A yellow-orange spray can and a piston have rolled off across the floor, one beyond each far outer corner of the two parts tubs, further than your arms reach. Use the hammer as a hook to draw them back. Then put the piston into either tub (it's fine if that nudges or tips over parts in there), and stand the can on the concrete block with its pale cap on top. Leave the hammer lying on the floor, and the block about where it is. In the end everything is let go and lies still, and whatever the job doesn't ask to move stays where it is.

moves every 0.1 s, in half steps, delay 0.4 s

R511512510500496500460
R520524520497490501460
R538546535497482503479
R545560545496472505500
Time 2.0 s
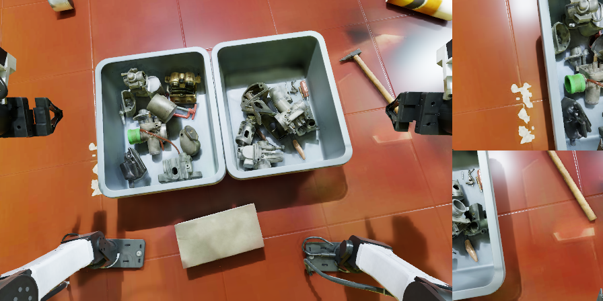C575 R585620301500587549600501499092 L404625300499590544600502499092

R558578549498464506500
R566586552502456507500
R575594545507452509500
R577598539511450510500
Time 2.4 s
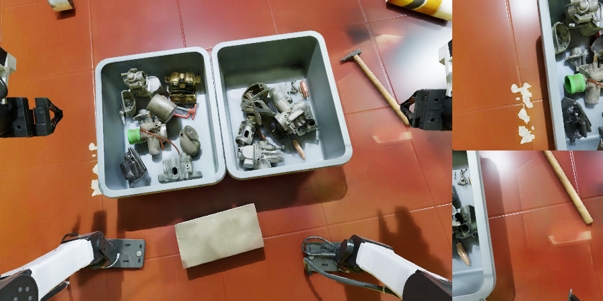C575 R589623303499588548600501500051 L404625300499590544600502499092

R578596527517450511500
R576596520524452509500
R577594505531454507500
R575592498536458507500
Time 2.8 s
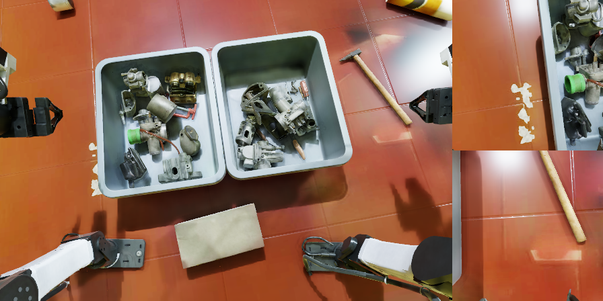C575 R605641312489589545599505515050 L404625300499590544600502499092

R565582492537462505500
R557572491537466505500
R540552491533470504500
R530538494530476500500
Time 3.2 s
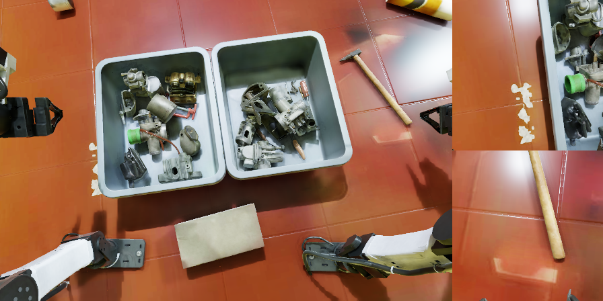C575 R622659314477584549595507532050 L404625300499590544600502499092

R515518501524482498500
R502504505517488500500
R495498507512492502500
R495498507509496503500
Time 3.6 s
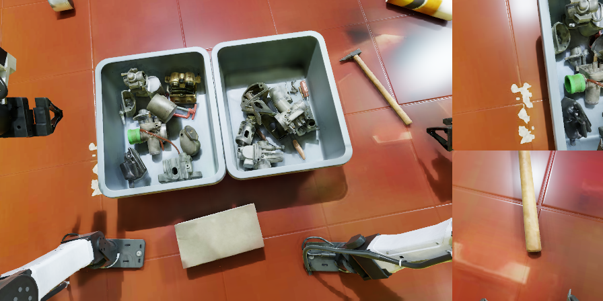C575 R633672311469577556590505544050 L404625300499590544600502499092

R498500506508496503500
R499500504507498505500
R499500504507498505500
R499500504507498505500
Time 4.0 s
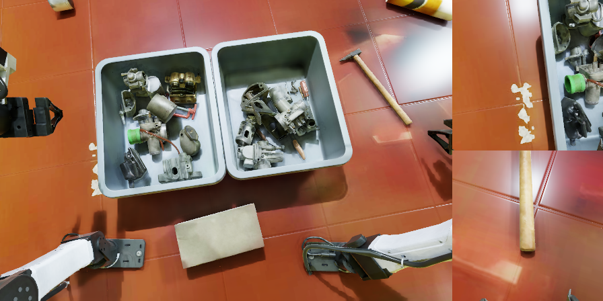C575 R634673311467574559587500549050 L404625300499590544600502499092

R499502504505498504500
R499502504505498504500
R499502504505500504500
R499500504505500504500
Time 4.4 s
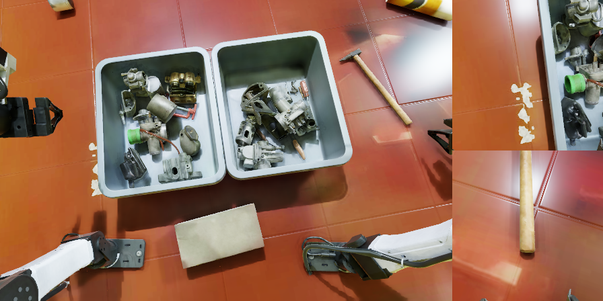C575 R634673311467573559587500549050 L404625300499590544600502499092

R499500504505500504500
R489508519505498504500
R480514535505498504500
R463528559504498506500
R445540580501498509500
R437554583497500514500
R439564578494502515500
R448572564493504512500
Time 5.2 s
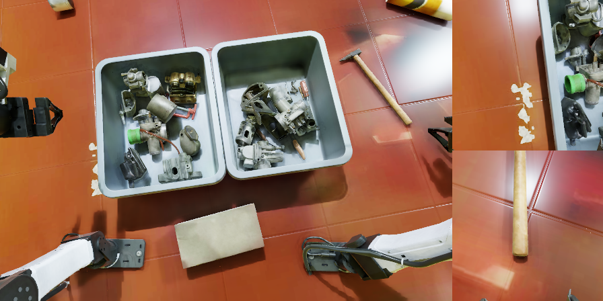C575 R635673312468573561587497549050 L404625300499590544600502499092

R455574554491506512500
R463566542492506510500
R469558533492506510500
R477544521493504508500
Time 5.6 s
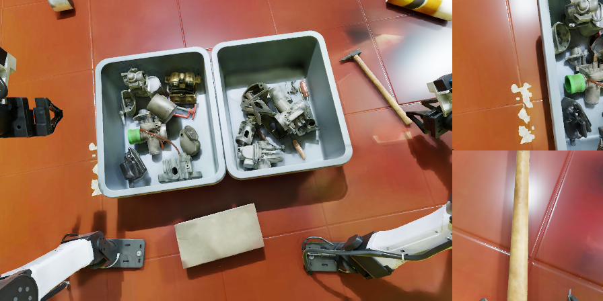C575 R626681329466571562585494553050 L404625300499590544600502499092

R482534515493504506500
R488522508496502505500
R492516504
R493514502
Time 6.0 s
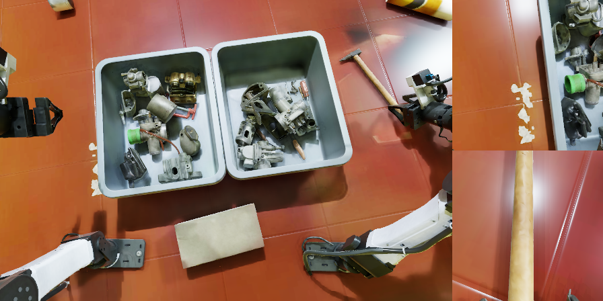C575 R621691336465571561585497552050 L404625300499590544600502499092

R493514502
R493514502
R493514502
R493514502
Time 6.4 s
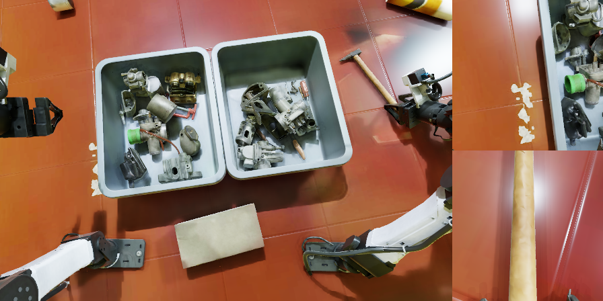C575 R620692337465571561586499551050 L404625300499590544600502499092

R493514502
R493514502
R494514500
R494514498
R494512498
R494512500496500499460
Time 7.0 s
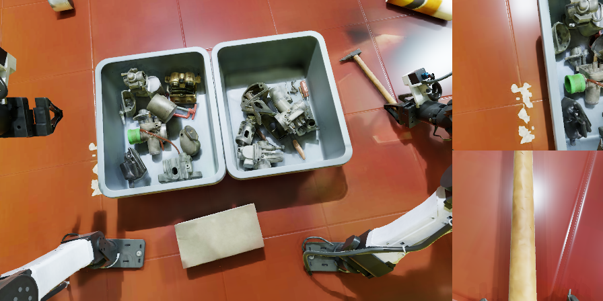C575 R620692338465571561586499551050 L404625300499590544600502499092

R494514500496500499460
R498514499496500499471
R500514494496502499483
R502514494496502499484
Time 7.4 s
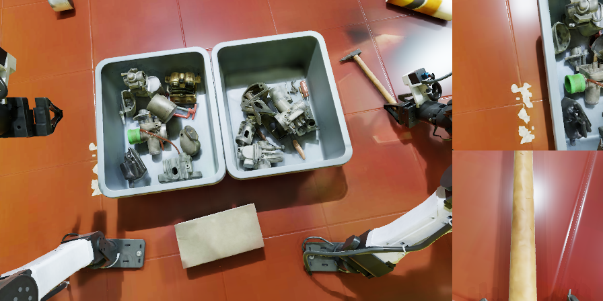C575 R619692338464570561586500551039 L404625300499590544600502499092

R500514494494502498483
R500500494
R500486494
R506460500496500494490
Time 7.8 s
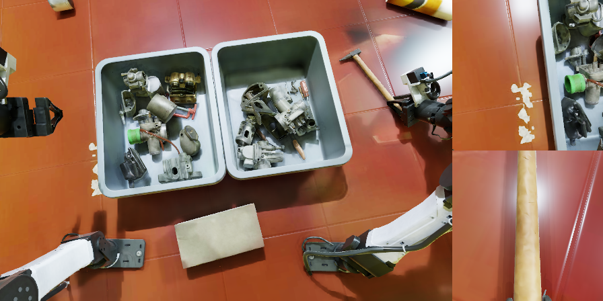C575 R619692339464570562586500551017 L404625300499590544600502499092

R514434507500500489490
R533400531505500474490
R550370550512498462490
R570344575519498443490
R584324595529496432490
R590314608533496423490
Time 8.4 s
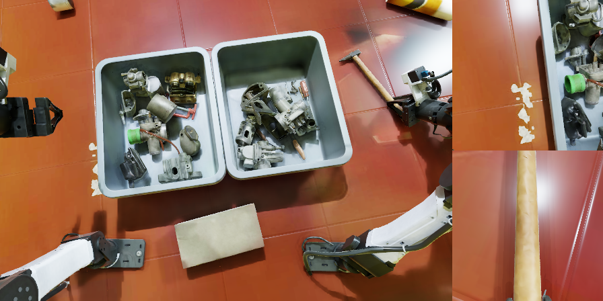C575 R618691338462572558586504551017 L404625300499590544600502499092

R588318607531496417490
R587332605528500414490
R586350600526506412490
R586364596525514409490
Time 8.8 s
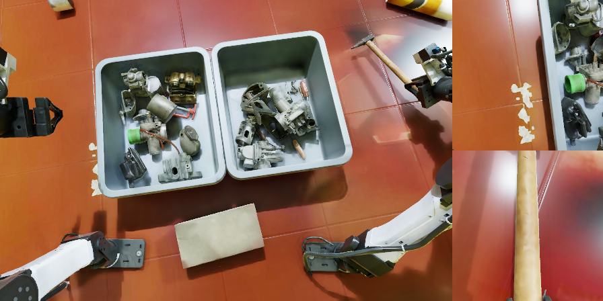C575 R627676348480578559584483551017 L404625300499590544600502499092

R587362594528522408490
R579370585530532407490
R574376577532540407490
R560410556531550416490
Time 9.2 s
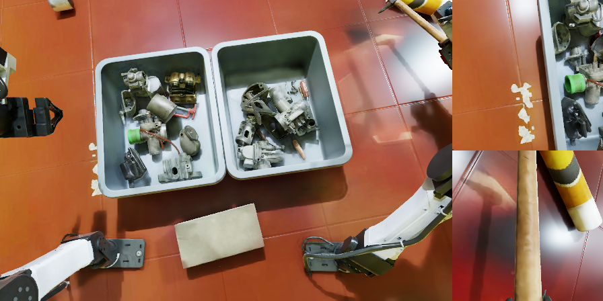C575 R638655366512571569568443546017 L404625300499590544600502499092

R552440538533558423490
R539474510530562436490
R528510487521562448490
R522530470513556464490
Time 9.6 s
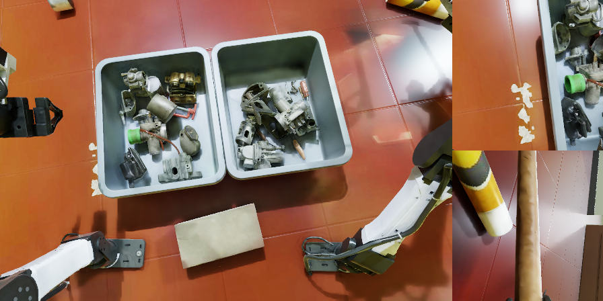C575 R646644384547543577538411527017 L404625300499590544600502499092

R518530464510548474490
R515498465508534484490
R515466471508522490490
R513444477509514493490
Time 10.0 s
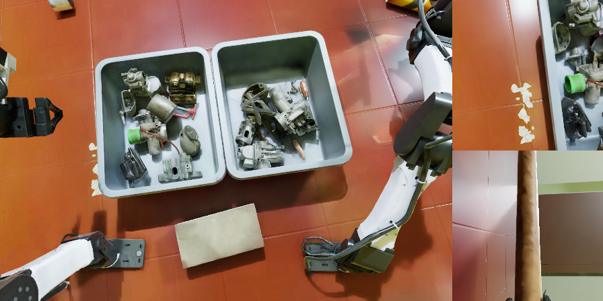C575 R648645391574507567508400501017 L404625300499590544600502499092

R510436485513510494490
R507438488512508496490
R507438488512506496490
R506438489512506496490
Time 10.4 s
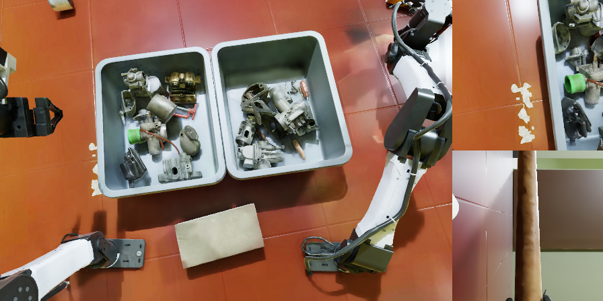C575 R649655389583502556501400502017 L404625300499590544600502499092

R505438491512506496490
R506438489512504496490
R505438491512504496490
R505438491512504496490
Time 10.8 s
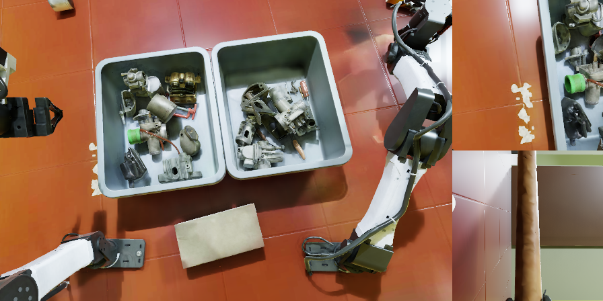C575 R650654388584501555500400502017 L404625300499590544600502499092

R505438491512504496490
R505438491512504496490
R505438491512504496490
R505440491512504496490
R503440492512504496490
R502442494512502496490
R502442494512502496490
R502444494512502496490
R502444494512502496490
R501446496510500497490
R501448496510500497490
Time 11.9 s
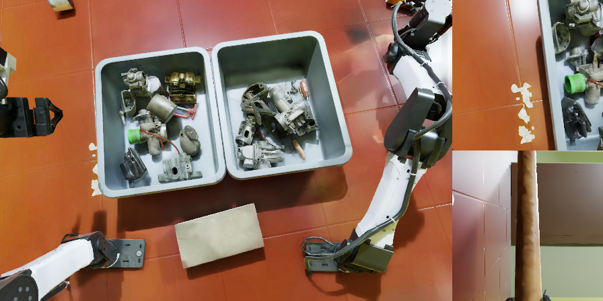C575 R650654388584501554500400502017 L404625300499590544600502499092

R501446496510500497490
R501446496510500497490
R501446496510500497490
R502466501504500500490 L500500500500500500470
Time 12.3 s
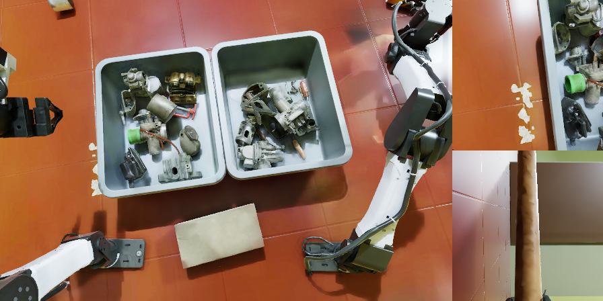C575 R650654388584501554500400502017 L404625300499590544600502499092

R504484506498498499490 L500500500500500500470
R505518515487498501490 L500500500500500500486
R507546522477496504490
R506570524475496504490
R506598524475496505490
R505600517477498504490
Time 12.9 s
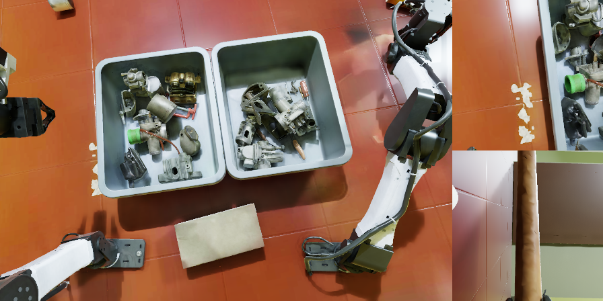C575 R650655388584503553501400506017 L404625300499590544600502499062

R502582511483498505490
R497546501490498503490
R492518493495498502490
R484506473493498502490
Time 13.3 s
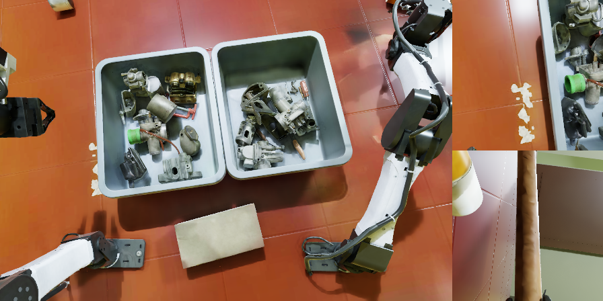C575 R651663390584512553503402518017 L404625300499590544600502499062

R476502455489498502490
R470496438482498504490
R464494429482498504490
R460496419480498503490
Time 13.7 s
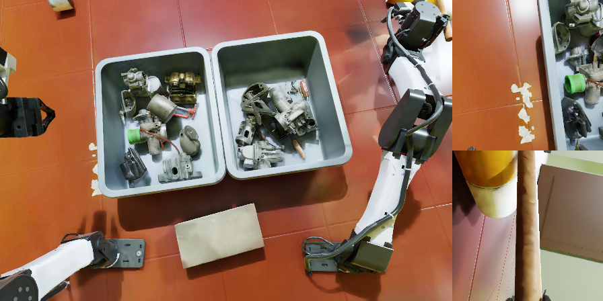C575 R651671390584517552505403523017 L404625300499590544600502499062

R455498413480498503490
R455498409480498503490
R455498409480500503490
R456500407482500502490
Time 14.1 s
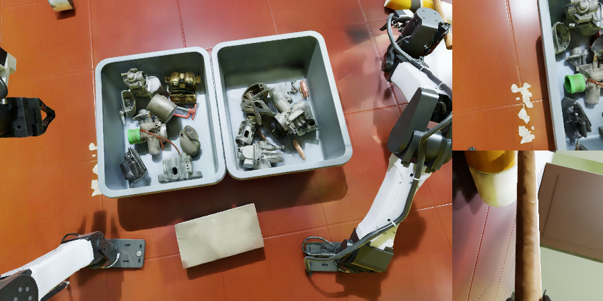C575 R647668380583521551506404528017 L404625300499590544600502499062

R459500404483502500490
R460502402485502501490
R460502402485502501490
R460500402487502500490
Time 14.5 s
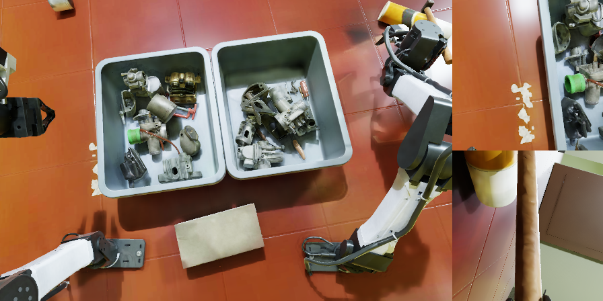C575 R640665366582526551508407535017 L404625300499590544600502499062

R460500400487502500490
R460500402487502500490
R462500403489502500490
R464500408491504501490
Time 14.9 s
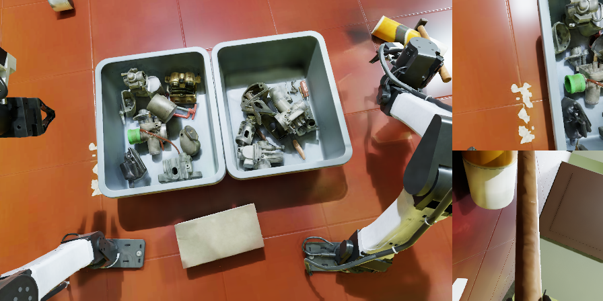C575 R633663351582530550509409541017 L404625300499590544600502499062

R467500411491504501490
R470498419494504500490
R474496422
R476486427500504500490
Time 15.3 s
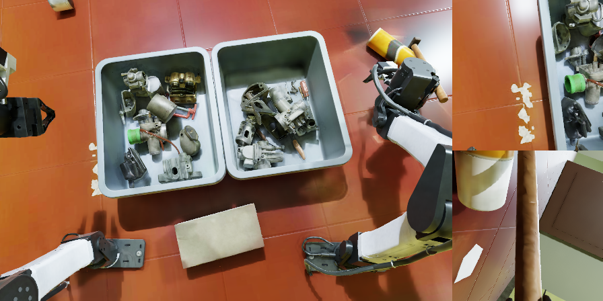C575 R626662337581533549509411545017 L404625300499590544600502499062

R477480430504504500490
R482448440518504498490
R485422449527504495490
R480406473544502503490
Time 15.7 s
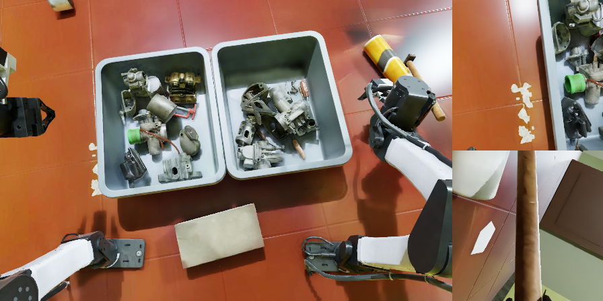C575 R621661325581534548509413548017 L404625300499590544600502499062

R474406495556498510490
R454440526564490530490
R437464554569482545490
R418480576571472561490
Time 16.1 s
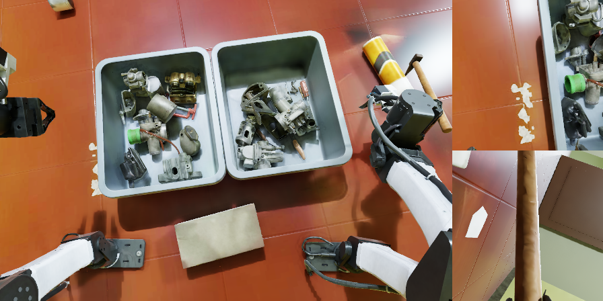C575 R617650317581528552507408539017 L404625300499590544600502499062

R407478589579468570490
R397478594577466580490
R391486592571464586490
R385488585564464592490
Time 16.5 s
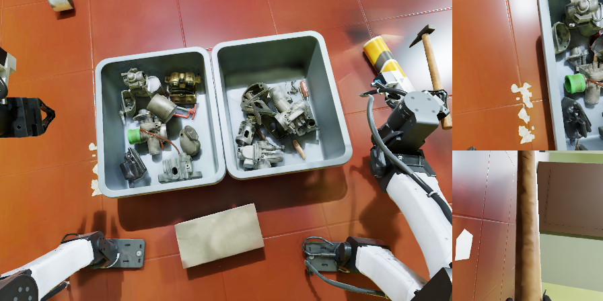C575 R611641319576520562517402511017 L404625300499590544600502499062

R380486581560464597490
R374482575554462601490 L513504518508496496500
R370480569549462604490 L525508535514492492500
R365482559540460604490 L550514555523486483500
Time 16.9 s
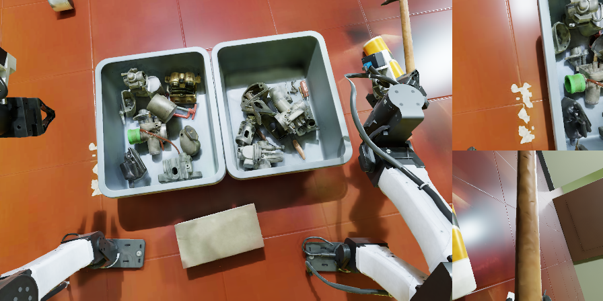C575 R596638330557518580551416484017 L404625300499590544600502499062

R363482554533460606490 L567516561529480474500
R360482544525458610490 L595518567535474462500
R358480539519458609490 L614520568538470450500
R355480529510456610490 L632520553536470437500
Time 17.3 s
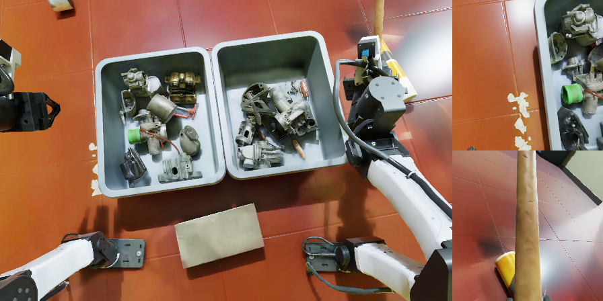C575 R579637339533516593586453478017 L406626306500587549600500500062

R351480522504456610490 L636520536532470425500
R350480513496454609490 L639516511525474415500
R350480506490454607490 L639512494519478409500
R352480496483452604490 L633508470513486402500
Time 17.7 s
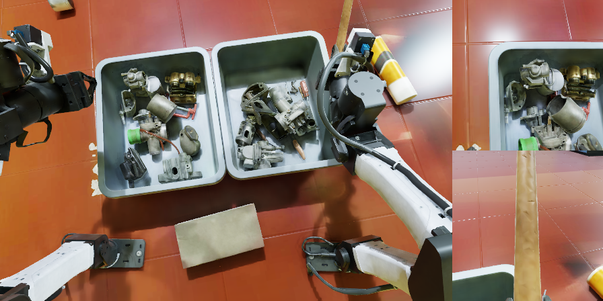C575 R559636345507514599600504493017 L424630321511572569598481505062

R353482488477452602490 L626506453507492400500
R354482480469450600490 L610504434496498401500
R354484474464448598490 L601502424492504401500
R363484466458448591490 L577498424488506410500
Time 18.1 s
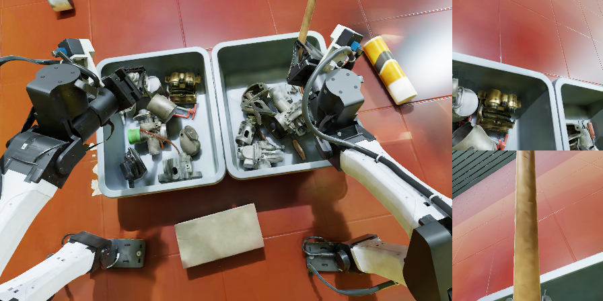C575 R537635346480511597583554512017 L451633326531547583581441503062

R367486461454448583490 L562500425485508420500
R392486464460456568490 L541498441485508437500
R411486469465462555490 L529498451487508448500
R444490484477474534490 L510496472491502467500
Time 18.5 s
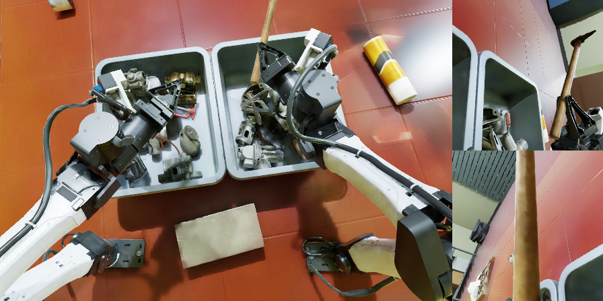C575 R516634343454507588543589516017 L472633316552520583541409496062

R468492494489484519490 L501496485492500482500
R480490501498490510490 L496492494497498490500
R484492503500494504490 L498488495500500494500
R484496503502494501490 L498490495
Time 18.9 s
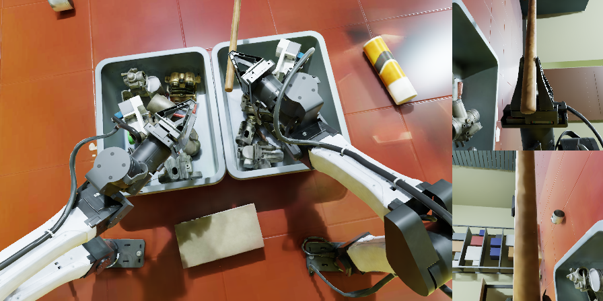C575 R500634337436504577509600501017 L481633306561506579510400499062

R485496505503494499490 L500492496
R485496505504494500490 L500492496
R486496503504494500490 L500492496
R486498503503494499490 L500492496
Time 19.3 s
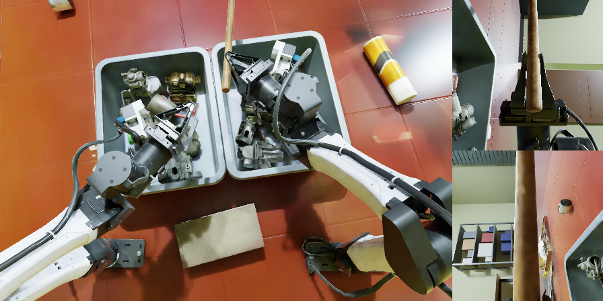C575 R499633337434503575502600497017 L481633305561505579505400503062

R486496503503494499490 L500492496
R486496503504494500490 L498492495
R486496503504494500490 L500494496
R486496503503494499490 L501496496
R486496503503494499490
R486496503504494500490
R486496503504494500490
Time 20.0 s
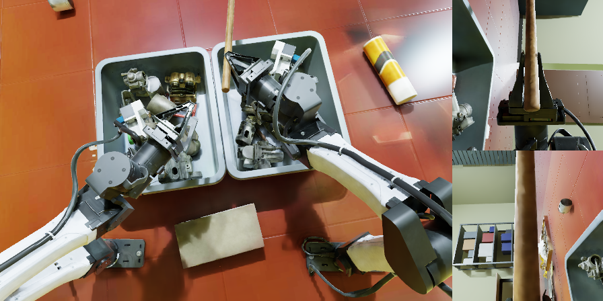C575 R499633337433503575502600497017 L481632305561504579504400502062

R486496503503494497490
R486498503503494497490
R486496503504496500490
R486496503504496500490
R486496503505496498490
R488498504503496497490
R488498504503496497490
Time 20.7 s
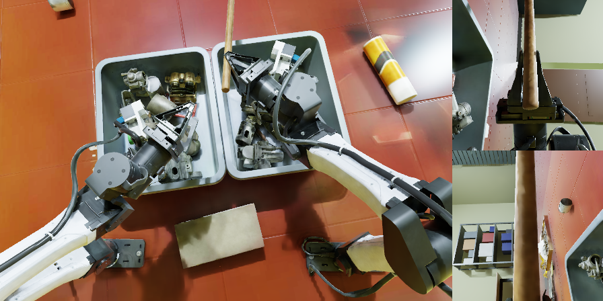C575 R499633337433503574501600497017 L481632305561504579504400502062

R488496504505496498490
R488496504505496498490
R488498504503496497490 L510498512
R488498504503496497490 L523498525
R487498506503496497490 L543498550499504502500
R488496504504496500490 L560486567499506502500
R488496504505496498490 L567472572503506499500
R488498504503496497490 L561472572503506499500
R488498504505496498490 L547478564
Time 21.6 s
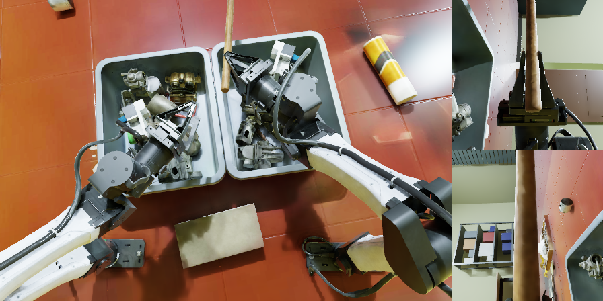C575 R498633337433503574501600497017 L483634306561505579504400503062

R487496506504496500490 L539480557
R487498506503496497490 L527482542
R488498504503496497490 L521482536
R488496504505496498490 L512484526
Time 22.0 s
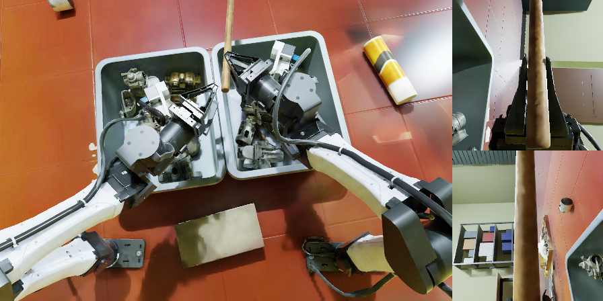C575 R498633337433503574501600497017 L493634316563507578506400504062

R487496506504496500490 L507482522
R487498506503496497490 L504482518
R488498504503496497490 L504482518
R488496504505496498490 L504484518
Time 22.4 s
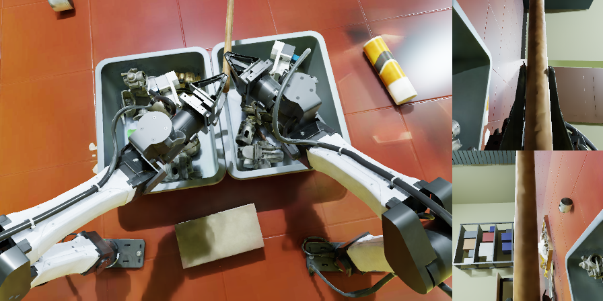C575 R498633337433503574501600497017 L497634321563507577506400504062

R488496504504496500490 L504484518
R488496504505496498490 L502484518
R488496504503496497490 L502484518
R488496504505496498490 L502484518
R488496504505496498490 L505484517
R488496504504496500490 L505484517
R488496504505496498490 L504488512
R488496504505496498490 L502492511
R488496504505496498490 L502492511
R488496504505496498490 L501494509
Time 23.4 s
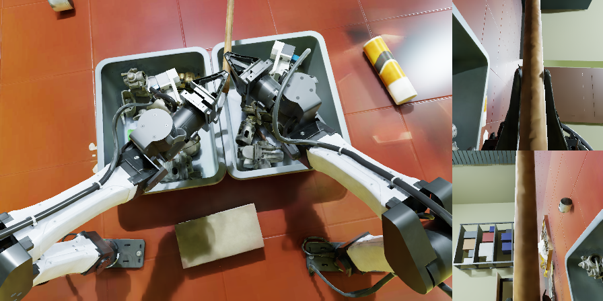C575 R498633337433503574501600497017 L498633322563506577506400504062

R488498504503496497490 L502494507
R488496504503496497490 L502494507
R491496501 L500496504
R493498502
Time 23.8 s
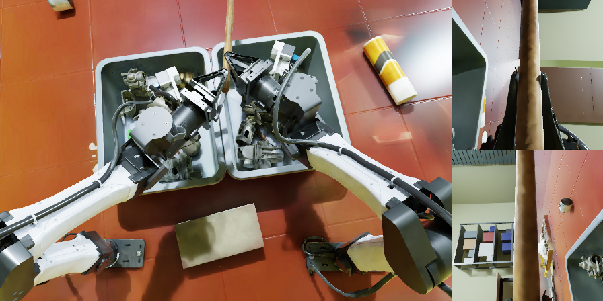C575 R498633337433503574501600497017 L498632322563506577505400504062

R494502500
R494502500
R494502500
R494502500
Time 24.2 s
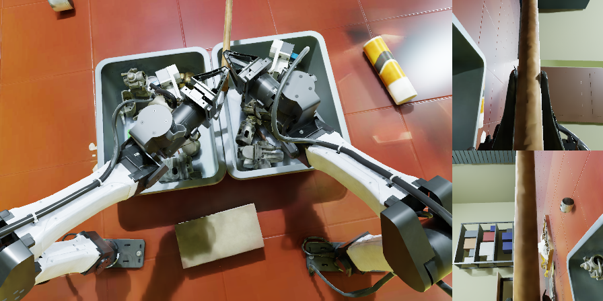C575 R498632337433503574501600498017 L498632323564506577505400503062

R494502500
R496500500
R496500500
hold
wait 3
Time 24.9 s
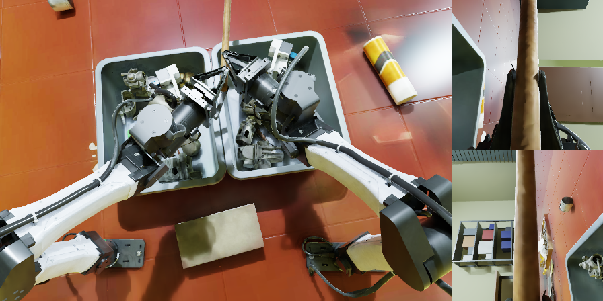C575 R497632337432503573502600498017 L498632323564505577505400503062

hold
L500500500500500500460
L500500500500500500460
L500500500500500500460
L500500500500500500477
L500498500501500498482
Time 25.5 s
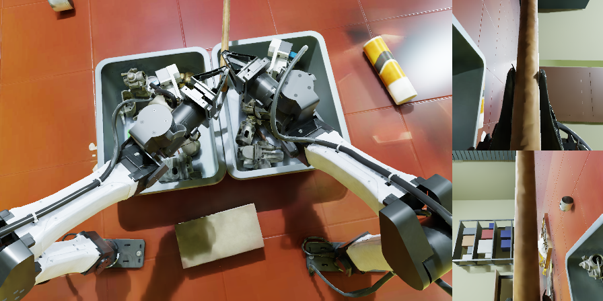C575 R497632337432503573502600499017 L498632323564505577505400503051

L500498500501500498482
L501500498500500500482
hold
hold
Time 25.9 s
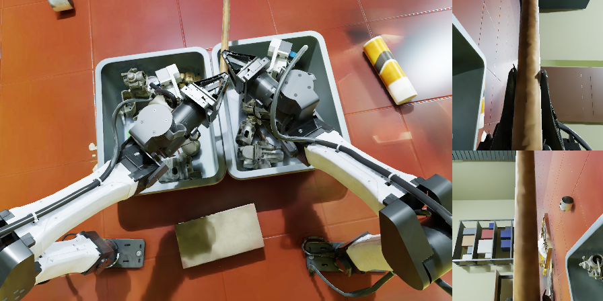C575 R497632337432503573502600499017 L498632323564506577505400503018

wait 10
R500502500500500500540
R500502500500500500540
R500502500499500502540
R500504500497500501535 L500492500
R500506500497500501528 L498490499
R500508500496500500510 L500490500
R502508501 L500490500
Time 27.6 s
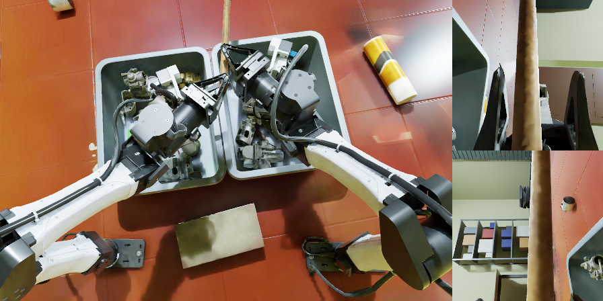C575 R497632337432502573502600500055 L498633323563507577506400504018

R502508501 L500490500
R502508501 L500490500
R506508496 L500490500
R509508493 L500490500
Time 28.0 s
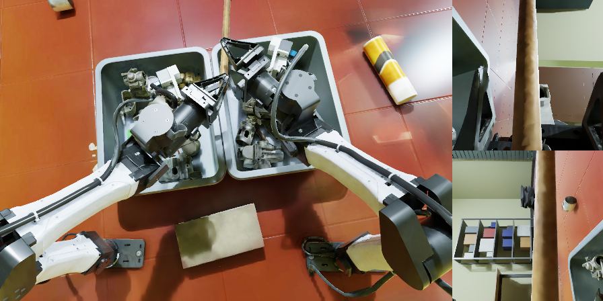C575 R497631337432501573502600501089 L498633323563507577506400504018

R523508479 L500492500
R539510463 L500492500
R561512456498502495500 L496492505
R574516457500504489500 L494494511504498501490
R592528487501510475500 L482498532507494511490
R599542509503514463500 L469500555510490519490
R605552543507516447500 L448504587514484531490
R610560566510514433500 L435502606520482539490
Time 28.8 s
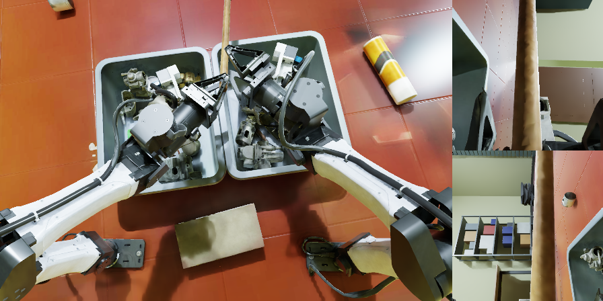C575 R501630332431501572503600501089 L498633323563507577506400504018

R616552584513512426500 L419504619522482549490
R619542598517508421500 L409506624523482553490
R629554589512502417500 L399508623521484557490
R637562581507498417500 L392510618519484558490
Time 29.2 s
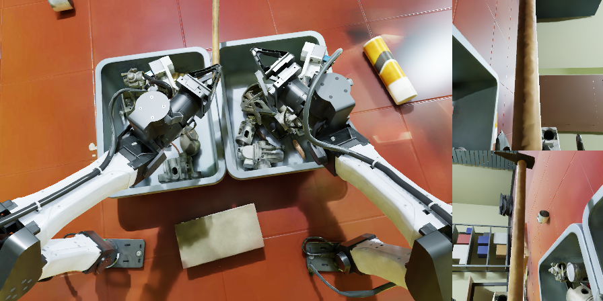C575 R517636335438515577523597499089 L492636333558511581515401503018

R646560567505492419500 L384512611516488559490
R649558558501488422500 L380512605514488559490
R652556544498482425500 L373512596513490558490
R655556532495478428500 L369514590511492557490
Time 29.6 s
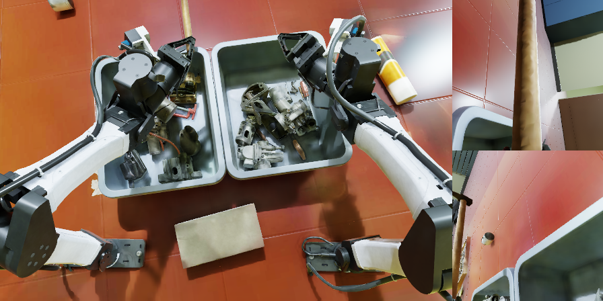C575 R537643350453536581559581498089 L475640353543519588540408500018

R658556516491474433500 L364516580507494556490
R660556506489470436500 L360518574506494553490
R659556491487466442500 L357518564504496553490
R659554480486462446500 L354520559502496552490
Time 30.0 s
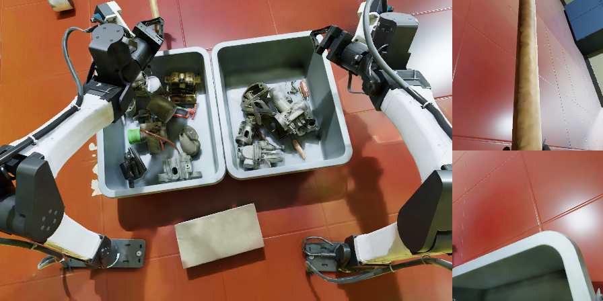C575 R562651359467554577585553499089 L453645371529527592563423503018

R654552463483458453500 L350520549500496551490
R651550456484456458500 L347520544499498549490
R633546451485458465500 L345522532495498547490
R616542451488460470500 L343524525495500547490
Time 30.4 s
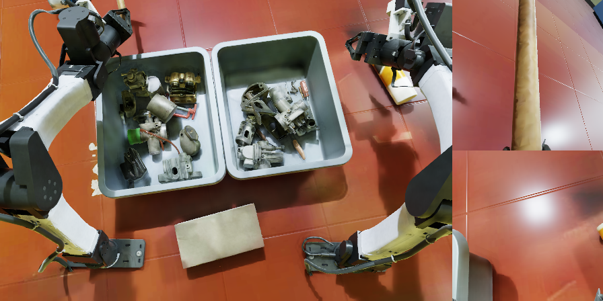C575 R589658360478570568597525506089 L428651382515534593580441508018

R586536457491464479500 L343524516494500545490
R567532463493470485500 L345524511492502544490
R539526476495480492500 L346526501491502541490
R518522485496488499500 L346526494492502540490
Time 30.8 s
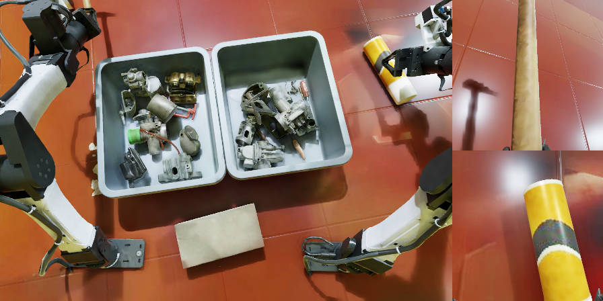C575 R613663353482581556597507522089 L401657388503540592591461514018

R505520491497494503500 L363522490491504535490
R503520491496500505500 L376520488491504531490
R503522491493502506500 L407512491493506525490
R503522491493504506500 L430506493497506520490
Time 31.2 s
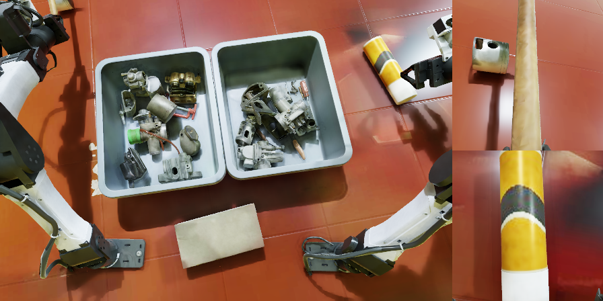C575 R623665348482584551594498535089 L374663388491545589596482519018

R503522491493504506500 L464498499500508513490
R503522491493504508500 L486492503502508507490
R503524491493504508500 L498490506501506503490
R503522491493504506500 L500490506
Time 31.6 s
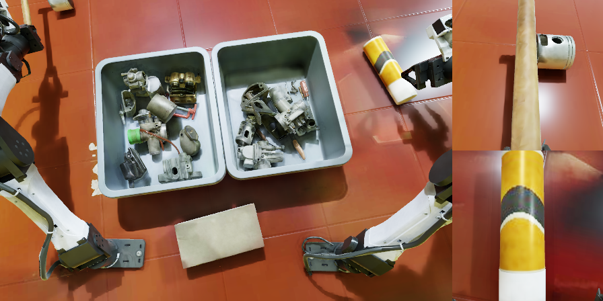C575 R623664349482584551593496538089 L353669385483549585598497521018

R502524488493504506500 L498492506
R502524488493504508500 L498492506
R502524488493504508500 L499494504
R502524488493504506500 L499494504
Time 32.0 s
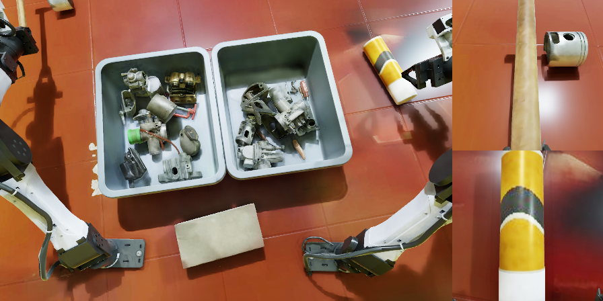C575 R623664349482584551593496538089 L350669385483549585598502519018

R502524488493504506500 L499494504
R502524488493504508500 L499494504
R502524488493504508500 L499494504
R502524488493504508500 L499494504
R502524488493504506500 L497496503
R502524488493504506500
R502524488493504508500 L496502499
R502524488493504508500 L496502499
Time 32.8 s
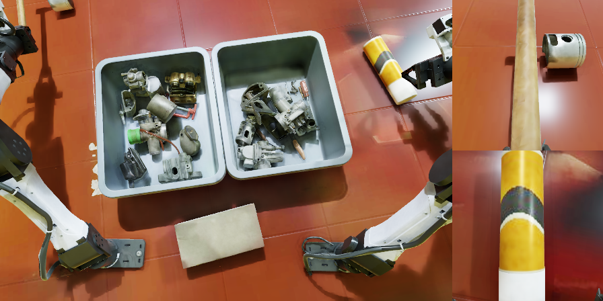C575 R623664349482584551593496538089 L350668385483549586598502518018

R502524488493504506500 L496502499
R502524490493504506500 L496502499
R502524488493504508500 L496502499
R502524488493504508500 L496502499
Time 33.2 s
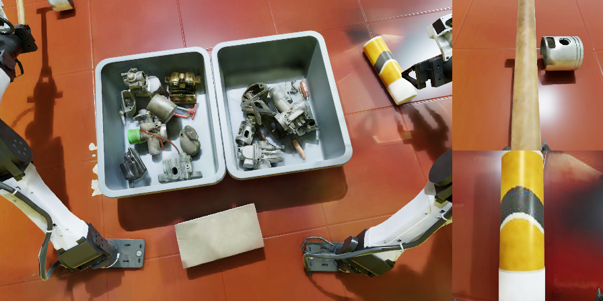C575 R623664349482584551593496538089 L350668386484548586598501517018

R502524488493504506500 L496502499
R502524488493504506500 L496500499
R502524488493504508500 L496500499
R502524488493504508500 L496500499
R502524488493504506500
R502524490493504506500
R496540499493502508500 L496518499494500498490
R492554510493502508500 L496536499490500498490
R485582524493502508500 L496570499480500497490
R477602532491502507500 L499598497472500496490
R467612531488502510500 L499602497471500498490
R466620524485504512500 L499596497474500501490
R476612512483506511500 L500568500482500504490
R482602504483508511500 L501544503490500505490
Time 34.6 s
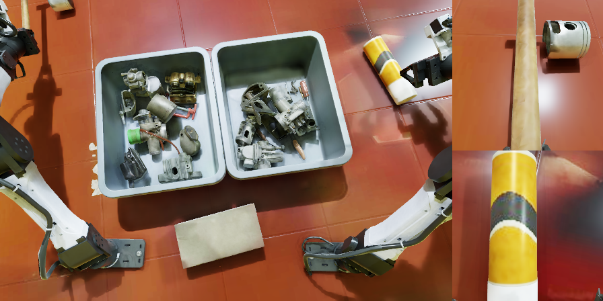C575 R624668353483583554592494538089 L350675385486555582598500517018

R486584497484508509500 L512524502494500504490
R489568494486510508500 L522530498490500503490
R493552489487508506500 L534528489490500503490
R495544485487508506500 L547526483489502502490
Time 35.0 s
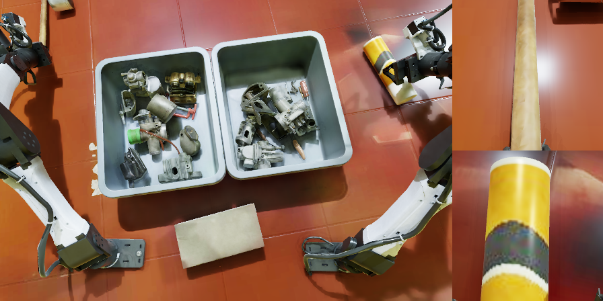C575 R620680361481582554591495541089 L350690384488567574598499517018

R496544482487508506500 L560524465487504501490
R496544482487508506500 L571518447485508499490
R496544482486508508500 L576514432486512497490
R495544479486508508500 L575512425488516498490
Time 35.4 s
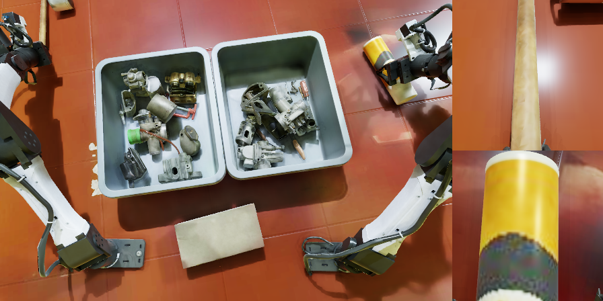C575 R619684363480582553591495541089 L350691384486566574598500518018

R496544482486508508500 L573512423488518498490
R496544482486508508500 L572512420490520498490
R496544482487508506500 L575512419492524499490
R496544482487506506500 L577510420492526499490
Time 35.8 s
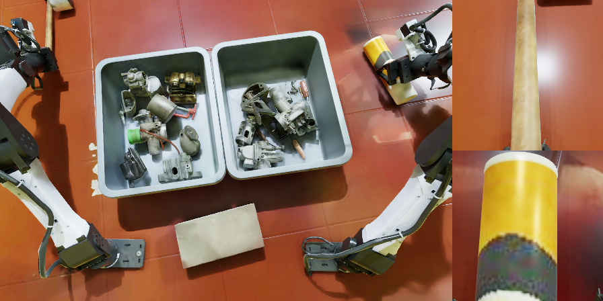C575 R619684363481582553591495540089 L356691379487568572599501516018

R495544479487506506500 L575508419492526499490
R495544479487506506500 L573508418494526500490
R495544479485506505500 L569508417496526499490
R495544479485506507500 L567508416496528499490
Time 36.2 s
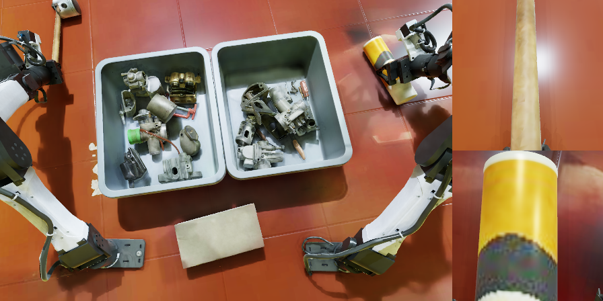C575 R619684363481582553591495540089 L362691368492569572599501510018

R495544479487506506500 L567506418496528499490
R496542482487506506500 L560504420498526499490
R496542482487506506500 L554502424498524499490
R494542481487506506500 L548502428498522499490
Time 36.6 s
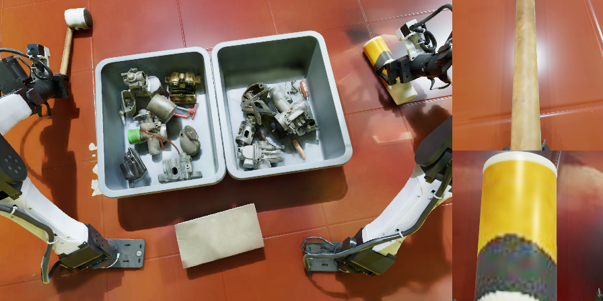C575 R619684363481582553591495540089 L370692358498570571600501501018

R496540482487506506500 L541494441498520499490
R496542482487506506500 L538488450500518500490
R496542482487506506500 L530464466505516498490
R496540482487506506500 L523440479510514497490
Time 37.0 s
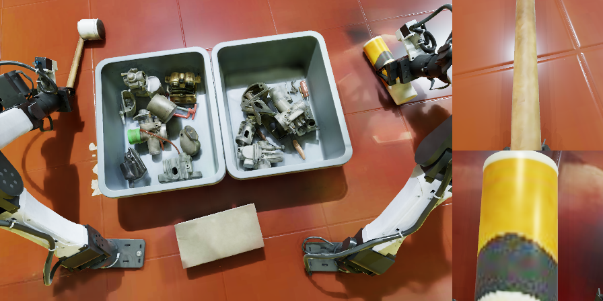C575 R619685363481582553591496540089 L376692348505571571600501492018

R496540482487506506500 L514406490518508496490
R496540482487506506500 L508376501525502496490
R496540482487506506500 L492386497524482498490
R496542482487506506500 L480406490520464499490
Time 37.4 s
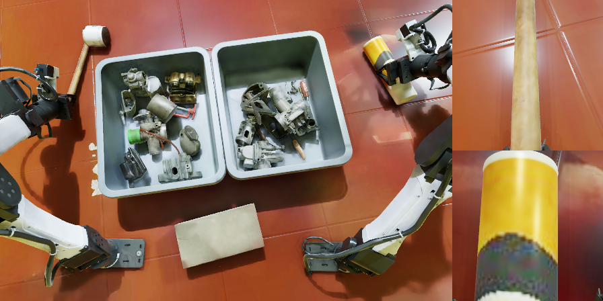C575 R619685363481582553591496540089 L377691343509572569599501487018

R496538482487506506500 L464458472510438497490
R495528483490506505500 L456512447498420495490
R497522486492504504500 L458562435490418492490
R497520486492504504500 L465582438490426492490
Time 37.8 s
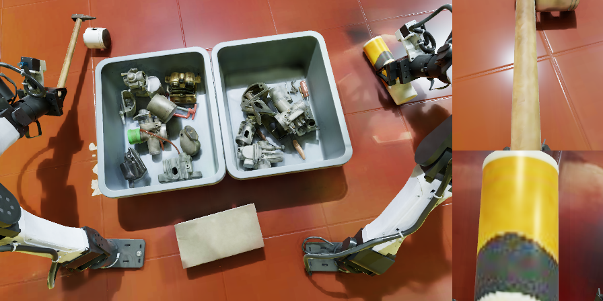C575 R619686363480583553592496540089 L376677343506565576599502490018

R496520488492504504500 L478586451495446496490
R496520488492504504500 L488596464494464498490
R496520488494502504500 L502606467489480496490
R496518488495502502500 L513604466487488495490
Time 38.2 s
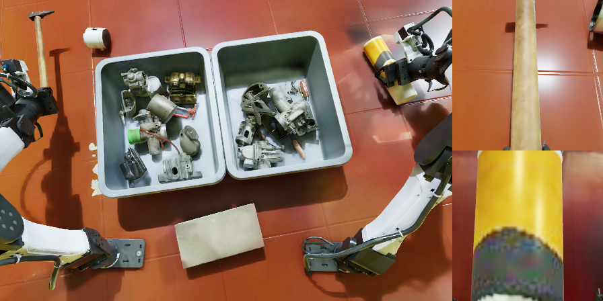C575 R619687362480584551592498539089 L369676339480562576597502524018

R494520487495502502500 L517576472491494497490
R494518487494502504500 L515552478492496497490
R497514490495502502500 L516536480494496498490
R497512490 L516528480494496500490
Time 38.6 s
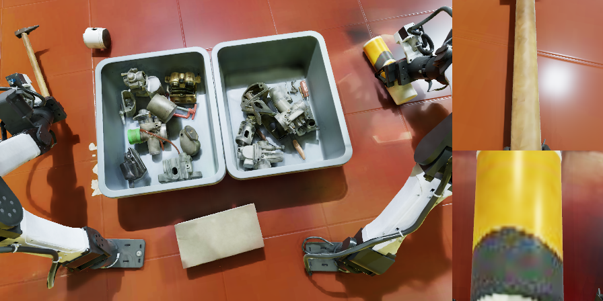C575 R619687362480584551592498538089 L365687337468561572592501540018

R497512490 L517526478494498500490
R497512490 L517526477492498499490
R497512490 L517526477492498499490
R496512492 L517524477492498499490
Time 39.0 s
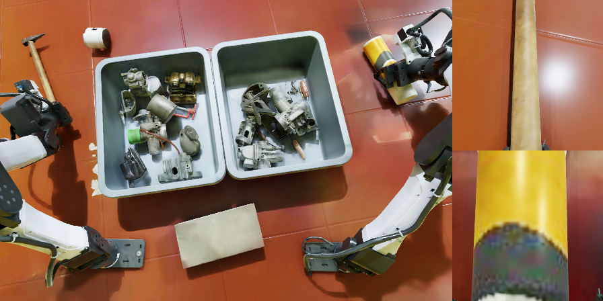C575 R619688362480584551592499538089 L365693336467562571591501541018

R498510493 L517524477492498499490
R498508495 L517524477492498499490
R498508495 L517524477492498499490
R498508495 L517524477492498499490
R498508495 L513518483
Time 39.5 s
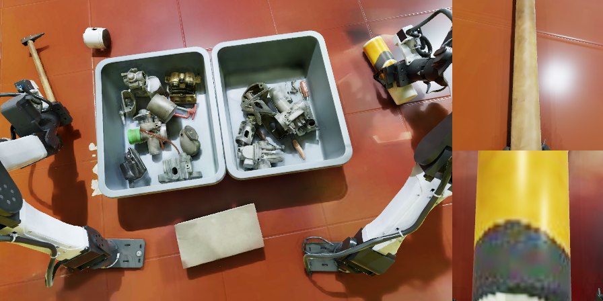C575 R618689361480584550592499538089 L365692336467562572591501541018

R498508495 L507510488
R500506496 L506510489
R499504497 L506510489
R499504497 L506510489
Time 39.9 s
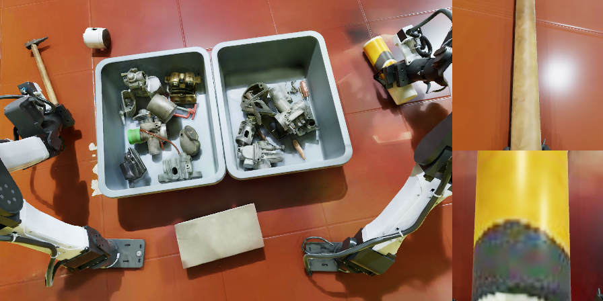C575 R618689361480584550592499538089 L366694335467563570591502541018

R499504497 L506510489
R499504497 L506510489
L506510489
L506510489
L505508491
L505510491
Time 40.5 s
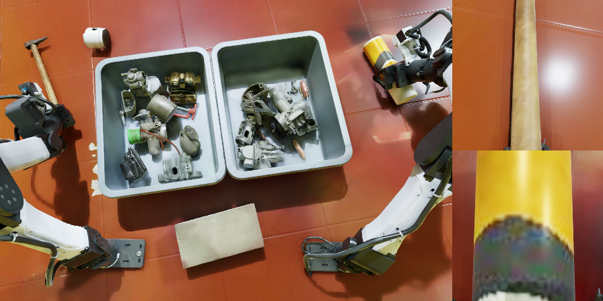C575 R618690361480585549593500538089 L366694335466563570591503542018

L505508493
L505510493
L505508493
L505508493
R500500500500500500460 L505508493497500497540
R500500500500500500460 L505508493497500497540
R500500500500500500460 L506500489499500497540
R502500501500500500460 L505492487497498497535
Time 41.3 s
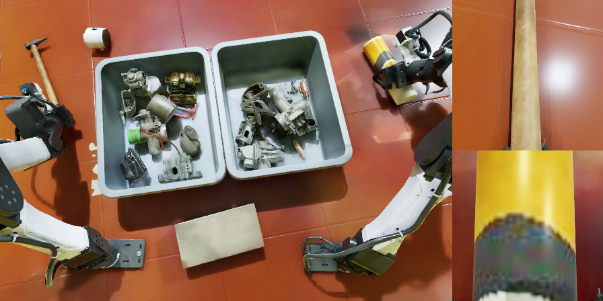C575 R618690360480585549593500538089 L366694334466563570591503542018

R500500500500500500460 L507474481497498497528
R502500501500500500460 L508456479500500500510
L511432483
L512420485502502501500
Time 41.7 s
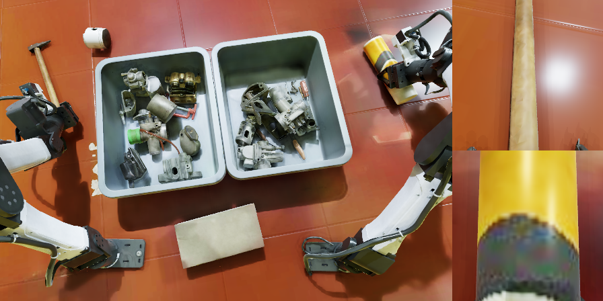C575 R618690360480585549593500538057 L367694334466563570591503542062

R501484498 L514418509500508500500
R500470496 L512416536497512501500
R498444495 L514414584499522502500
R494416498503498497490 L517414615499528504500
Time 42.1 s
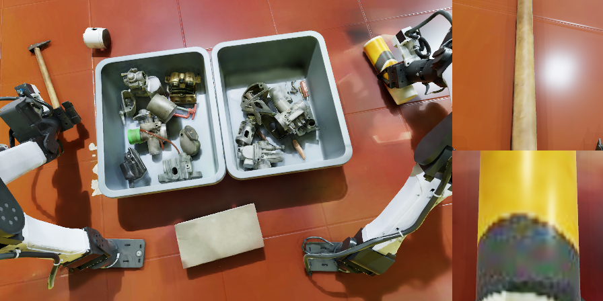C575 R618690360480585549593500538057 L369688330467565568591502542090

R484378509510494491490 L527432640495538502500
R473344522519490484490 L539464647485542499500
R449312541529482474490 L555480646484548498500
R435280555540474468490 L565480648485550499500
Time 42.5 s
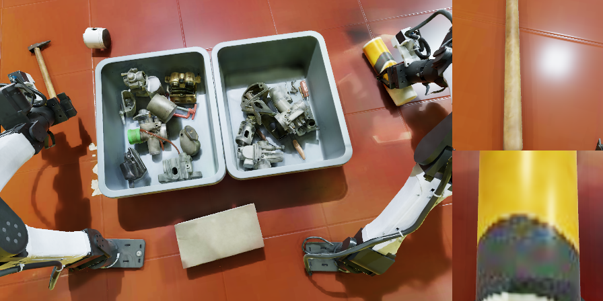C575 R617690359478586546593504538057 L372678334472570566593503537090

R414264560547468464490 L569482630490548498500
R401266555551464461490 L568486615492544497500
R390278538549462461490 L557494587492538497500
R385290523544462461490 L548498571494532498500
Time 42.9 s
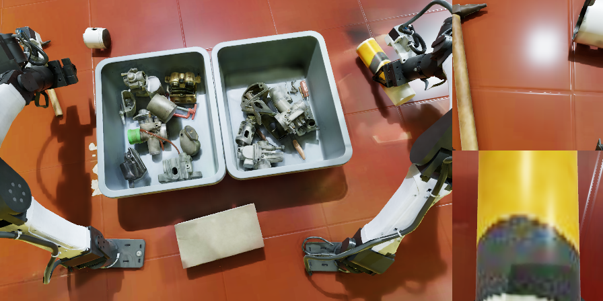C575 R610682357478589539591504542057 L378672356486578562598503518090

R384296508544464463490 L530500545498522499500
R383294499546464464490 L516502527503514499500
R383296482547466466490 L506502513503510499500
R383296471549464467490 L502504511503508499500
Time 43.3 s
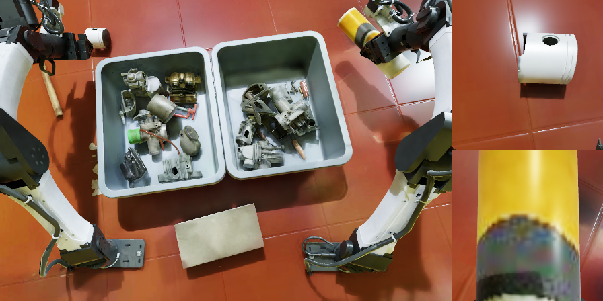C575 R590660365483587547580484558057 L388671372500583556600502498090

R382300456548464469490 L502504511503506499500
R383306446548464469490 L502504511501506498500
R386316432548464469490 L501504509
R388322422547464471490 L501504509
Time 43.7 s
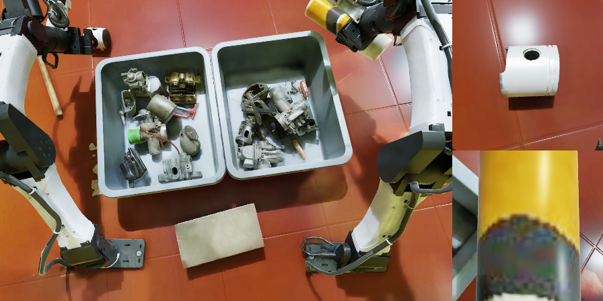C575 R567643365485584552562467571057 L391671375503583556600502492090

R394332407545464472490 L501504509
R398338400545464472490 L501504509
R406350391545462472490 L501504509
R411358384545462472490 L501504509
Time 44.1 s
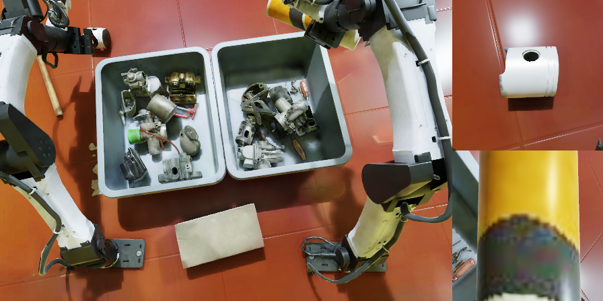C575 R543627357484580558538451578057 L391670376503583556600502492090

R421376373543460469490 L501504509
R428394367540460468490 L499506508
R440418363537458463490 L499506504
R447438361534458459490 L499504502
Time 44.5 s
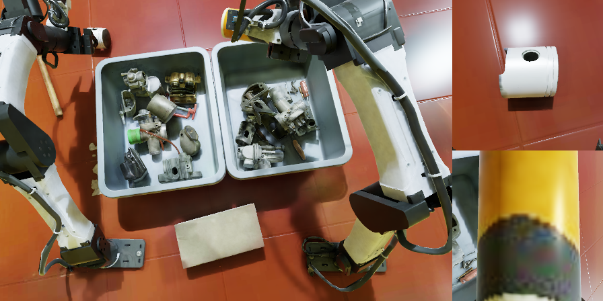C575 R519615341481576562509438578057 L391670376503583556600502491090

R458458361534456455490
R463468363536456454490
R478480364540454451490
R486488367540452449490
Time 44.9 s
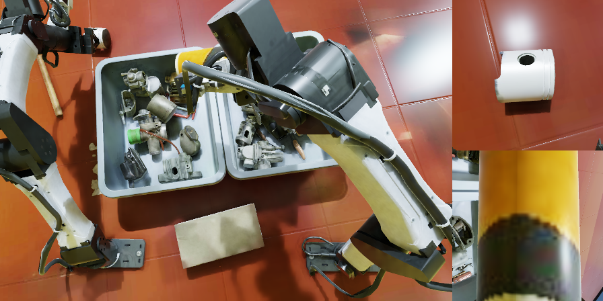C575 R499608318476572565475431568057 L392671377505583556599501489090

R498500373545452446490
R507508379547450447490
R518518387550450446490
R522520395554448447490
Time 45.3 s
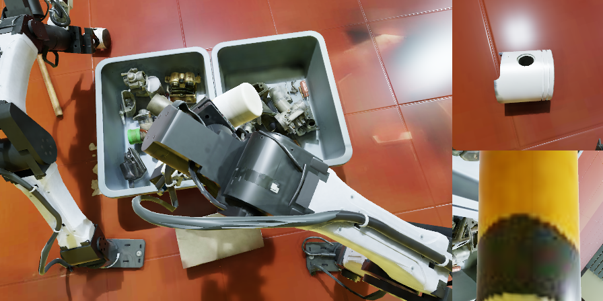C575 R486614291476573564437438547057 L392671377505582556599501489090

R530524409557450451490
R532526420557450455490
R532524443551458466490
R530524460546464474490
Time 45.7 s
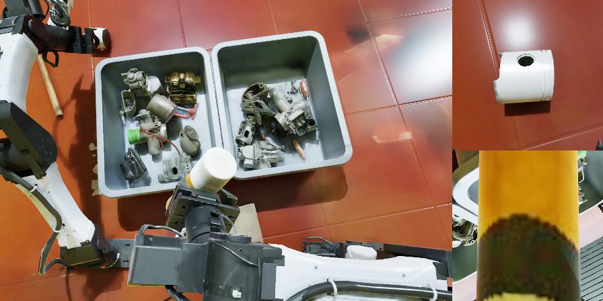C575 R482627265479571568408462511057 L392671377505582556599501489090

R524514481536476488490
R517508494529482496490
R508492507521490506490
R504484512518494509490
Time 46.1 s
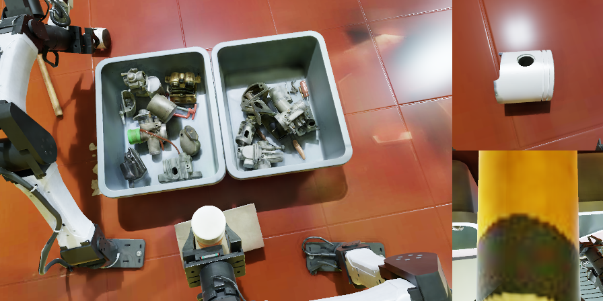C575 R487643247478562575403494477057 L392671377505582556599501489090

R501468513515498512490
R501458513513498511490
R500454513512498513490
R500456513512498513490
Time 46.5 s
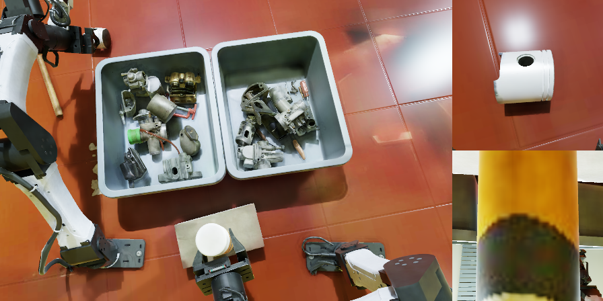C575 R489654243477558578405505468057 L392671377505582556599501489090

R500454513512498513490
R500454513511498510490
R500454513511498510490
R500454513510498512490
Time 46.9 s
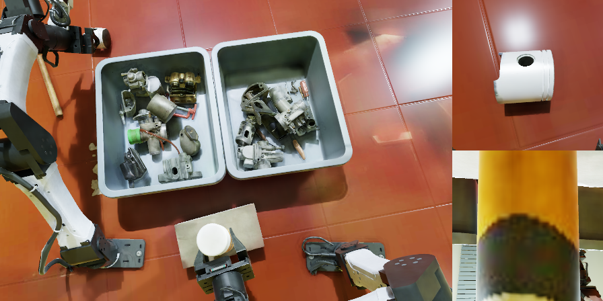C575 R490655243476557579406506468057 L392671377505582556599501489090

R500454513510498512490
R500454513510498512490
R500454513510498512490
R500454513510500512490
R500454513510500512490
R500454513510500512490
R498454512510500512490
R498454512510500512490
R498454512510500514490
R498454512510500514490
R498454512510500512490
R498454512510500512490
R498454512510500514490
R498454512510500514490
R498454512510500512490
R500454513510500512490
R498454512510500514490
R498460512510500514490
R498466512510500512490
R500466513510500512490
R500472513510500512490
R500478513508500512490
R500500500500500500490
hold
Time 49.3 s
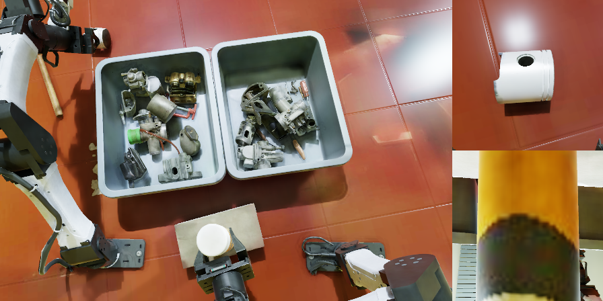C575 R489655243476556579406506467057 L392671377505582556599501489090

hold
hold
R497498501499500502534 L501518513504498500500
R498498499499500502534 L502534524509496499500
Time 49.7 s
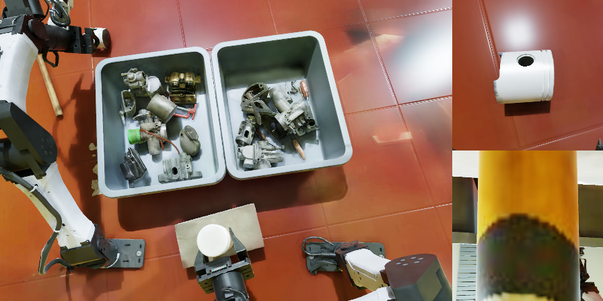C575 R489655243475555579406505467057 L392671377505582556599501489090

R498498499500500500526 L505568538511494498500
L509606540506492496500
R499494497 L513624541500492494500
R501492492 L517624540494492493500
R509490471 L516596538493494495500
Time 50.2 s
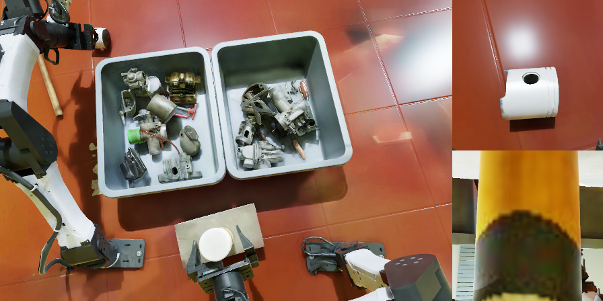C575 R489655243475556579406505467089 L391670382504578563599504489090

R512488451 L509558544
R513484430498502512500 L504518540506494500500
R514482418496504518500 L502510529504494500500
R510484427492506521500 L503512514
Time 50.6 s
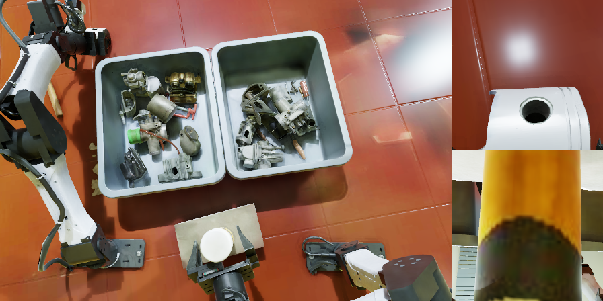C575 R490656242476556580406508467089 L392690389505577564600501491090

R503486439492508523500 L504508508
R500488466490508520500 L506508502
R495490483492506516500 L506508502
R494488493494504511500 L506508502
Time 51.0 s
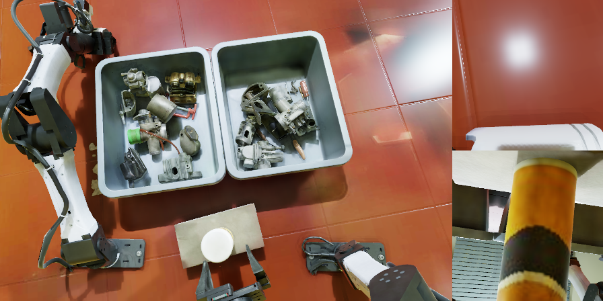C575 R495656231477554581408514464089 L392695395504576565600501492090

R493488495497502509500 L506508500
R493488495497502508500 L504508500
R493488495498500506500 L504508500
R493488495 L504508500
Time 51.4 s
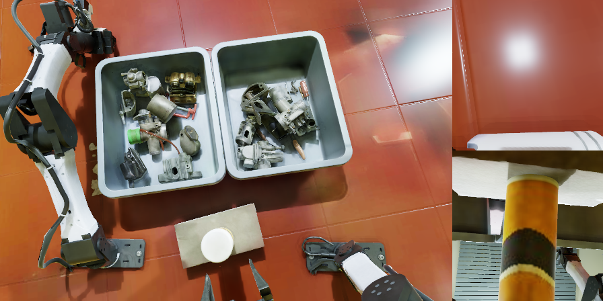C575 R496655226476555580406508466089 L392695395504576565600501493090

R493488495 L504508500
R493488495 L504508500
R493488495 L504508500
R495488496 L504506500
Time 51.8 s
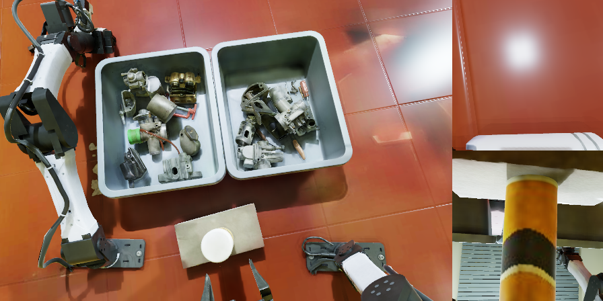C575 R496655226476555580406507467089 L392695395503576565600502493090

R496490499 L504506500
R498494499 L503508499
R499494502 L503506499
R499494502 L503506499
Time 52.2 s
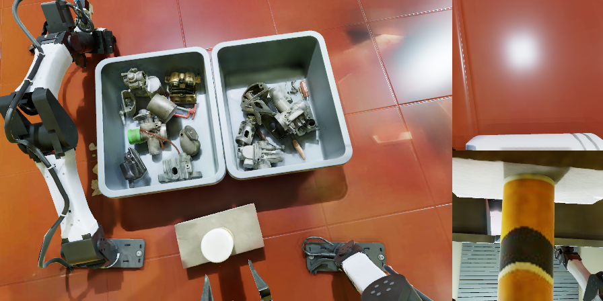C575 R495655225475555580406505467089 L392695395503576565600502494090

R499494502 L503506499
R500494500 L503508499
R499494502 L503508499
R499494502 L503506499
R499494502 L503506499
R500494500 L503506499
R500494500 L503506499
R499494502 L503506499
R499494502 L503506499
R500494500 L503506499
R500494500 L503506499498502499460
R499494502 L503506499498502499460
R497494501 L503506497498502499460
R500494500 L503506497498502499460
R500494500 L503506497498502499460
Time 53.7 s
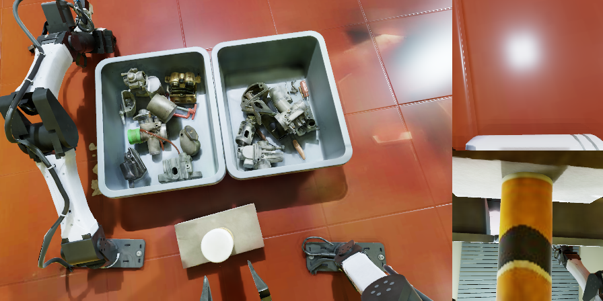C575 R495655225475555580406505467089 L392695396503576566600502494079

R499494502 L504506495498502499460
R499494502 L503506497
R499496502 L504506495
R500494500 L504506495
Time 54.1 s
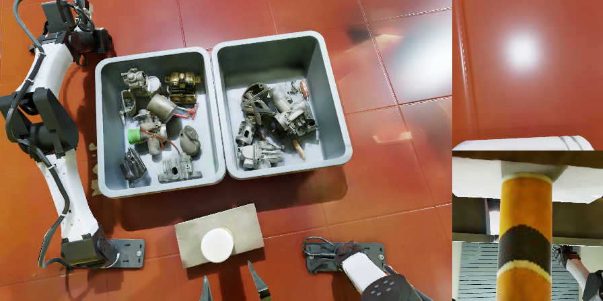C575 R495655225475555580406505467089 L392695396502575566600502495062

R500494500 L504506495
R499496502 L504506495
R499494502 L504506495
R500496500 L503492492
R500494500 L503476491
R499494502 L505448487
R499496502 L504418484
R499494502 L508376477
R499496502 L513334477508500501490
R500494500 L526294476514498497490
R500494500 L537252480525494496490
R500496500 L557224474531488492490
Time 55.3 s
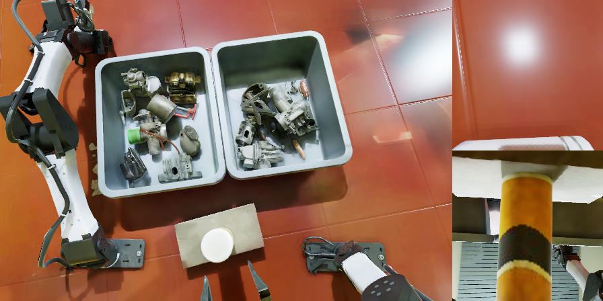C575 R495655225475555580406505467089 L393695393503579561600500494062

R499496502 L572220463530484488490
R499494502 L585244442526480482490
R500494500 L591272427521476478490
R500494500 L591306406512470474490
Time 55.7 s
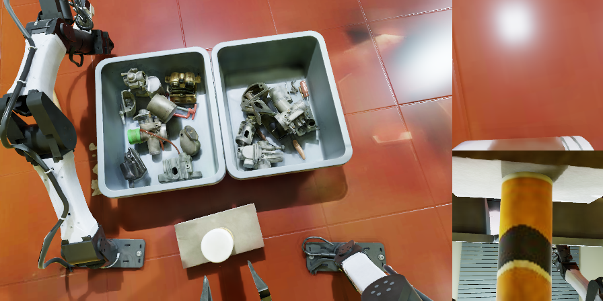C575 R495655225475555580406505467089 L399685384506586551600495496062

R499494502 L589338388502468473490
R499494502 L585368376495464473490
R500496500 L581386368491462473490
R499494502 L576406358486458474490
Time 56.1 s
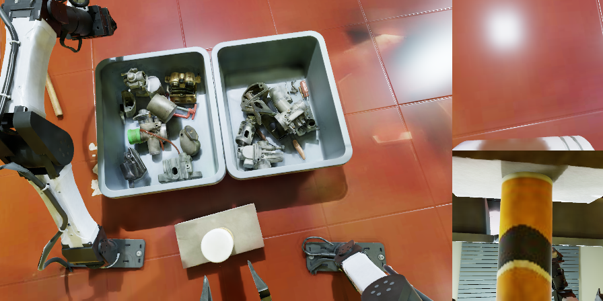C575 R495655225475555580406505467089 L416656375510583555599486502062

R499496502 L572418352484454475490
R499496502 L562444346480450480490
R499496502 L553464345476446485490
R500494500 L543492345471444491490
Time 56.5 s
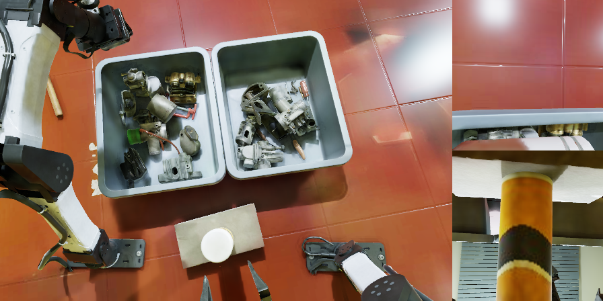C575 R495655225475555580406505467089 L434643355514588545595475519062

R500496500 L535510349469442497490
R499496502 L521532358468442505490
R500494500 L511544367471442510490
R500494500 L498556390478448513490
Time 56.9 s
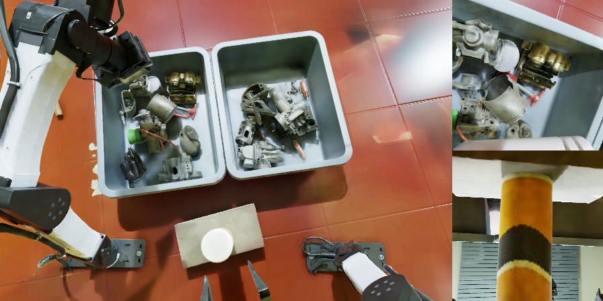C575 R495655225475555580406505467089 L448641330513595529587475542062

R499496502 L491560409484454513490
R499496502 L486560441494464511490
R500496500 L486560463502474507490
R500494500 L484558479507484505490
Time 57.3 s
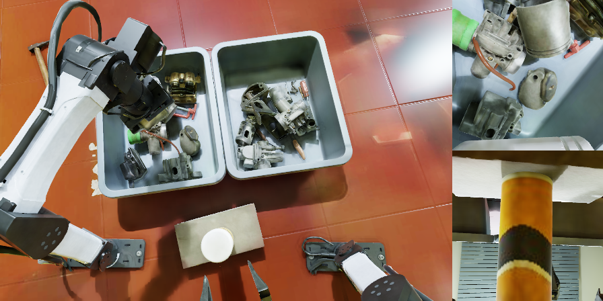C575 R495655225475555580406505467089 L456652306503600506576494565062

R499494502 L481554487508490503490
R499496502 L481548493510494502490
R500496500 L482546496509496499490
R500494500 L482542496508498501490
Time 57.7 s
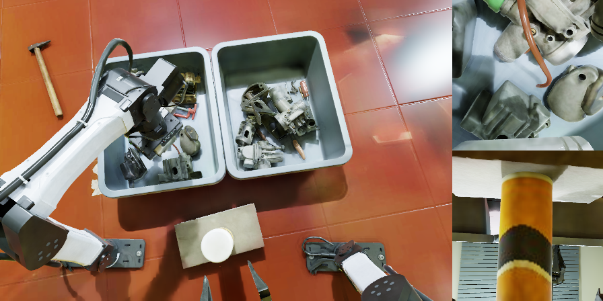C575 R495655225475555580406505467089 L457667296496600496565506576062

R499496502 L484540496508498501490
R500496500 L484538496506498502490
R500494500 L485554494
R499496502 L486564493
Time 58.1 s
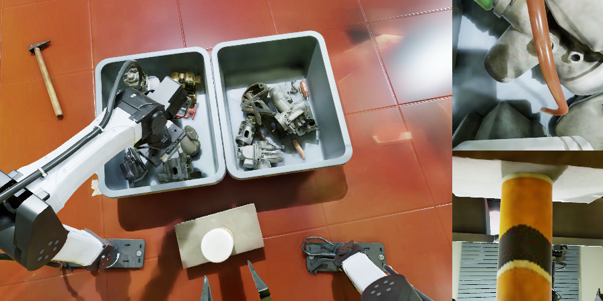C575 R495655225475555580406505467089 L457680295496600497563505578062

R499496502 L485572490495498507490
R500496500 L485572488493498506490
R500496500 L488574485490498505490
R499496502 L483560464481500506490
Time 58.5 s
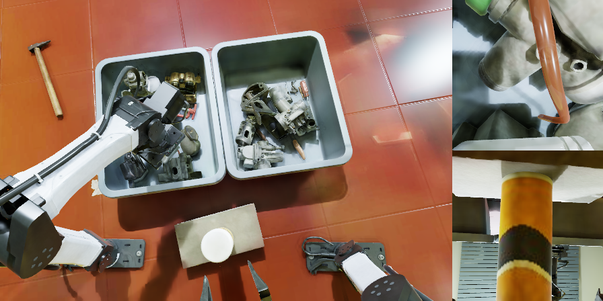C575 R495655225475555580406505467089 L456681295497600502563500578062

R500494500 L487520467487500500490
R500496500 L491516467488500498490
R499496502 L493512467488500498490
R500494500 L493512467488500498490
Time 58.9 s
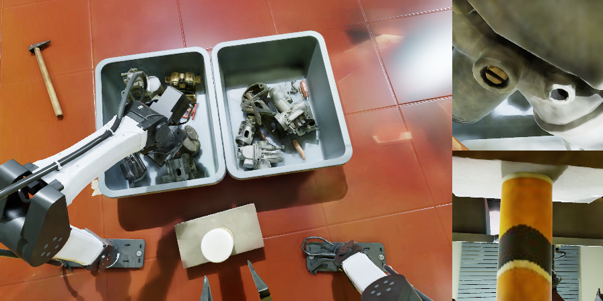C575 R495655225475555580406505467089 L456690299495600506562498578062

R500496500 L493512467488500498490
R499496502 L493512467488500498490
R499494502 L493512467488500498490
R500496500 L495512468488500498490
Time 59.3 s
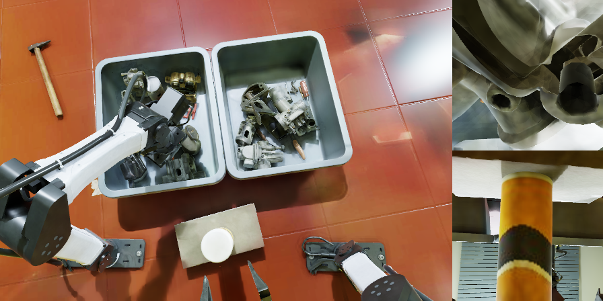C575 R495655225475555580406505467089 L455690299494600506562499578062

R499496502 L493512467488500498490
R499496502 L493512467488500498490
R500494500 L495512468488500498490
R499494502 L495512468488500498490
R500496500 L495512468488500498490
R500496500 L495512468488500498490
R499496502 L495512468488500498490
R499496502 L495512468488500498490
R500496500 L495512468488500498490
R500496500 L493512467488500498490
R499496502 L494512470488500498490
R499494502 L495512468488500498490
R500496500 L495512468488500498490
R500496500 L495512468488500498490
R499496502 L495512468488500498490
R499496502 L495512468488500498490
R500494500 L493510472488500498514
R500494500 L495508475488500498514
R499496502 L497504480488500498512
R499496502 L500500489491500497500
R500496500 L501486492491500497500
R500496500 L501472496493500495500
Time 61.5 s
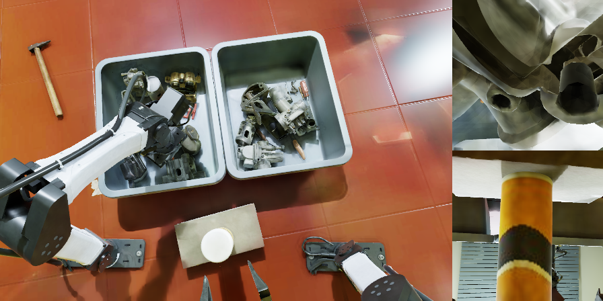C575 R495654225475555580406505467089 L455690299493600506562500578068

R500494500 L503446497494500493500
R499496502 L503422503
R499496502 L508382524511502493500
R500496500 L506354530515502493500
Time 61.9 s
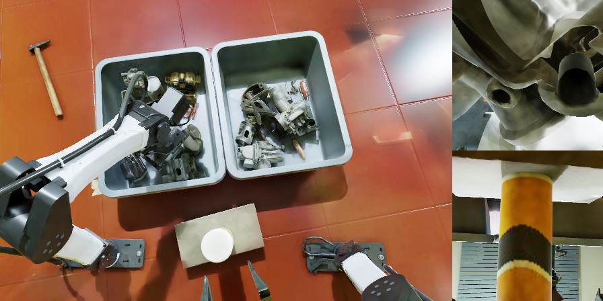C575 R495654225475555580406505467089 L455690298493600502562503578075

R500496500 L505328532520502492500
R499496502 L503314531522502491500
R499494502 L502336529522502491500
R500496500 L499366525522502491500
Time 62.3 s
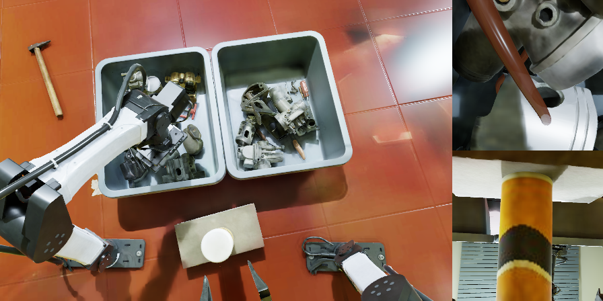C575 R495654225475555580406505467089 L455681293492599491562512578075

R500496500 L495416519517502494500
R499496502 L494452517514502497500
R499494502 L491474512511502500500
R500496500 L490478511509502499500
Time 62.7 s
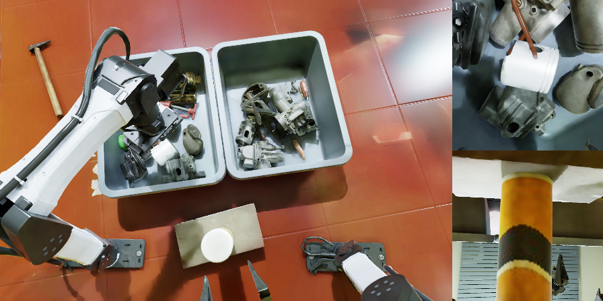C575 R495654225475555580406505467089 L457657296493600494562509578075

R500496500 L490478511509502499500
R499496502 L491478512509502499500
R499496502 L491478512509502499500
R500496500 L491478512509502499500
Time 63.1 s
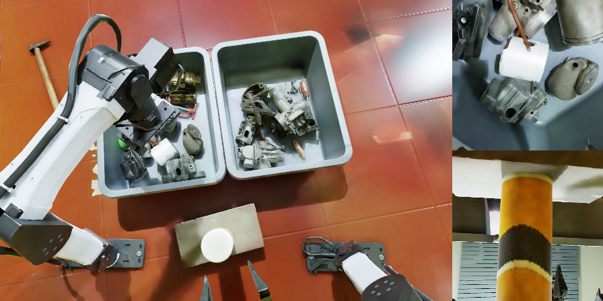C575 R495654225475555580406505467089 L457651297495600496562506578075

R500496500 L490478511509502499500
R499496502 L491478512509502499500
R499494502 L491478512509502499500
R500496500 L491478512511500500500
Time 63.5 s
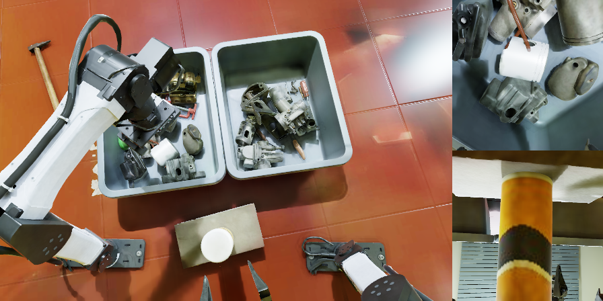C575 R495654225475555580406505467089 L457651297495600496562506578075

R500496500 L490478511511500500500
R499496502 L490478511509500499500
R499496502 L490478511509500499500
R500496500 L490478511511502500500
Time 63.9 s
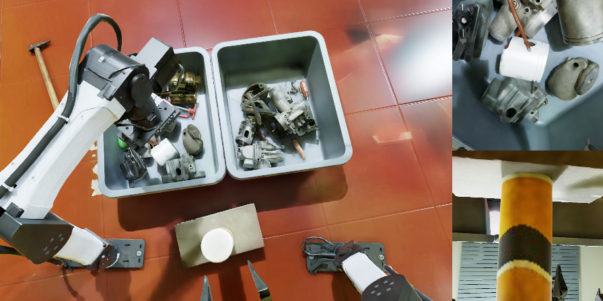C575 R495654225475555580406505467089 L457651297495600496562506578075

R499496502 L491478512511502498500
R499496502 L491478512511500500500
R500496500 L490478511511500500500
R499496502 L491478512511502498500
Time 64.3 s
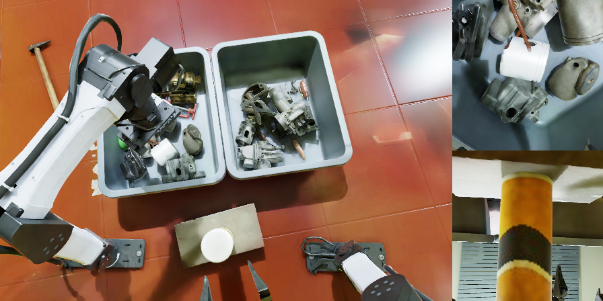C575 R495654225475555580406505467089 L457651296495600496562507578075

R499496502 L490478511511502500500
R500496500 L490478509509500499500
R500496500 L490478511511500500500
R499496502 L491478512511500498500
R499494502 L490478511511500500500
R500496500 L490478511509502499500
R500496500 L491478512511500498500
R499496502 L491478512511500498500
R499496502 L490478511509500499500
R500496500 L490478509509500499500
R500496500 L491478512511502498500
R499496502 L490478511511500500500
R499496502 L490478511511500500500
R500496500 L490478511511500498500
R500496500 L490478511511502500500
done
